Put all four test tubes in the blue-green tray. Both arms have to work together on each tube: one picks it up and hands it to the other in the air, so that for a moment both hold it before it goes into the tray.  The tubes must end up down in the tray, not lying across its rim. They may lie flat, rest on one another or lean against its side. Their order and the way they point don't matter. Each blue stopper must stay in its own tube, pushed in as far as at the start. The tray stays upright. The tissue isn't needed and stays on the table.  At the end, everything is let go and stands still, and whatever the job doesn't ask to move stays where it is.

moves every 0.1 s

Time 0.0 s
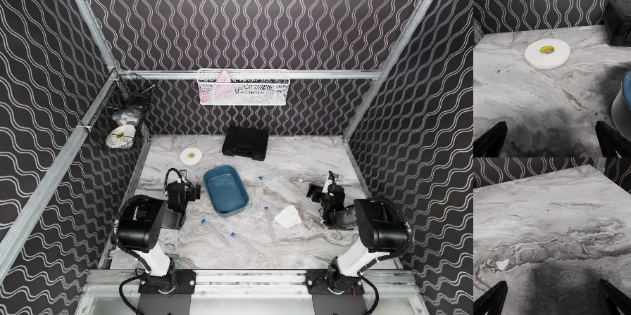C552 R596717380515550585597509477094 L441711384496541591600505502094

R496500498498499500460
R491500496496499499460
R478499490490497498460
R467496486486496497473
R462495483482496496482
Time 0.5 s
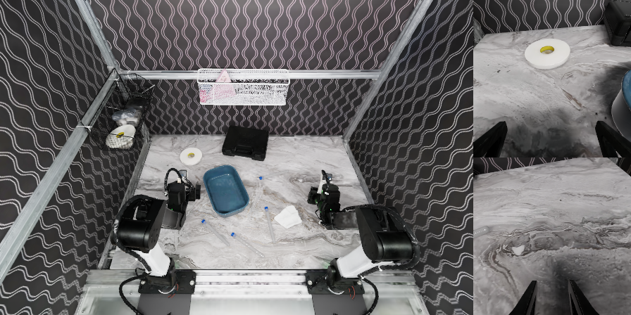C552 R588716377511557582598506483030 L441711384496541591600505502094

R463498481479498495500
R472504479479500495500
R474509475477501494500
R474508473476501494500
R475504476479501494500
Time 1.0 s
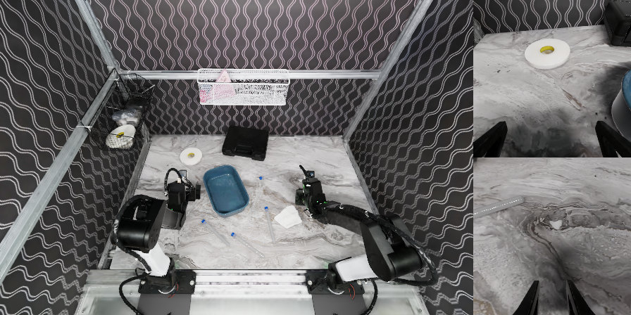C552 R572715372509573567599497490028 L441711384496541591600505502094

R473500476479500494500
R474502473478500493500
R476504475479500493500
R475505473478500493500
R475505471477500492500
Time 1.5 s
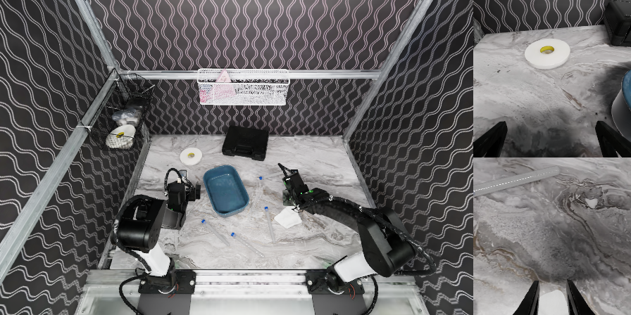C552 R558714365509586550600491498028 L441711384496541591600505502094

R476503473479500492500
R475502473479500492500
R474502471478500492500
R476502472479499492500
R476501471479499493500
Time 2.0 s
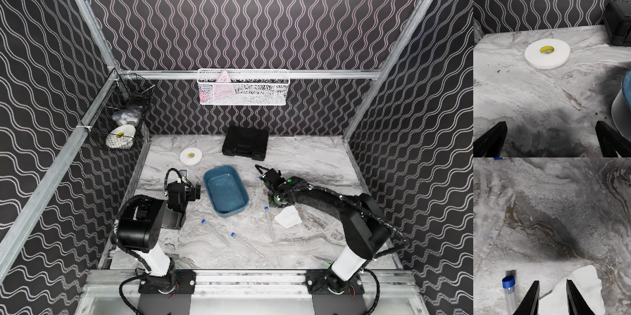C552 R543713359513594531599485505028 L441711384496541591600505502094

R481501471479499493500
R482501474481499494500
R487501476483499494500
R491501477485499494500
R494500480487500494500
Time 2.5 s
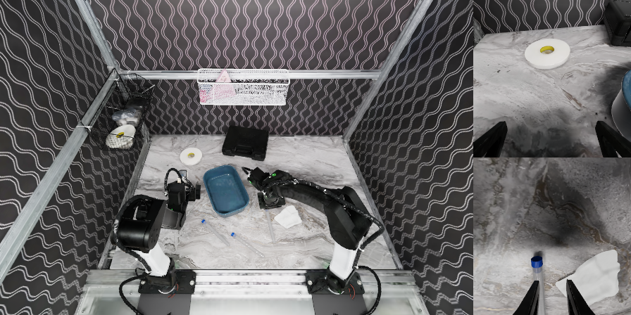C552 R534713354515598516598483511028 L441711384496541591600505502094

R495500482489500495500
R496499484490500495500
R496499485491500496500
R498499488492500496500
R498500488493500496500
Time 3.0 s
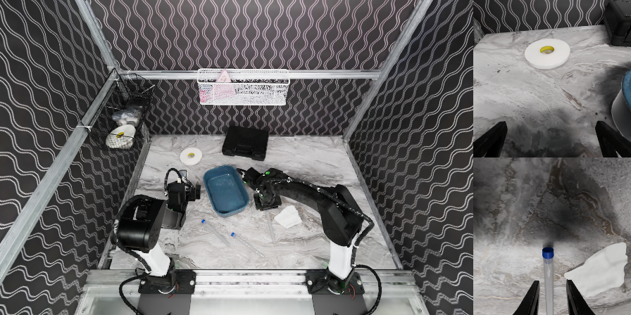C552 R531713352516598509598482513028 L441711384496541591600505502094

R498500488493500496500
R498500488493499496500
R499499489494500496500
R502499491495500496500
R503500491495500496500
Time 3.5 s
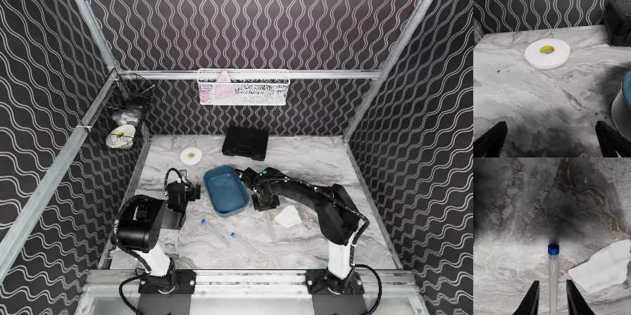C552 R530713351517598507597482514028 L441711384496542591600505502094

R504500492496500496500
R503500492496500496500
R503500494497500497500
R502500495498500498500
R502500497
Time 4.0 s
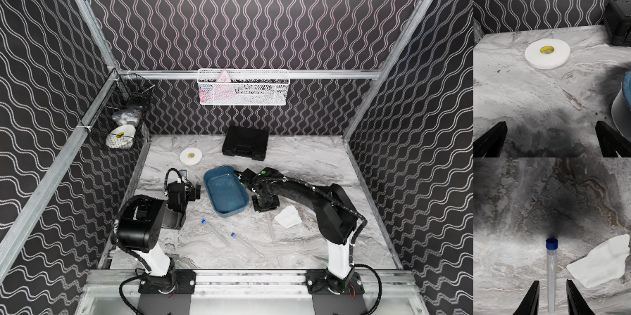C552 R530713349520598503597480515028 L441711384496542591600505502094

hold
hold
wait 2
R501510500499501501500 L500496500
R503521499498501502500 L500493500
R505530499498502502500 L501487500
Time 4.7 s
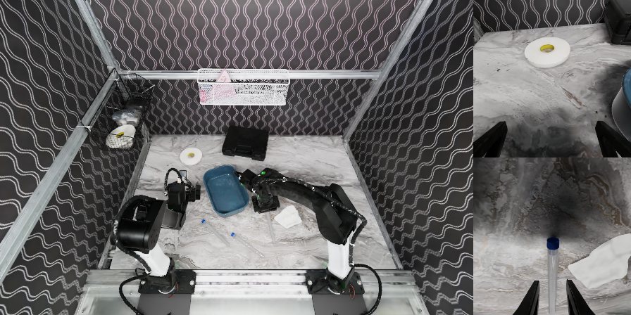C552 R530715348519598502597480515028 L441711383496542590600506502094

R507536498498502501500 L502479500
R505530501 L504473500500501499500
R504523505 L507471500498501498500
R503515507501501503500 L513472497495501496500
R504511506 L519477492492502494500
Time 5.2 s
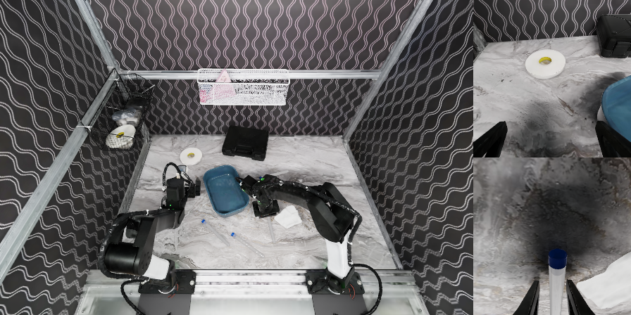C552 R531723347519598501597481514028 L444700383498542591600504500094

R504509504 L525486486488503491460
R505508502 L527492482486502490460
R505508501500500500490 L530496479484502488471
R506509501499500499490 L533497477483502487492
R507509501499500499495 L533496477483502487495
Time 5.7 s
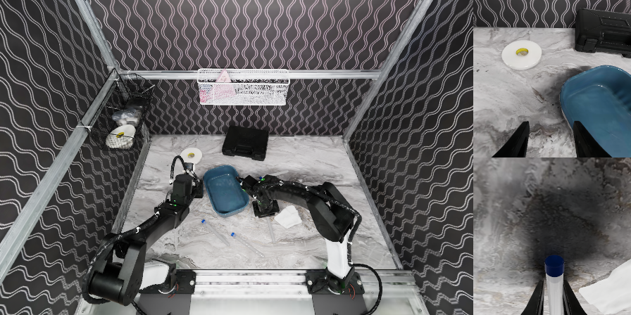C552 R531724347518598501598482513018 L456695376509554584600492495047

R507509501 L534495476483502486500
R506509501500500499491 L534495476483503486500
R506508501500500499491 L535494475483503486500
R507508501499500499495 L535492476483502486500
R507508501 L536491476483502486500
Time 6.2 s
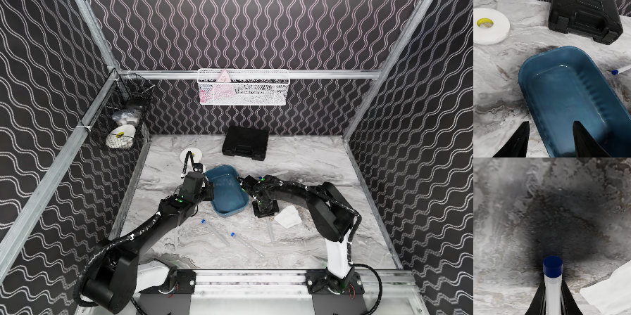C552 R531725348517598501598483513014 L471693368523567571597475492046

R506503501 L535490476483502485500
R505498501499500499505 L535490475483502485500
R501487502499501501500 L536491475483503486500
R497476504499501504500 L537491475483503486500
R489467510499502511500 L537492476483503486500
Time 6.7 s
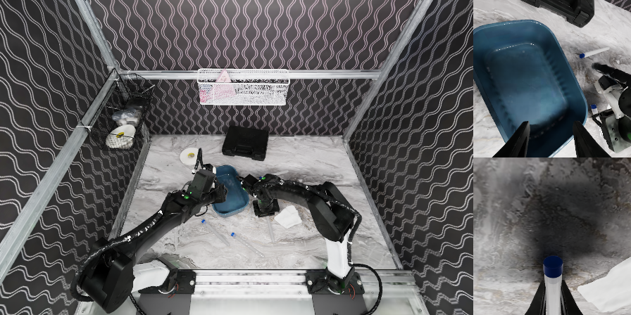C552 R531723348516599500598484513014 L485689360539573556590458492046

R481460515499502518500 L537493476483503486500
R477458518500502524500 L537492477483502487500
R474456519500502528500 L537491478483503487500
R471455519500502531500 L535492481485502488500
R466455522501502533500 L532495484486502489500
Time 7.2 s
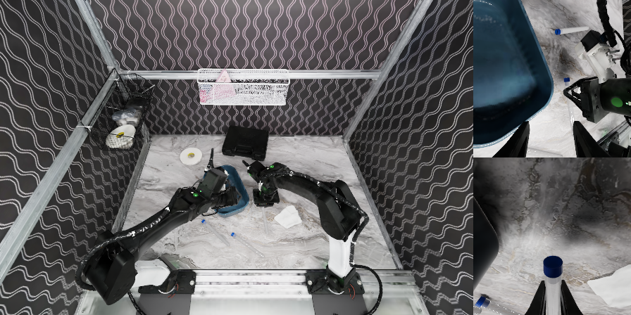C552 R525714354492600495599508507014 L499687352552575540583444497046

R464454523502502534500 L528499489489501491500
R463453523502501534500 L525500494491501493500
R471458518504500527500 L517498498495500495500
R472458517504500526500 L516496502498500495500
R474459516505500524500 L515494505500499495500
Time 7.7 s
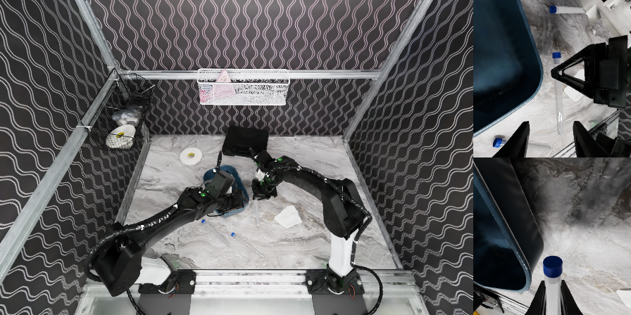C552 R517708360464593493593536502014 L505690348556577532580440502046

R475458517505501524500 L515495506500500495500
R479461515505501519500 L512495505501500496500
R481462514506501518500 L511495506501500497500
R482462514506501517500 L510495505501500497500
R484464513506501516500 L510497506
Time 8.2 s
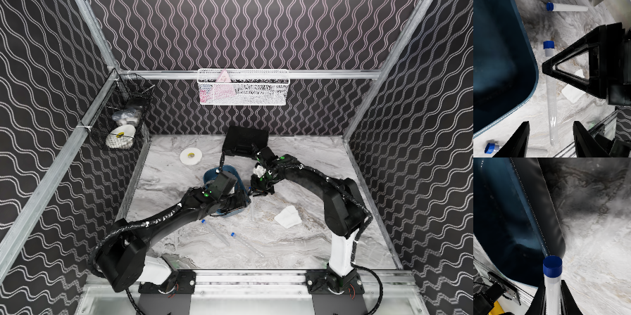C552 R512704362451587493587549499014 L507692349557576531579439503046

R486464513505501515500 L509496506
R488466511506500513500 L509495505502500497500
R488467511506500513500 L509495505502500497500
R487467511506501513500 L509496506
R488467511506501512500 L508498505
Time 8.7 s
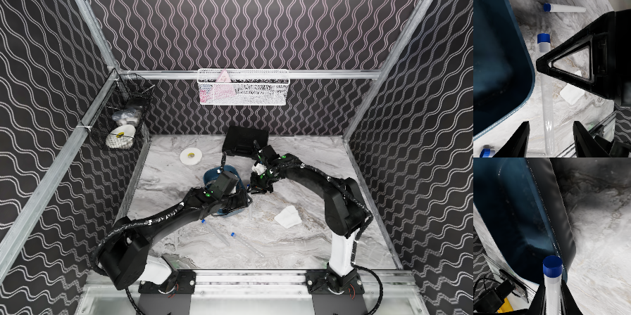C552 R510702364444583493583556498014 L509692350558575532579438502046

R490469510506500511500 L507499505
R492470509506500509500 L507498504
R493472508506500508500 L506497504
R493472508506500508500 L505497504
R493472508506500508500 L505497504
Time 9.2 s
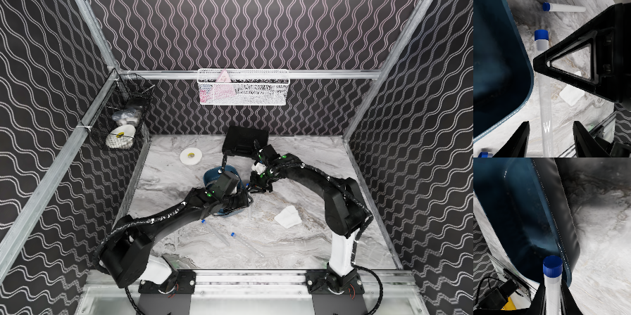C552 R509701365442581493581558498014 L509693350558575532579438502046

R493472508506500507500 L504497503
R494474507506500506500 L504497503
R496480505505500505500 L503495503
R498490502502500503500 L503495503
L502496502
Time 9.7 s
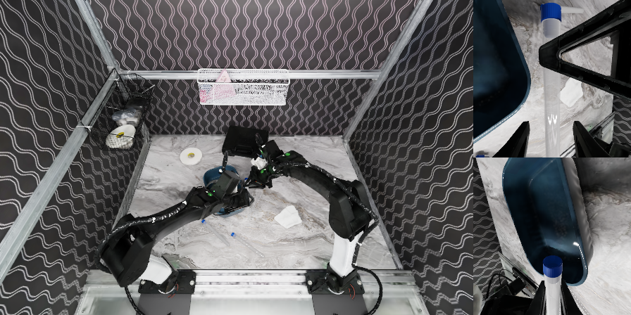C552 R507693367436577498577564501014 L510692351559574532578437502046

R501505500
R501505500
R501505499
R500505499
R500505499
R500505499
R500505499
R500505499
R500505499
R500504499
R500503499
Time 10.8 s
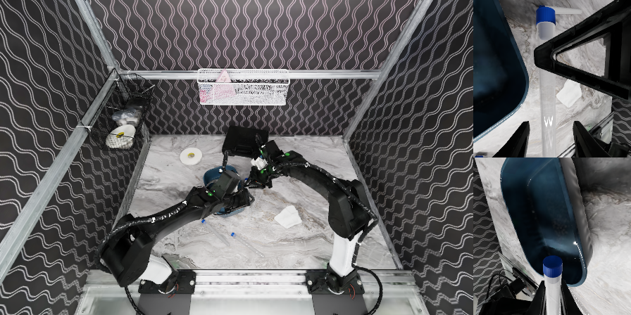C552 R507694367436577497577564500014 L511692351559574532578437502046

hold
hold
hold
L499501500500500501463
L499501499500500501463
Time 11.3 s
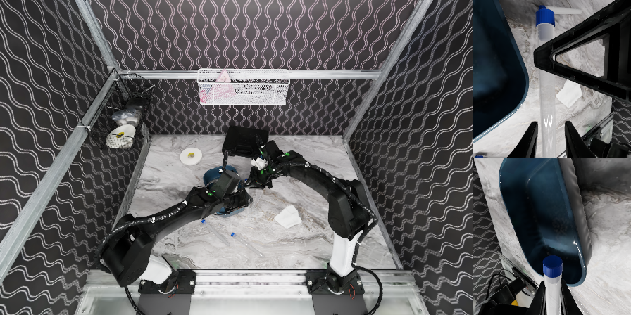C552 R508694367437577497577563500014 L510692351559574532578437502021

L499501499500500501480
hold
hold
hold
L501499500500500500505
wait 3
R501500501501500500525
R501500501501500500525
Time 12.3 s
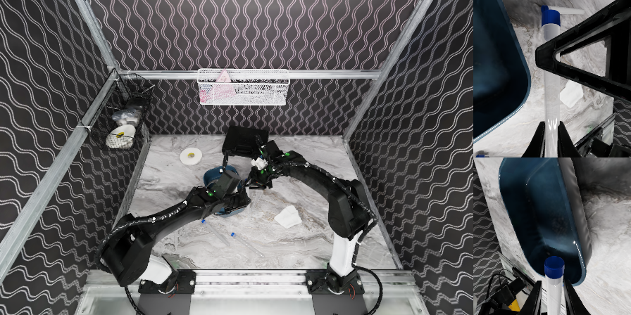C552 R508694367437577497577563500030 L511692351558575532578438502013

R501500501501500500515
L498501501
R503496500 L495502502499499502500
R506493500 L493503503499498504500
R512487497502499499500 L487505506498496509500
R518481494503497498500 L481508510497494514500
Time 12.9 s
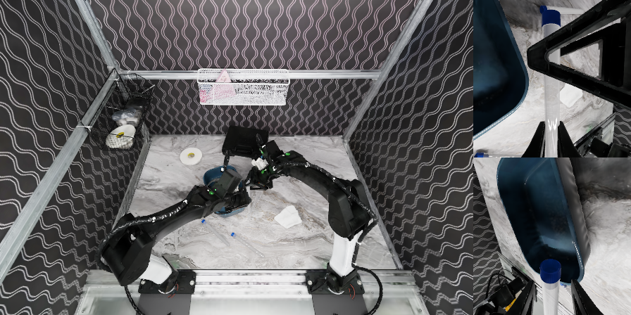C552 R509694366437578496578563500038 L511691351556576532580440503013

R520481485506494496500 L473512514496492520500
R518481475511490495500 L465515516495489525500
R514490464514486493500 L459518516494488527500
R511505456515484490500 L456519515493487528500
R505510462511486491500 L462517508494490523500
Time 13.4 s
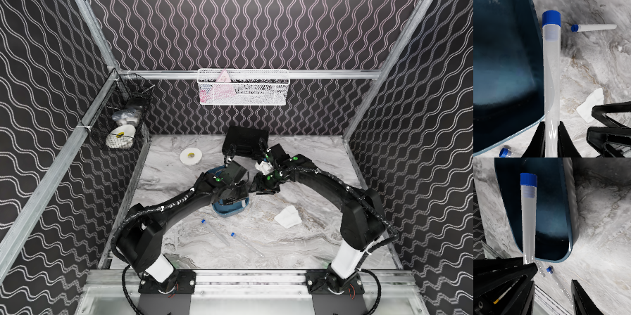C552 R514692356444583498581556516038 L504694359533588533591460514012

R502513465513485490500 L462516507494491524500
R503512468515485491500 L461515507494490525500
R504508473514487493500 L466512508495491521500
R503508470515486493500 L463513508495490522500
R502509470517486492500 L459513507494489524500
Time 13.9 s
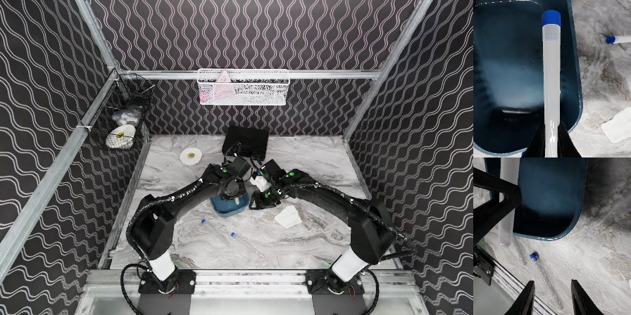C552 R515698343454589499582543538038 L497697363510594531596482523012

R502509473514488493500 L464510507495490521500
R502509471515487493500 L463511507495490522500
R503510473516486493500 L460510505494489523500
R504509475514488493500 L465508504495490520500
R503510472515487493500 L466508503495490519500
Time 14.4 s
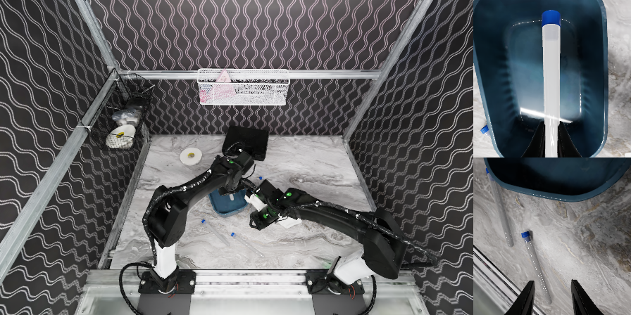C552 R515704330463593504577528558038 L490700368489595528595501531012

R503511473516487492500 L466507501495491518500
R504510476514489493500 L470505500496492516500
R504508478513490494500 L473505499496493513500
R504507483513492495500 L475504497497494512500
R504507482512492495500 L478503497497495510500
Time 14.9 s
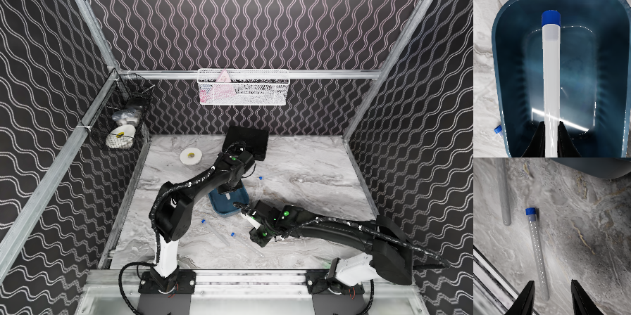C552 R516709319470595512568512572038 L486701370478594526593512535012

R503505486510493496500 L479503498497495509500
R504503490509495497500 L481504497497495508500
R504502492508496498500 L482504497497496508500
R504502492507496498500 L483504496497496508500
R504502493506496498500 L483503497498496507500
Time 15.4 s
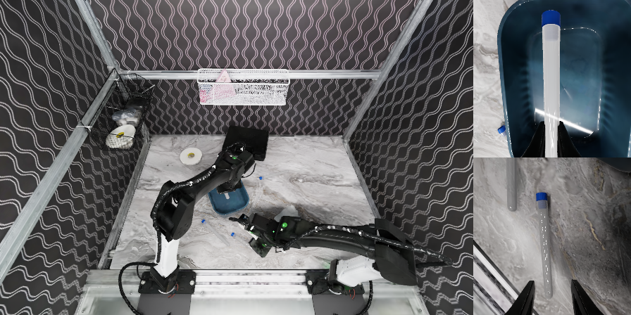C552 R516711314473595517562504578038 L485701370476594525592514536012

R504502494506497498500 L483503497498496507500
R504502493505497498500 L484503497498496507500
R504502493505497498500 L486503496498497506500
R504501495504498499500 L490503497498498504500
R504501496504498499500 L495501498
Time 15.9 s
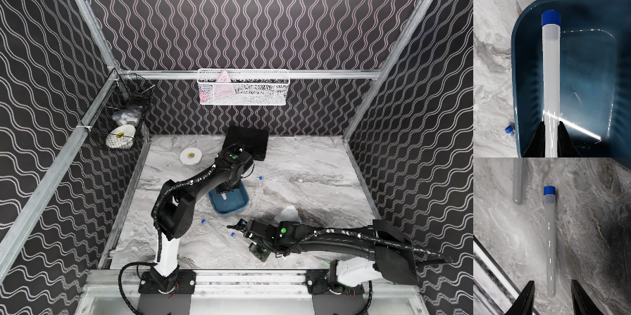C552 R516712311475595519559499581038 L481701370470593523590519539012

R505500498503499500500 L497501499
R504499499
R504499500
R504499500
R504498500
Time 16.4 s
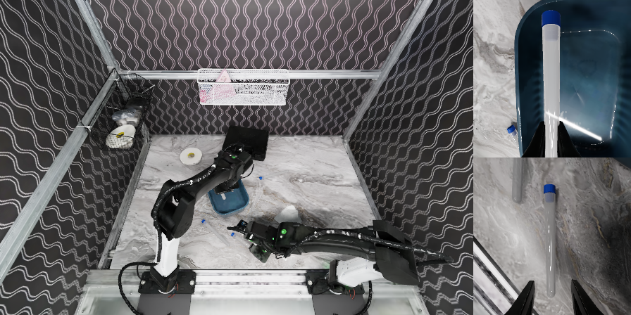C552 R516713311475595520559498581038 L481701370469593522590520539012

R503499499
hold
hold
hold
hold
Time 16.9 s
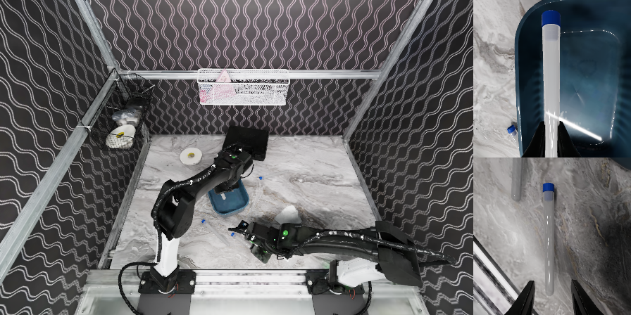C552 R517712311475594521559497581038 L481701370469593522590520539012

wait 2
R499510499 L499516499
R498519499499499500500 L498531499500500501500
R498520499 L498530500
R496524499 L502532505
R495526499 L504533509504500499500
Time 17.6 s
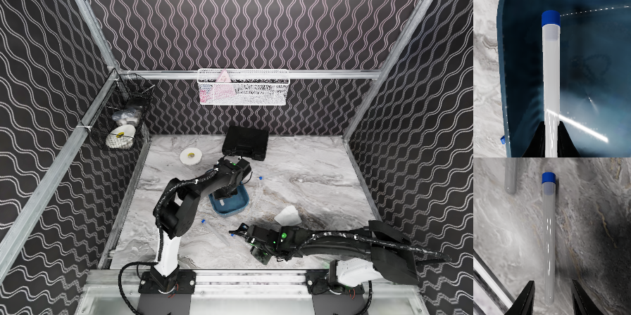C552 R517718311475594521558497581038 L479713368467592519589524539012

R495522499 L504525508504501499500
R496518499 L504521508503501499500
R494513500 L504514508504500498500
R495511500 L504510508504500498500
R498511499 L502509506503500499500
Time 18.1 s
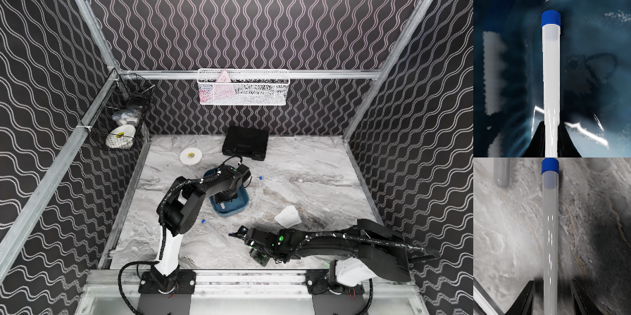C552 R516724311474594521558497582038 L479721368467592520589523539012

R498509499 L502506505
R499507499 L502503504
R499507499 L502501503
R500506498 L501501503
R501506498498500499471 L501501502501501500514
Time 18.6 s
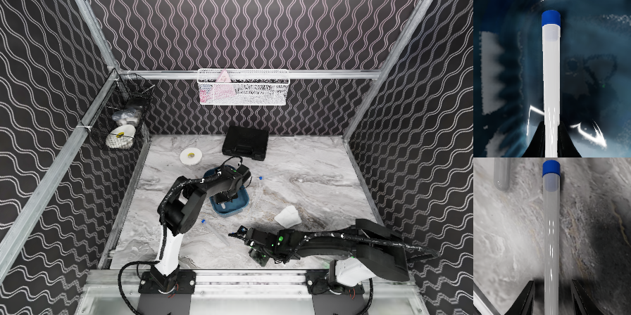C552 R516724311473594522558498582031 L480722369468592521589522539014

R502506498498500499471 L500500501501501500513
R502506498498500499485 L500500501501501500509
R502506498
R502501498 L501494500
R501495499 L501488500
R501480500498500499506 L502473499
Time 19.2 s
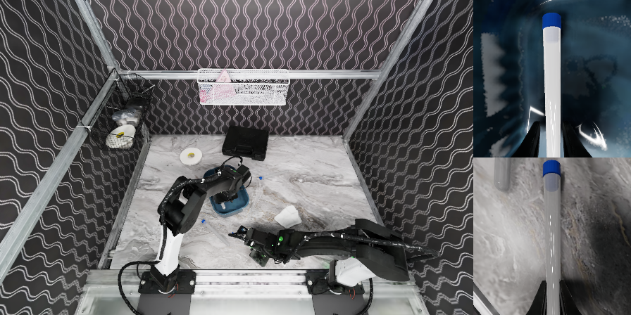C552 R516724311473594522558498582012 L479722369467592522589522539025

R500465500 L503458499501500497500
R498455505496503502500 L507447496503501492500
R495448511495506507500 L511440494505501486500
R495456518491510511500 L515446488506502479521
R496466522488513514500 L518456484506503475521
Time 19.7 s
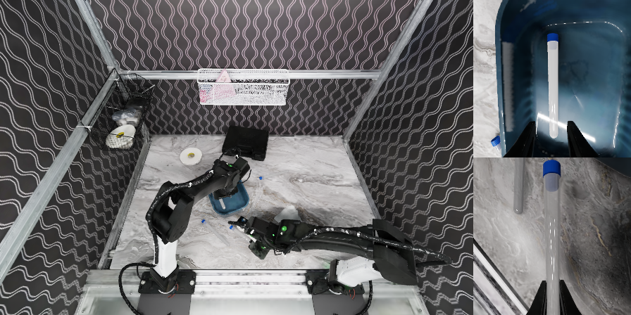C552 R514712314469594517562506578012 L481707368478594527591510540039

R494472524486515516500 L520468481506503473512
R489471524485515519500 L523473483507504471500
R484466526486516522500 L527472488508504469500
R480463528487516524500 L530469490510503467500
R479463529487516525500 L532466492511503466500
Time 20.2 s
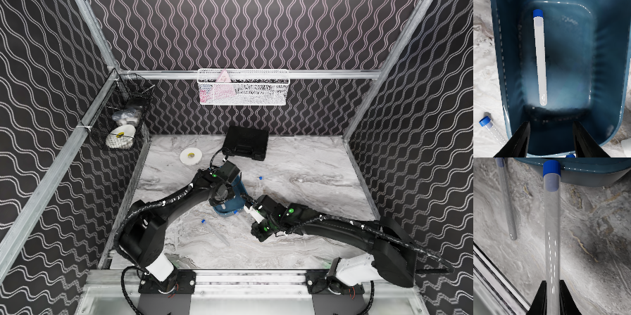C552 R514707324457590509575530559012 L485700359507594533591481537046

R479463530487516525500 L533465491511503466500
R479463531487516525500 L533463491511503466500
R479464531487516525500 L534462492511503465500
R481466527489514522500 L534466494510503468500
R482467525490512521500 L535468497510503470500
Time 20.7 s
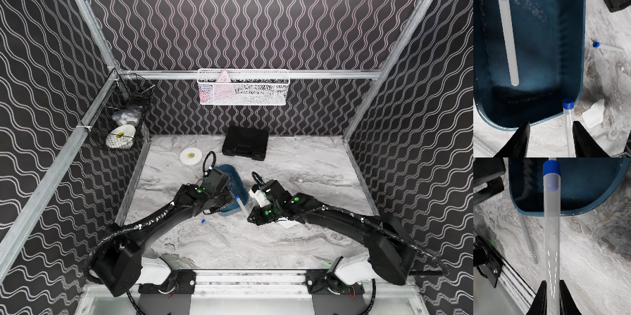C552 R510701334439579506575556535012 L491694354536584541580450533046

R484470521494509517500 L534477503508503476500
R486472518496506514500 L532482507507503481500
R489475514498504511500 L528484508506503485500
R490477512500503509500 L525487507505503489500
R492479510501502508500 L522491506504503491500
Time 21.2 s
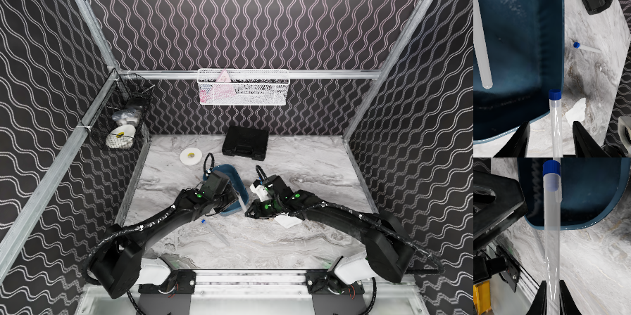C552 R507698337432573505572565525012 L496693356546576545573438531046

R493480510502502507500 L520492505503503492500
R494481510502501506500 L518492504503502493500
R494482510502501506500 L518492503503502493500
R495484508502501505500 L518492503502503494500
R496489504502500503500 L516491503502503494500
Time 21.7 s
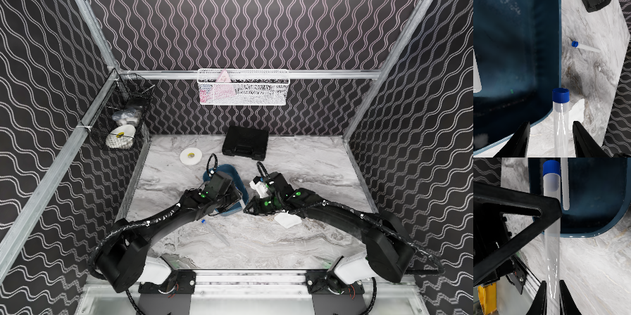C552 R506694339429570507569568525012 L499695357547576545572438530046

R498495501 L514490503502502494500
R500497500 L514486502503502493500
R500498500 L514484502503503493500
R500498500 L513485501503503494500
L513486501503503494500
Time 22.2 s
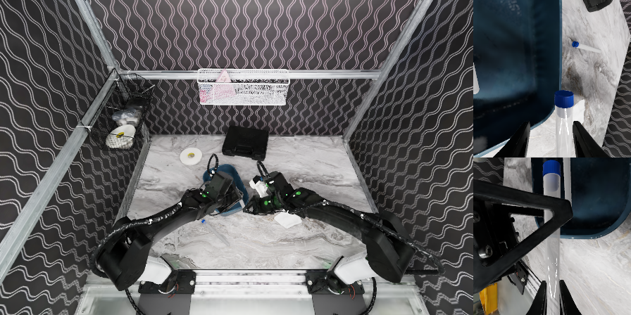C552 R505693340428569507569568525012 L500696358548575545571437530046

L511486501503502495500
L509488501502502496500
L505490502502501497500
L503491502502500498500
L502493502
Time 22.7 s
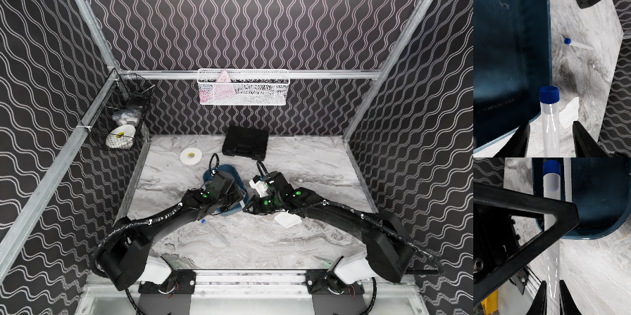C552 R505693340428569507568568525012 L502694358551573545570434528046

L501495501
L500496501
L499497500
L499498500
hold
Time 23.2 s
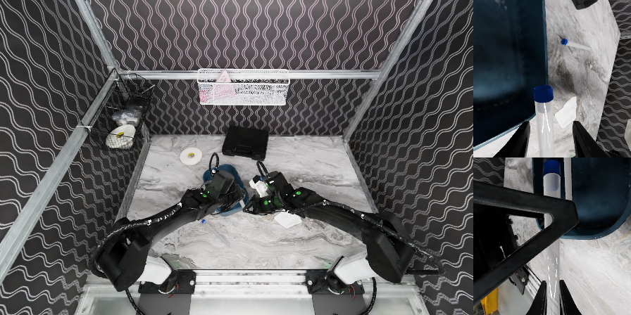C552 R505693340428569507568568525012 L503692358552572546569433527046

hold
hold
hold
L499501500500500500463
L499501500500500500463
L499501500500500500480
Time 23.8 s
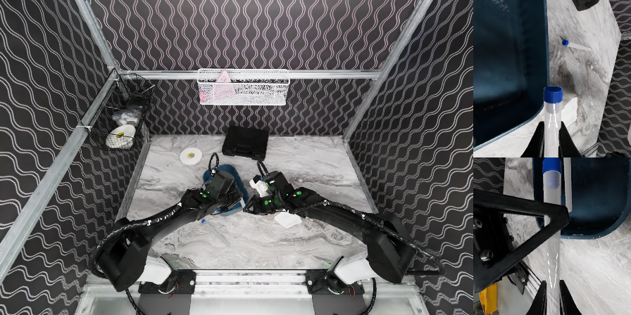C552 R506693340428569507569568525012 L502693358551573546569434528014

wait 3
L501500500500501499505
hold
hold
L502500499
R500501500500500500526 L502500499
R501501500500500500526 L502500499
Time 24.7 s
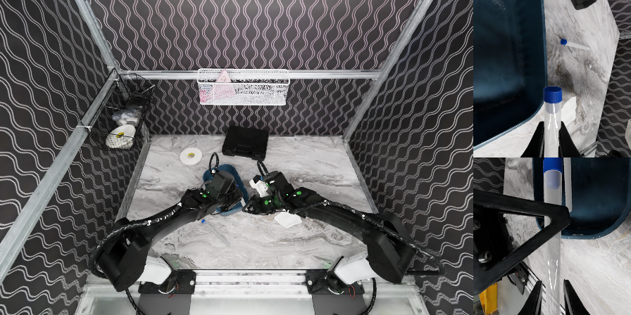C552 R506693340428569507569568525029 L503692358553572546569432527014

R504498500500500500516
R506495499 L497503499
R512490497 L494505501498499504500
R516485495501500499500 L492506503497498506500
R511488491506497497500 L487508510495498511500
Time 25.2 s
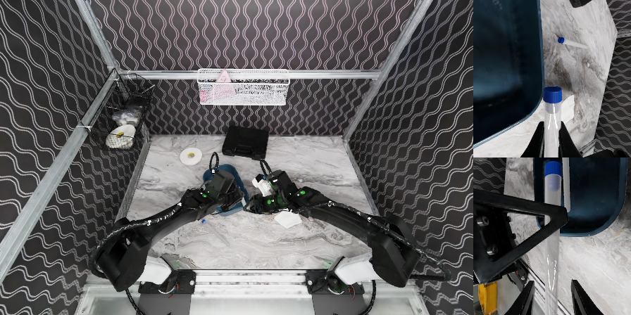C552 R508690339428569509569568527038 L503692358553572545569432527014

R503495488509495494500 L482509517494498516500
R491509486514494490500 L475513525492498522500
R481520483517493487500 L469520525490497526500
R476526484520493486500 L464524524488497529500
R475531489522494486500 L462525522487497531500
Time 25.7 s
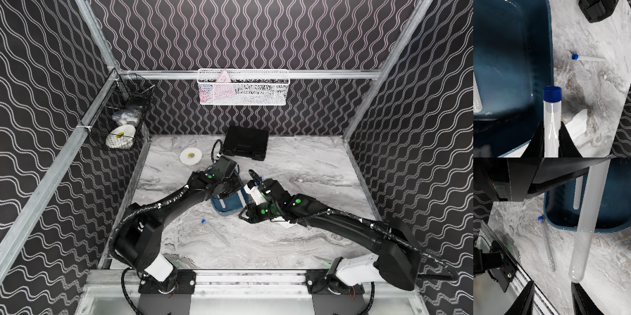C552 R502692332434574515571553546038 L499693369537584541580449532014

R474536490522494485500 L460524523487497532500
R476537493523495485500 L458523520486497532500
R477536494524495485500 L457523516486498532500
R478531495523496486500 L458522512486498530500
R485522500518498490500 L464519504488498524500
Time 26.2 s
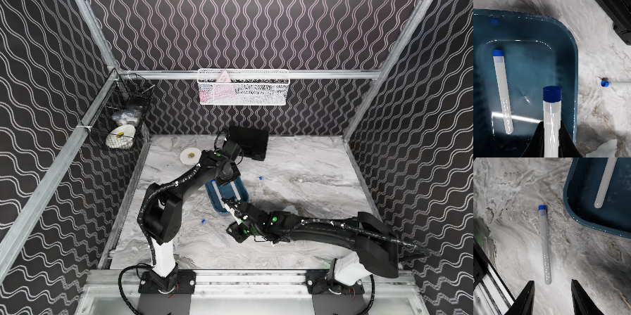C552 R491705325445580525570527566038 L491697381511594533589476538014

R487517502517499492500 L469517500489499520500
R486511504516499494500 L472514497490499518500
R484510501515499494500 L476512500491499516500
R486509500512499495500 L478512499492498514500
R490507502510500496500 L479512497493498513500
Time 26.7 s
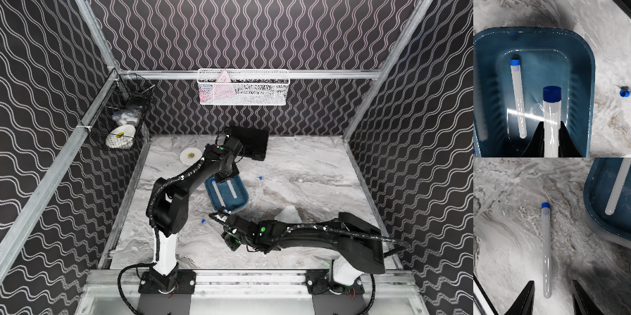C552 R487709323450579535568510573038 L487699383500596528591488539014

R492506503509500497500 L480512496493498511500
R492507502508500497500 L481511497494499510500
R492508500508500496500 L482510498494499510500
R493507500506500497500 L483510498495499510500
R494506500506500497500 L484510498495499509500
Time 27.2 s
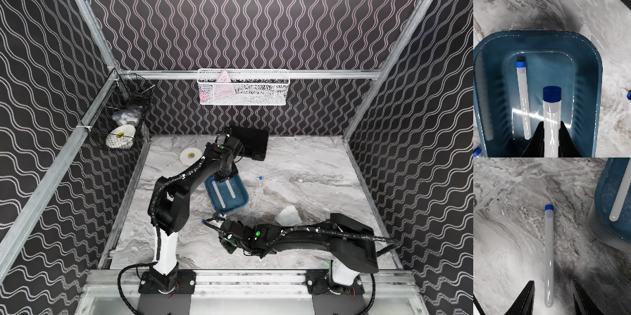C552 R484711323452578540566503575038 L486699384497596527592492539014

R495506501505501498500 L484510498495498509500
R495506500505501498500 L485510497495498509500
R496506500504501498500 L485510497495498509500
R497505501503501498500 L485510497495499508500
R498504502503501499500 L486510496495499508500
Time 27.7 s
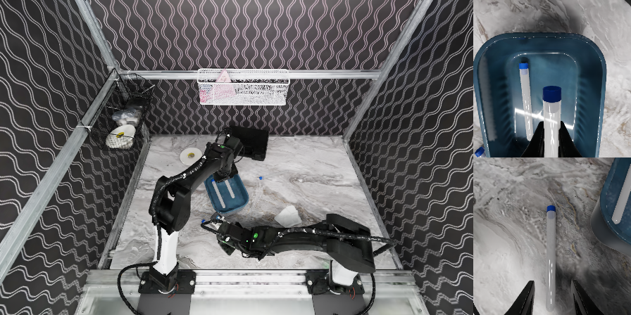C552 R483712323453578542566500575038 L485700384494596526592495540014

R499504501 L488508497495499506500
R500505501 L491505497497499505500
R500505501 L495501498
R500505500 L498500499
R501504500
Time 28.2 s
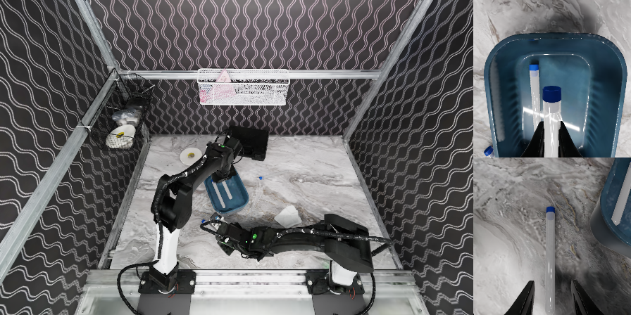C552 R483713323453577543566498575038 L482702383489597523591501541014

hold
hold
hold
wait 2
R500510499 L500514501
R498519499498500500500 L498529501
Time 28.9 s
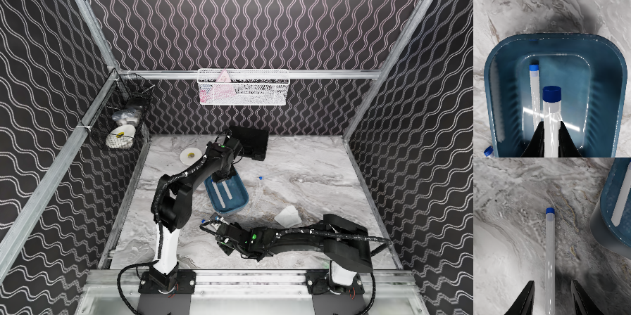C552 R482713323453576544566497575038 L482703383489597523591501541013

R499521498 L497533500
R501526497 L497540501
R501527497 L499542505501499499500
R500521498 L500536504
R500518498 L500531504
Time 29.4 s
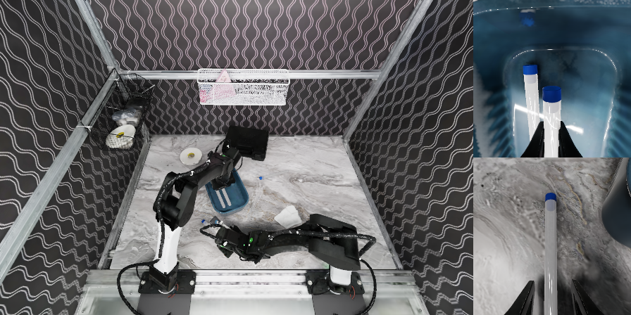C552 R482722323454577544566497575038 L481717382487597521591503541013

R500513498 L501524504
R500510498 L501518503
R502511497 L499516501
R503510497 L499514500
R503508497 L498512499
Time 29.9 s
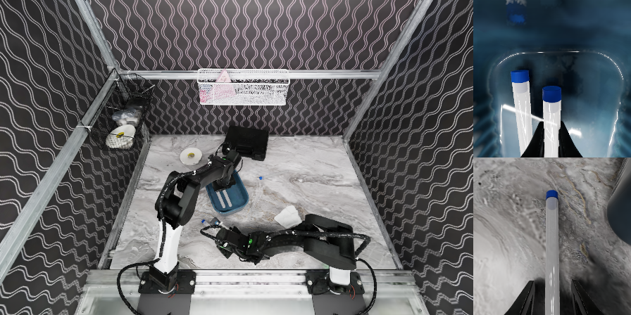C552 R481724323453576544566498575038 L481721384489597523591501541013

R503507497 L498510498
R504507497 L497510497
R504507497498499499471 L497509497498499501514
R504506497498499499471 L497508497498499501512
R503504498498499499485 L497508496498499501508
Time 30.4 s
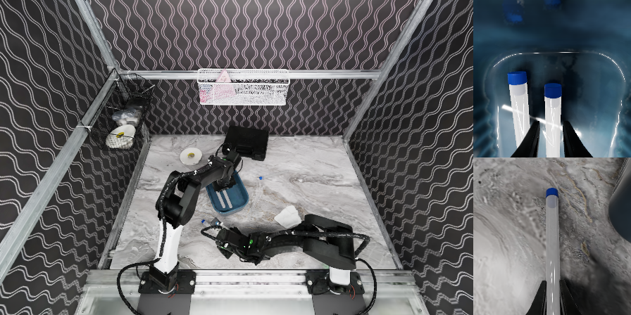C552 R481724323452576544566498575012 L481722384489597523591501541025

R503504498 L497506497
R503500498 L498499498
R503495499 L499492499
R503481499 L500478499500500499500
R502468499 L502465498
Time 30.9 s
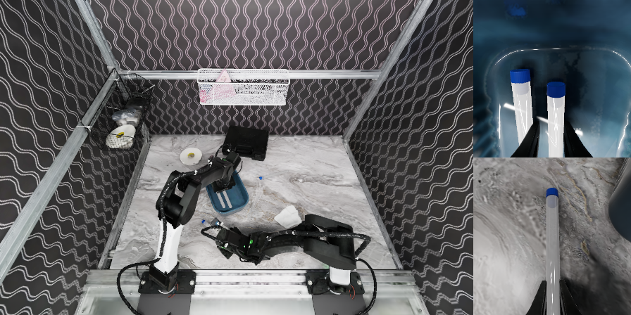C552 R482724323453577543566498575012 L481722383487597521591503541025

R505452501498501500500 L506452494503500494500
R506439504499502502500 L511441490505501490500
R515440510498505507500 L516440482507501486521
R525447513497507509500 L520445476508502483521
R528463514496507508500 L519462475505502485511
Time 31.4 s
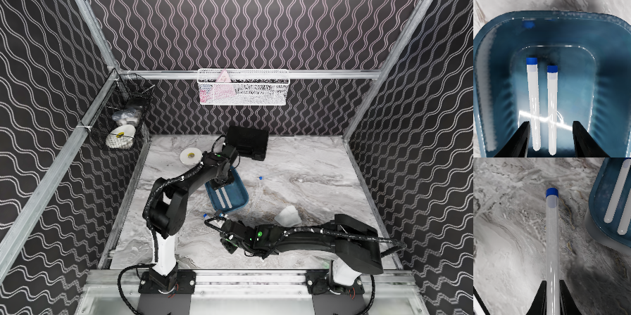C552 R486707324451577541568504573012 L482706379497596527591492541045

R536478514495508507500 L521471475504502485500
R538485513494508508500 L524473479505502483500
R542485515493509510500 L525471477506502482500
R528481513496507510500 L523471485507502484500
R525477514496508512500 L526467485508502482500
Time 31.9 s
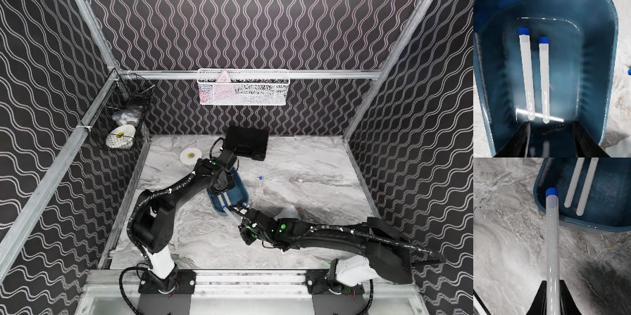C552 R502705329451577541575514564012 L486700370510595530590478538046

R526478515495509513500 L528467482508502481500
R528480515494509513500 L526469479507502481500
R521476520493512516500 L529466479509502480500
R510475520492512518500 L531465480509502479500
R504480514494509514500 L526472486507502482500
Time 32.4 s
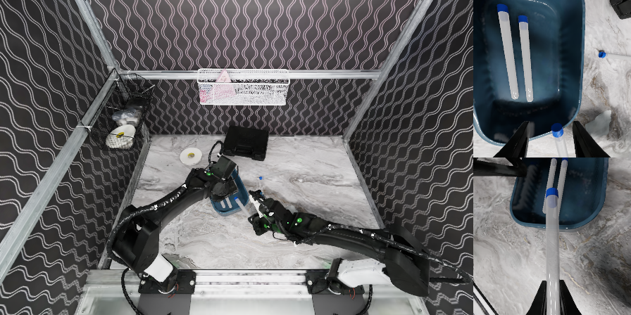C552 R511701335447574541581531550012 L492693362526590536585461535046

R495479516494510515500 L525477491506502484500
R489477516495510516500 L524482495506501486500
R487476518496510515500 L521486495505502488500
R486476520497510514500 L521488498505502489500
R485473520498509514500 L520488502505502490500
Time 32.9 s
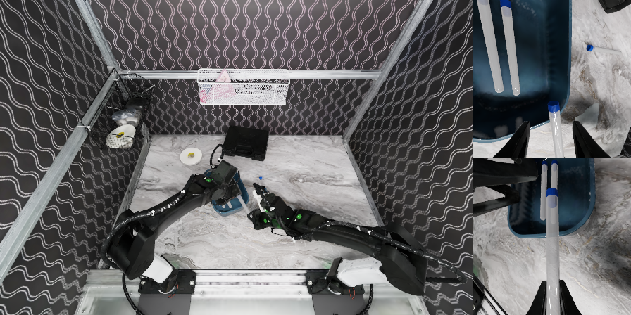C552 R510701338444573539582544536012 L496692360533586538582454534046

R486471520500508513500 L519489503505502491500
R488472518501507512500 L518491503504502493500
R489474516502505510500 L517494503503502494500
R491476515502505509500 L516497503502502495500
R492476515503504508500 L515498502502502495500
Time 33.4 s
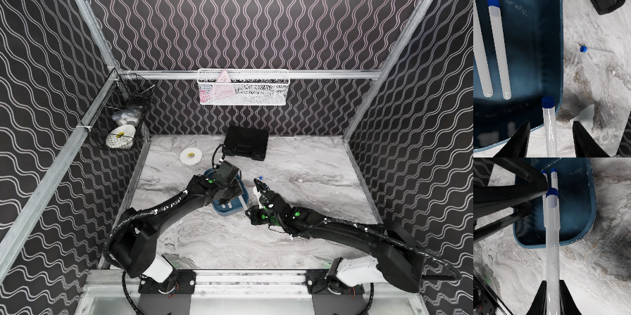C552 R508699340442571540581550529012 L499693362535585540581451533046

R492476514503503508500 L514497502502502495500
R492476513504503507500 L513495501502502495500
R493477512504502507500 L512494501502502495500
R493477512504502506500 L512494500502502495500
R494478511505501506500 L511493499502502495500
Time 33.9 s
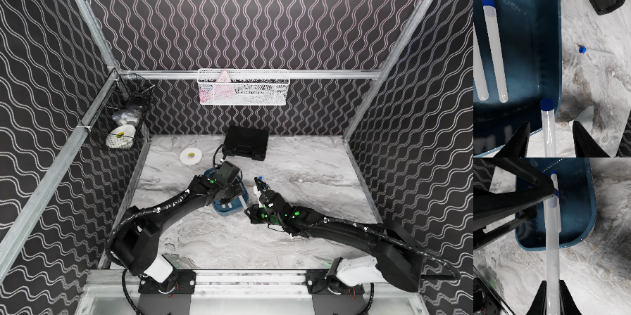C552 R507698341441570541581552527012 L500694362536584541580450533046

R494478511505501505500 L511494498501502496500
R495481509504501505500 L510494498501502496500
R497486506503500503500 L510493498501502496500
R499492503 L509493499501501496500
R500496501 L506494499501501497500
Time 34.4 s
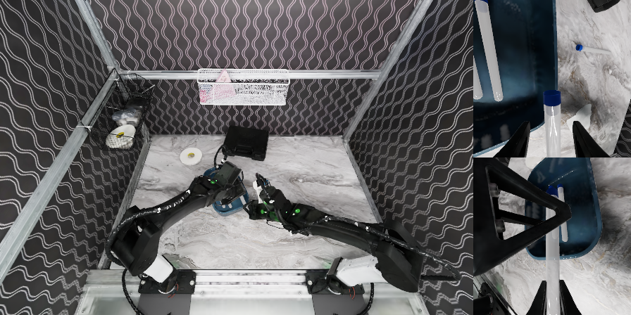C552 R506694344439566543579555527012 L502693362538583540580448532046

R500497499 L504495500
R500497499 L502496500
R500497499 L501496501
L500497500
L500497500
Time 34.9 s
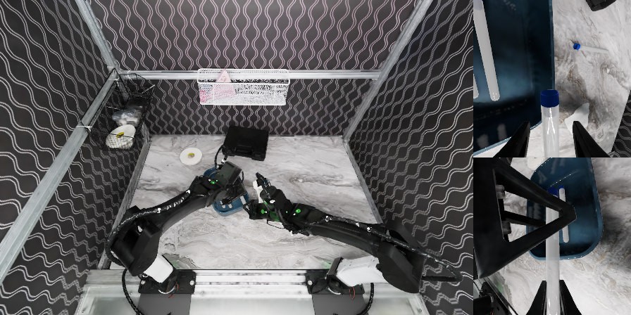C552 R506693344438566544579555528012 L502693362539583540579447531046

L500497500
L500497501
L500497501
L500497501
L500497500
L500497500
L500498500
L500498501
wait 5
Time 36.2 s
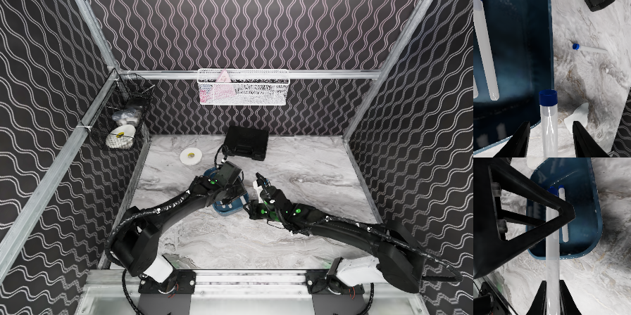C552 R506693344439566544579555528012 L502693362539583540579447531046

L500499501500500500463
L500499500500500500463
L500500500500500500481
hold
hold
hold
L501499500500500500505
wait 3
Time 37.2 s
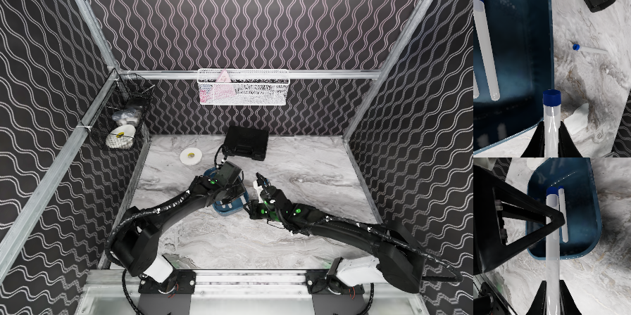C552 R506693344439566544579555528012 L502693362539583541579447531014

R500501500500500500524
R500501500500500500524
R503498498500501500514
R506495497 L499503499
R514490495499502500500 L496504503499500502500
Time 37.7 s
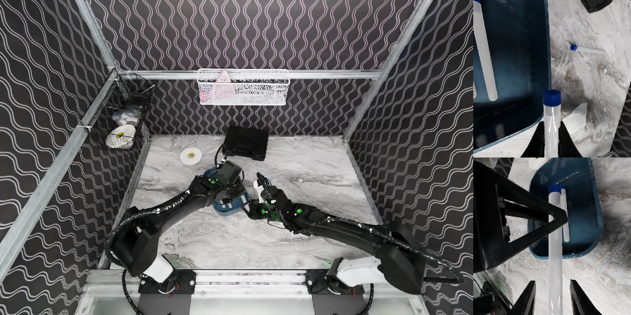C552 R506691343438565544578555529035 L503692362540582541579447531014

R521488494498504499500 L494506506498500504500
R526494500494508498500 L488509516496499510500
R531502509491512497500 L482515524493499516500
R531513521487517497492 L473523532491498522500
R529519526485519497492 L465529533489498526500
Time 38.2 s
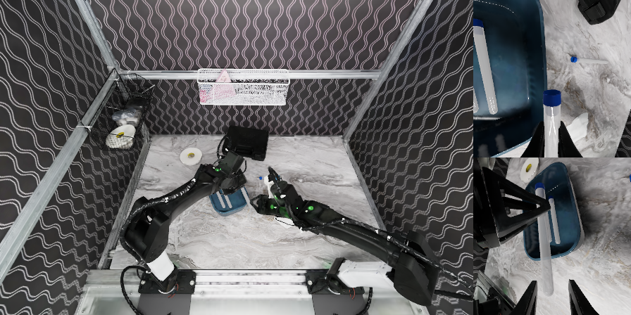C552 R515687347443567547580557516030 L502691372532586539583455534014

R520517521487515497500 L467527521490499523500
R520521523486516497500 L465527520489500524500
R522523526484518497500 L463526520488500526500
R519520521487515498500 L469522516491500522500
R520521522486517498500 L469523511491499521500
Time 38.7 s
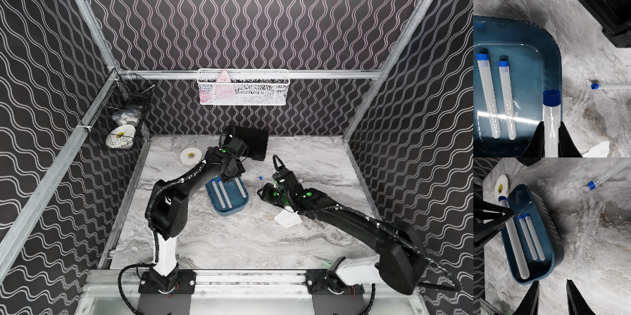C552 R522691357453574548582557491028 L496696384512594533589475538014

R522522523485518498500 L469523505490499520500
R518519520487515498500 L475518506492500516500
R521521523486517497500 L476518504493500514500
R523523523485518497500 L476518499493500512500
R518521518487515497500 L480515498494500510500
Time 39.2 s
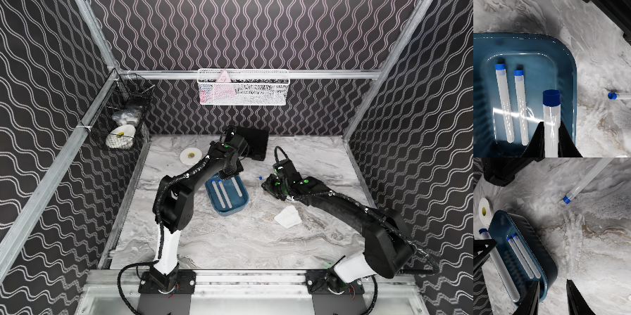C552 R528695368462580546577555468028 L492698387502596530591486538014

R523524520486517497500 L483515499494499509500
R525525520484518497500 L484515499495499508500
R520521517487515497500 L485515499495499508500
R524523520485517497500 L485515497495500507500
R525526519483519496500 L485514497495500507500
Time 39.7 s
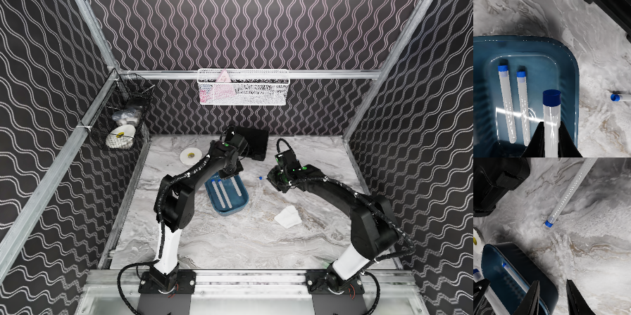C552 R534698378470586542569550447028 L492698387500596529591488539014

R519523515486515496500 L485514498495500507500
R525526516484517496500 L485514498495499507500
R528528516482519496500 L488512498496499506500
R523524514485516496500 L492508498498500504500
R526527515484518496500 L497502498
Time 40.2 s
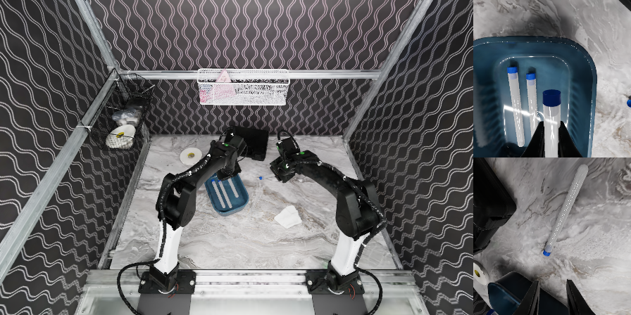C552 R541702390477591536557542429028 L488702387495597525592495539014

R526529511482518495500
R522525510484515495500
R525527509484515495500
R525526503484514495500
R523525505485514495500
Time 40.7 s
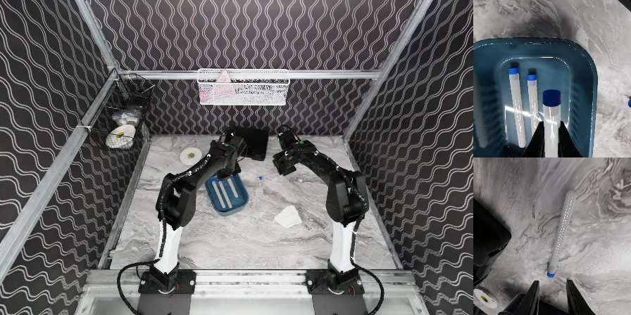C552 R546705399482594528544533416028 L488702387494597525592495539014

R520525501486512495500
R518525498486510495500
R517523495487509495500
R516522496488508495500 L501498500
R516522495489508495500 L501498500
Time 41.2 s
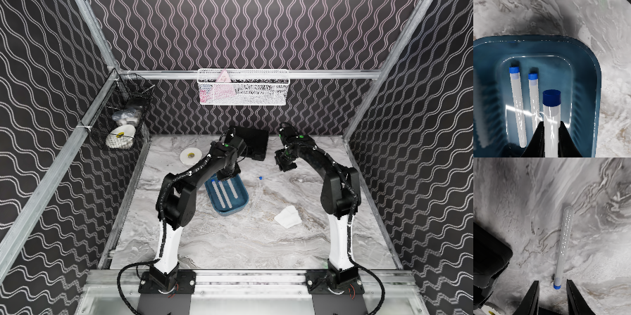C552 R549707403485596523536527411028 L488702386494597524592496539014

R515522494489507495500 L501498501
R515522494489506495500 L501497501
R515521494490506495500 L501497501
R514521494490505495500 L501497501
R513521492491505495500 L501497501
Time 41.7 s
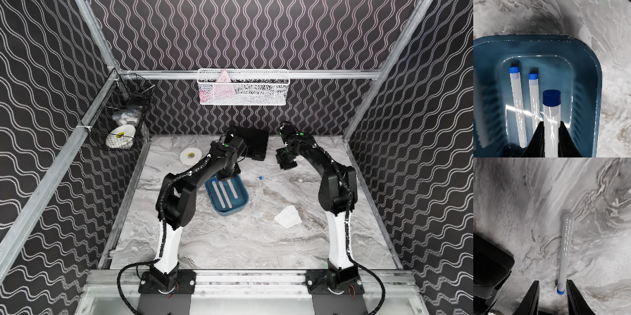C552 R550708405486597521531524408028 L488702386494597524592496539014

R512520491491504495500 L501497501
R511520489492503495500 L501498501
R511519490492503495500 L501498500
R511519491492503495500 L501498500
R511519491492502495500 L501498500
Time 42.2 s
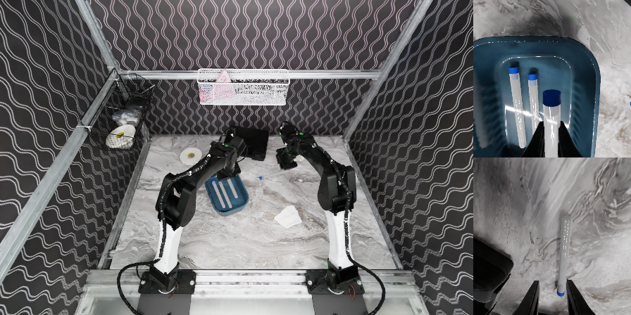C552 R551709405487597519530522407028 L488702387494597525592495539014

R509517492494502495500
R507511493496501496500
R503504496
R501503497
R500502497
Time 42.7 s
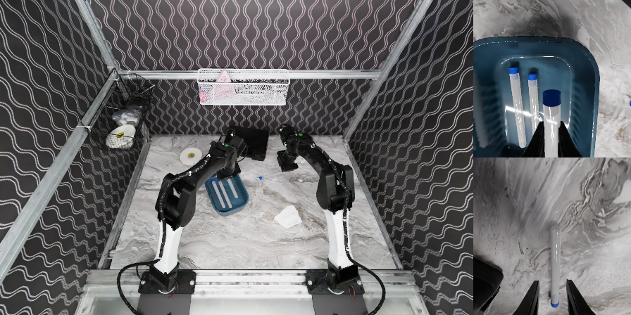C552 R553712404491598515529517406028 L488702387494597525592495539014

R500502498
R499502498
R499502498
hold
hold
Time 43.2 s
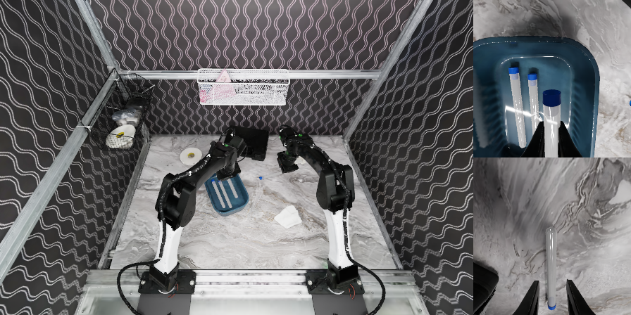C552 R553714403492599514530516406028 L488702387494597525592495539014

R499498502
R499498502
R499498502
R499498502
R500507503 L500515500
R501516505501501499500 L499530501500500499500
R501518504 L499532501
R502524505 L501537502501500498500
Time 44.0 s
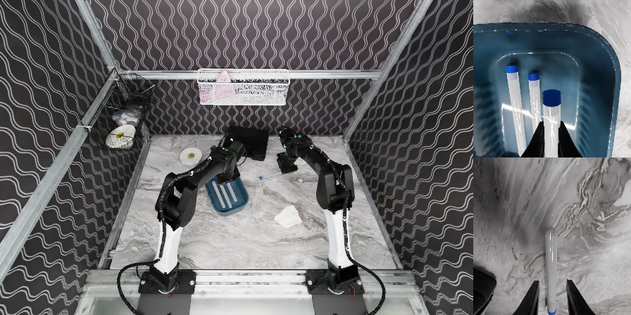C552 R554716403492599514530516406028 L487709385494597524592496539014

R502528506500501498500 L503539506503500497500
R502524505 L502534505502500498500
R502521504 L502529505
R501516504 L503525507
R501513504 L501526504
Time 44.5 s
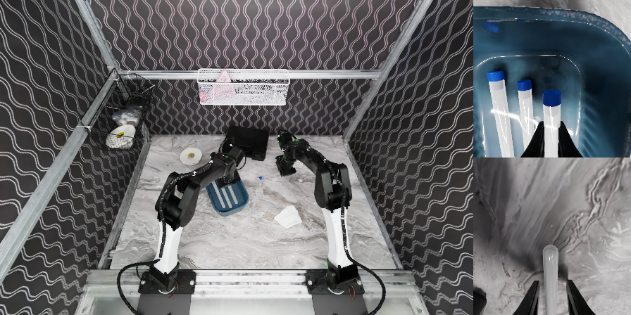C552 R554723405493599515529516406028 L488715387497596528592492539014

R501512503 L499527501
R501511501 L498525500497499501500
R501510500 L498524498497499501500
R502509499499500499490 L497523497496499501500
R502510499499500499490 L497522497496500501500
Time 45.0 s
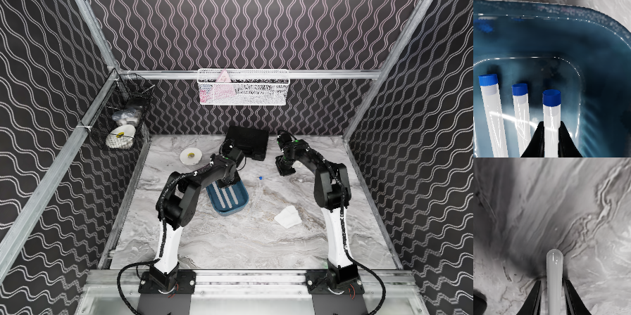C552 R553724405493599515529517406021 L488717387497596530592491539014

R502511499499500499495 L497520497496500501514
R502511499 L497520497496500501512
R502510499499500499491 L496520496496499502508
R502510499499500499491 L496518496496499502500
R501510499499500499495 L497506498497499501500
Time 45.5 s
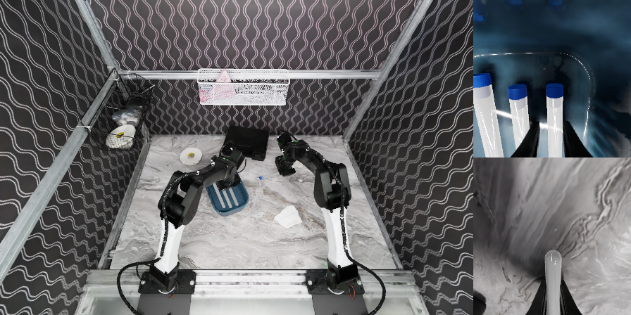C552 R553724405493599516529517406013 L488722386496596527592493539025

R501510499 L498493500
R502505498 L499476500500500499500
R502501497 L500462499500501498500
R500491494500499500500 L504451497502504496500
R498481491500497500500 L508443494503507493500
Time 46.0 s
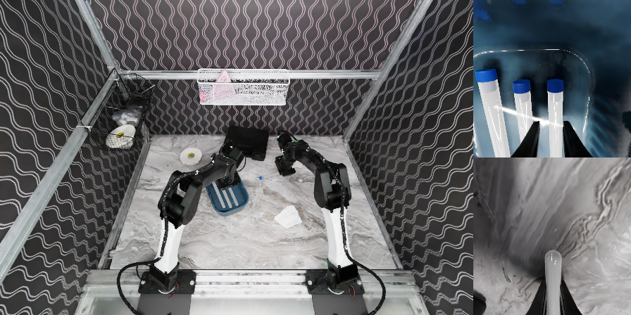C552 R553724405493598516529517406013 L488718386497597524592493538025

R491473486502492502500 L512442487504512489521
R485464482505487504500 L516445484505516486521
R476458477508481507500 L519454479505518484511
R465452480512477510500 L520463475504520483500
R458450485515475512500 L522467476504521482500
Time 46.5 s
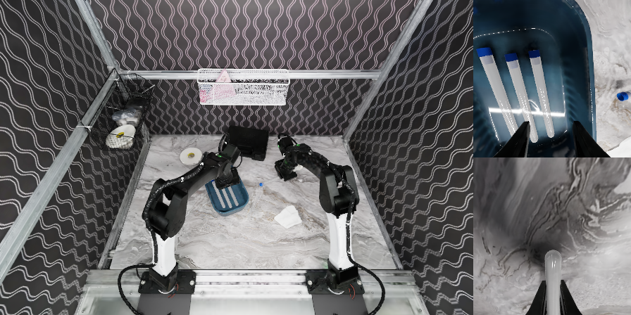C552 R550720396488598515542519411013 L493704378517596524595478523046

R456451487516474514500 L525466478505522481500
R456454486516473514500 L526463480506522480500
R457455485516473514500 L526461480507522479500
R456454485516473514500 L526461479507522479500
R455452484517473515500 L526461478507522478500
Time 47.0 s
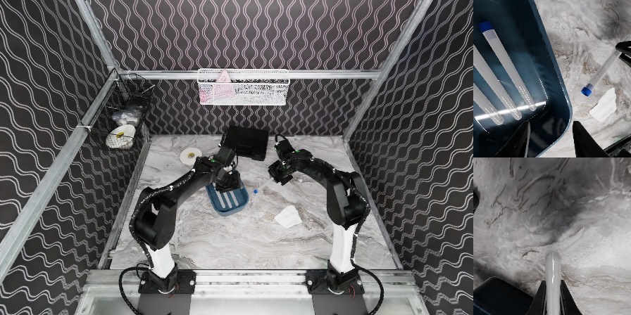C552 R538712388471594520562535430013 L500697368541589518591458501046

R455451484517473515500 L526463479507522479500
R456451482517472515500 L526465479507521480500
R466458489514479512500 L520471486507515484500
R468460489513481512500 L519476489507512487500
R470461490512482511500 L519479491507511488500
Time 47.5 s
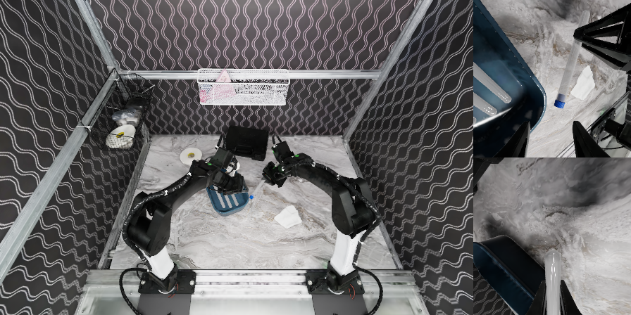C552 R527705382457588521572548451013 L505692362558581511581444486046

R472462488511483511500 L518480492507510490500
R472461489511484511500 L519484495507508491500
R475462490511485510500 L519487496506507492500
R478464491510487509500 L519489496506506493500
R481467493509489509500 L517491497505505494500
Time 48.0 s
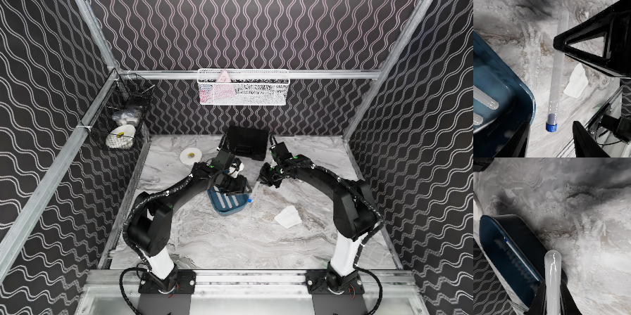C552 R521701379449584519576554463013 L509692361563577509577440480046

R483468494508491508500 L516493499504504495500
R485469495507492508500 L515495499503503496500
R486469495507493507500 L513496499503502496500
R486469496507494507500 L513497499502502497500
R487469496507494507500 L512497500502502497500
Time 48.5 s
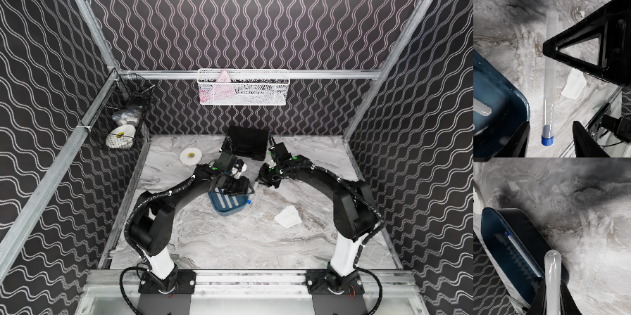C552 R520701378447583518576556467013 L512693361564576509576439478046

R488469497507494507500 L511496500502501497500
R489469498507495507500 L510495501502501497500
R489470498507495507500 L509493500503501497500
R489470498507496507500 L508493500502501497500
R490473498506496506500 L507494499502501498500
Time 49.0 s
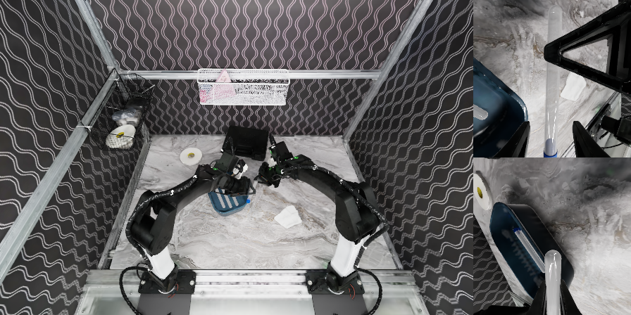C552 R518696377444580520575560471013 L513694361564576510576438478046

R493483499504497504500 L506494499502501498500
R496494500 L506494499502501498500
R499500502 L505494500502501498500
R499500502 L503495500
R500501502 L502496500
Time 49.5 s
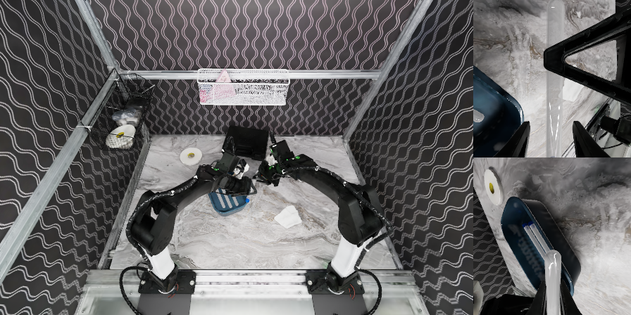C552 R517693376441578520574562474013 L514693361565575510575438477046

R500501502 L501496500
R500501502 L501497499
R500500502 L500497499
R500501502 L500497499
R500502501 L500497499
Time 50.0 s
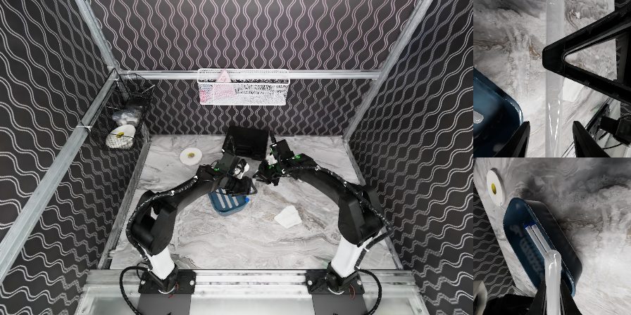C552 R517692377441578521574563475013 L514693361566575510575438477046

R501504500 L500497499
R501504500 L500497500
R501504500 L500497499
R501504500 L500497499
R501503500 L500498500
R501502500
hold
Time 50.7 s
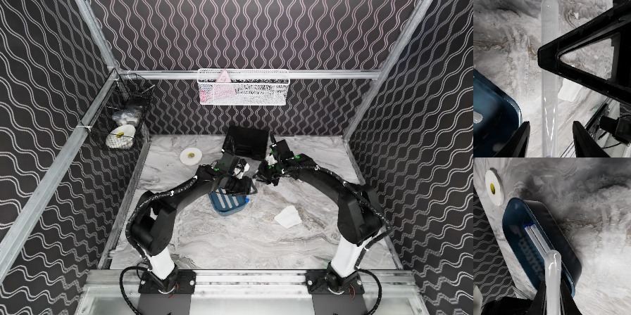C552 R517693377441578520574563474013 L514692361566574510574437476046

hold
L500500500500500500463
L500500500500500500463
L500500500500500500481
L500499500500501500495
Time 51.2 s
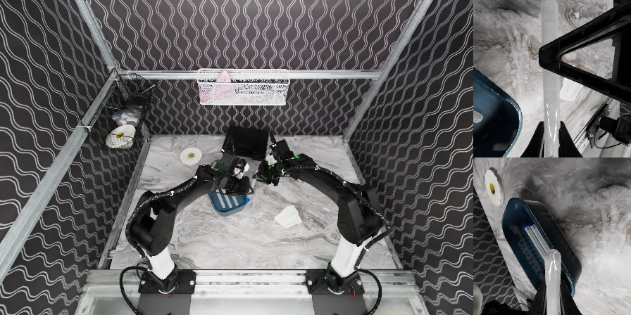C552 R517693377441578520574562474013 L514693361566575510575438477014

L500499500500501500495
L500499500500501500495
L500499500500501500505
hold
hold
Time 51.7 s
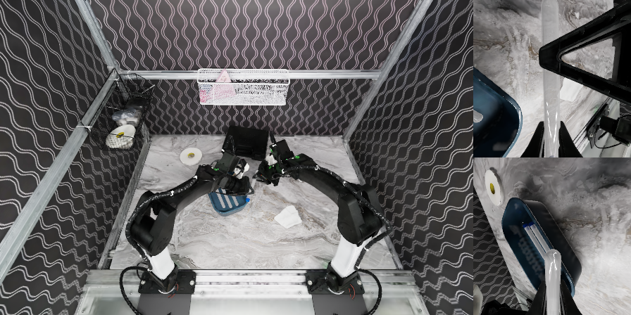C552 R517693377441578520574562474013 L514693361566575510575438477014

hold
R500500500500500500524
R501500500500500500524
R503496499500500500514
R506492498 L500500502
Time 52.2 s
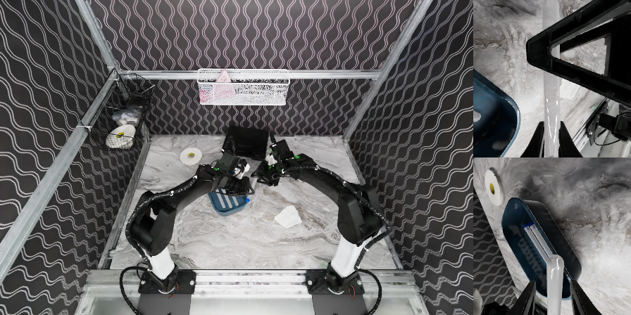C552 R517693377441578520574562474036 L515692360566574509574437475014

R517484495 L498502503501497502500
R528475493 L496503503500496504500
R540472494501500501540 L491504504500493507500
R544470494502499502540 L486505505500490510500
R540475492502498502539 L484505506500489511500
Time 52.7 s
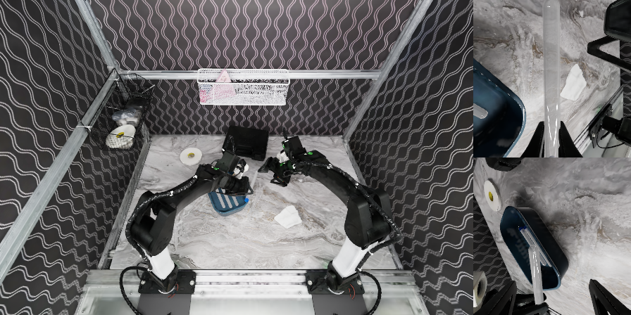C552 R529689377443579522574561471079 L513693361562578511578441478014

R537484490501497502519 L479506506500486515500
R535490488500496502510 L475505507500483518500
R527492488500496502500 L470505508500480521500
R518494487500496502500 L467506508500479522500
R507494487500495503500 L464508507500478523500
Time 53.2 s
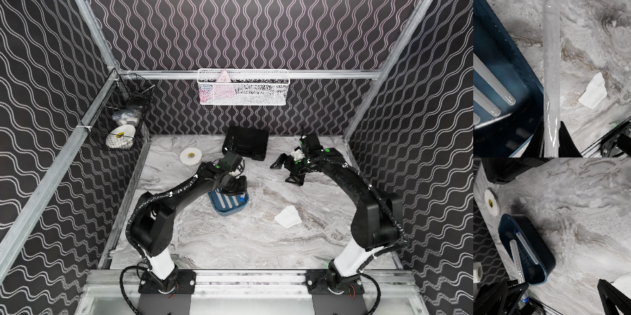C552 R542687378444580522574561471093 L506695363544588519590457491014

R503494487500496503500 L463510507500478524500
R500494489500496503500 L462511506500477525500
R501494490500498503500 L461512507499477525500
R501493491500498503500 L460516506498477526500
R501493491 L459520506498477527500
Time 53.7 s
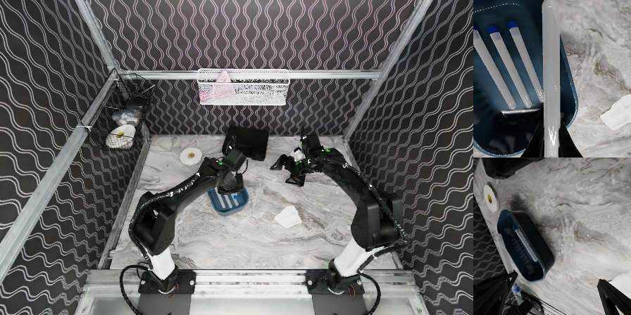C552 R542687377442579521574561473093 L497695366517595526597480511014

R500493491 L467518502498482522500
R500494492 L469515501498483520500
R499496495 L471512502499484519500
R500499498 L472511503500485518500
L477512501500488515500
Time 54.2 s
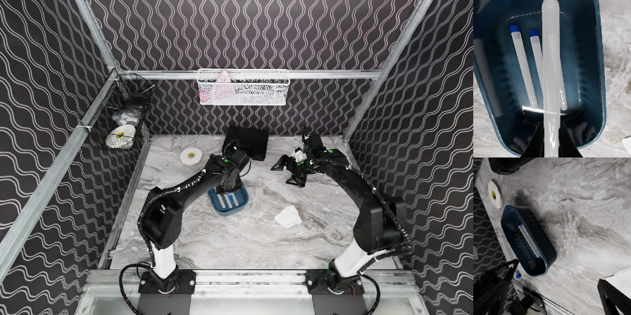C552 R542685375440578520573563475093 L490698367497597526597497525014

L478511500499489514500
L480510501499490514500
L479510502500490514500
L481510500500491513500
L480510499499491513500
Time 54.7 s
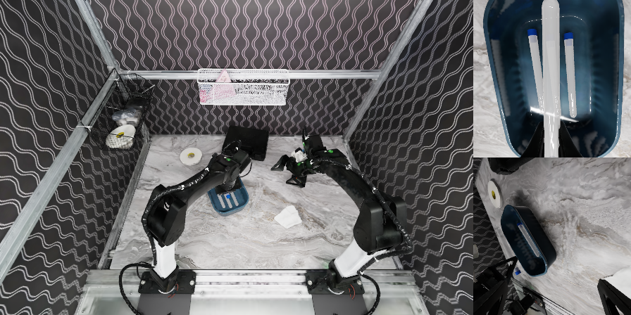C552 R542685375440578520573563474093 L487699368487596525595504532014

L482509500500492512500
L483508500500493511500
L484508499500493511500
L486507499500494510500
L487508499500495509500
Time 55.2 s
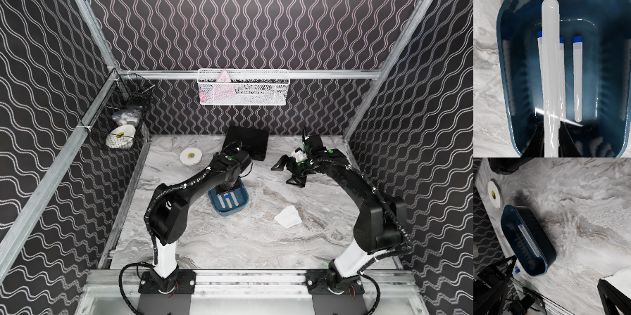C552 R542685375440578520573563474093 L485699368482595525593508536014

L488508499500496508500
L488508499500496508500
L490507499499497507500
L493505498499498505500
L495502498
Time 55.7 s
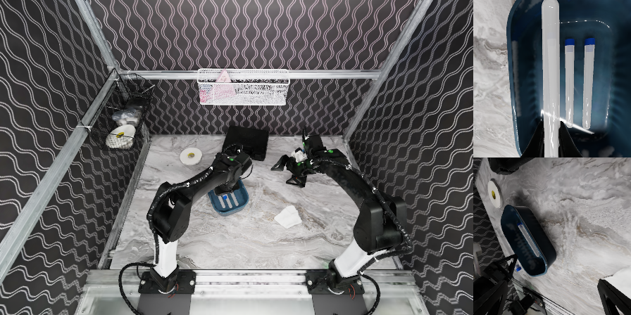C552 R542685375440578520573563474093 L482701368475594524591514539014

L498500499
hold
hold
hold
L499515499499500501500
L498530499499500503500
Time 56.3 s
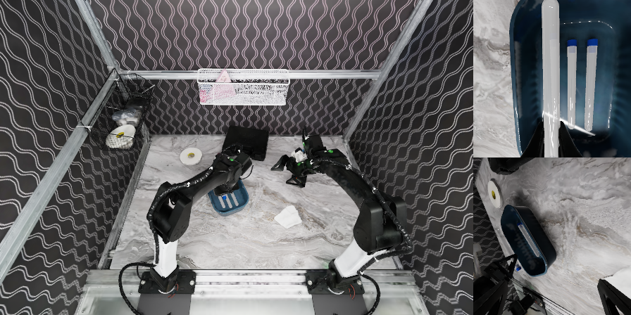C552 R542685375440578520573563474093 L481703368474594523591516539014

L498529499
L500535502
L502536505501500500500
L502534506
L503530506
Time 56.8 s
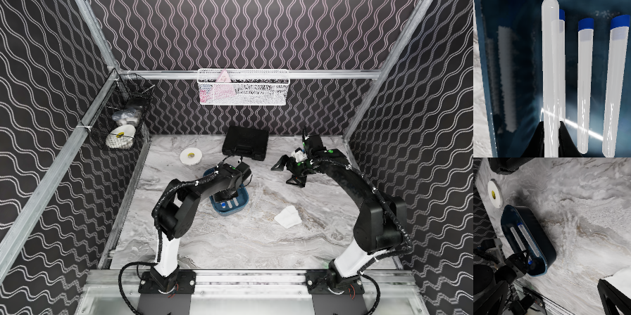C552 R542685375440578520573563474093 L480716366470593520590521539014

L504520506
L504512506503500498500
L503508505
L501508503
L501507502
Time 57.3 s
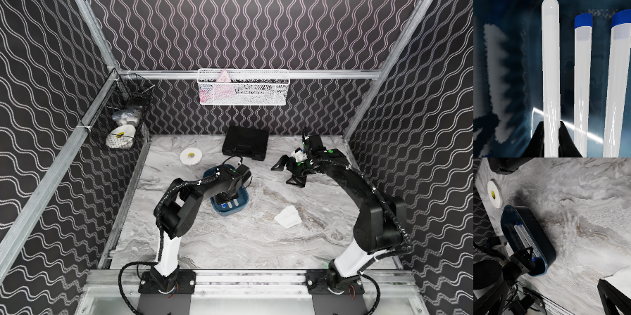C552 R542685375440578520573563474093 L481719367471593522590519539014

L501506502
L501505502500500500514
L501504501500500500512
L500504501500500500507
L501503501
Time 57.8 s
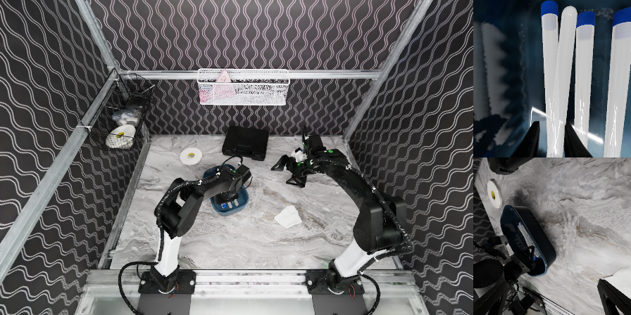C552 R542685375440578520573563474093 L481720368471593522590519539025

L500496501
L500490500
L499473500
L498456500
L490441501
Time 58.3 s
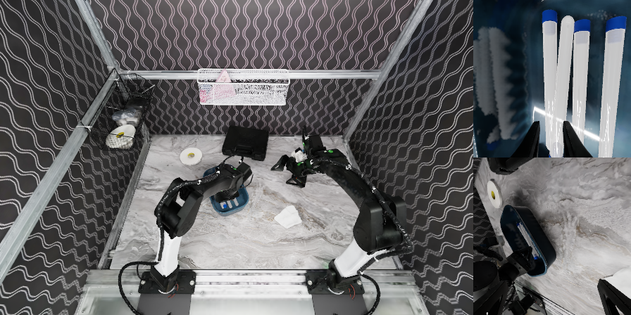C552 R542685375440578520573563474093 L481715368471593522590519539025

L480433499
L463436496500501500540
L449443496500501500540
L453459495499501501540
L466473494498503501529
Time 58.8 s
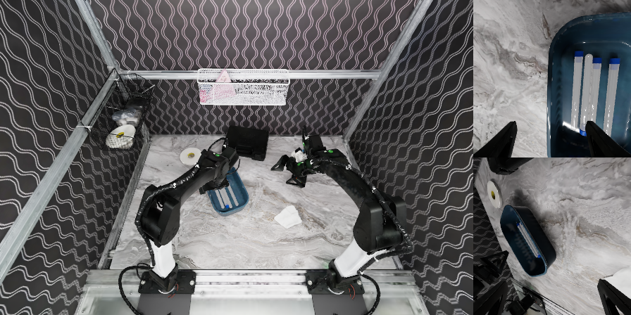C552 R542685375440578520573563474093 L469696370472593524589516542080

L479485492497504502520
L485491492497504501506
L485489494498503500500
L486487495
L487485496
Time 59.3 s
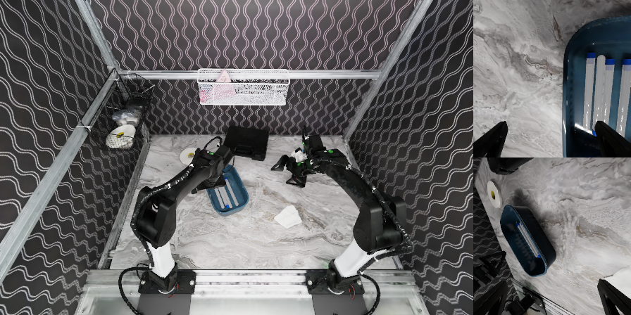C552 R542685375440578520573563474093 L465695369470593522590519540092

L488486495
L490488495
L492489495
L494490495
L495490495
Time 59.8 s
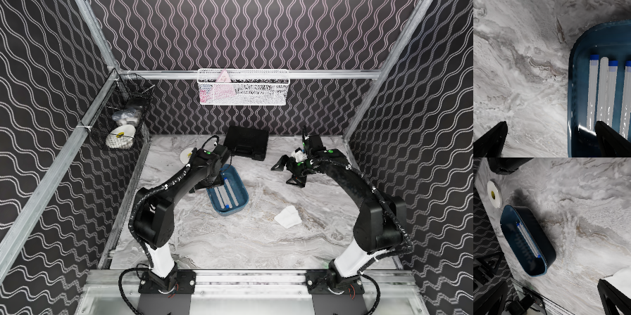C552 R542685375440578520573563474093 L463694369470593522590520539092

L495490495
L496490495
L497492496
L499496497
L500500498
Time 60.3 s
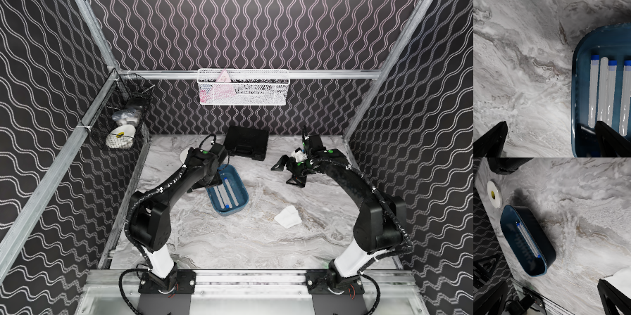C552 R542685375440578520573563474093 L461691368471593523590518539092

L501502499
hold
hold
hold
hold
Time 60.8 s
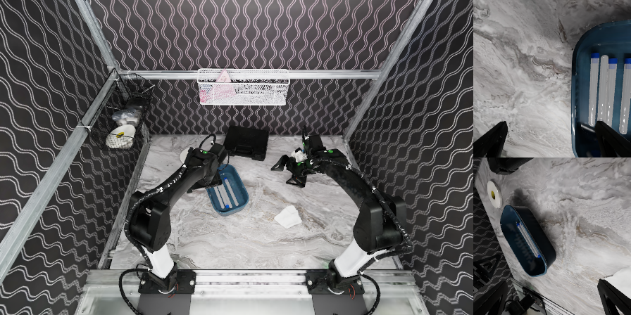C552 R542685375440578520573563474093 L462691368472593522591518538092

hold
hold
hold
hold
hold
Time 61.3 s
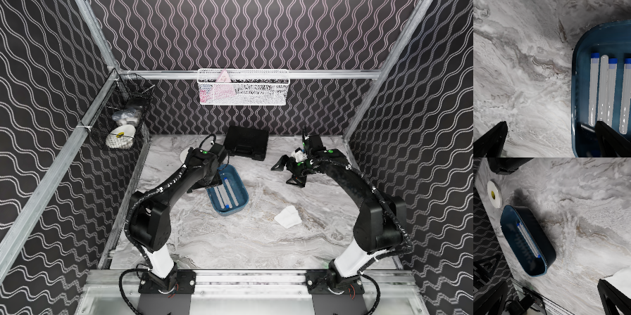C552 R542685375440578520573563474093 L462691368472593522591518538092

hold
hold
hold
hold
hold
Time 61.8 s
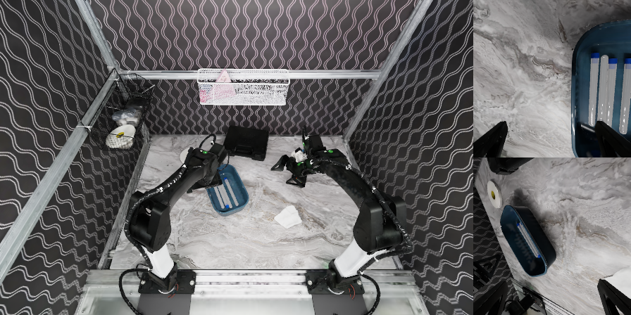C552 R542685375440578520573563474093 L462691368472593522591518538092

done
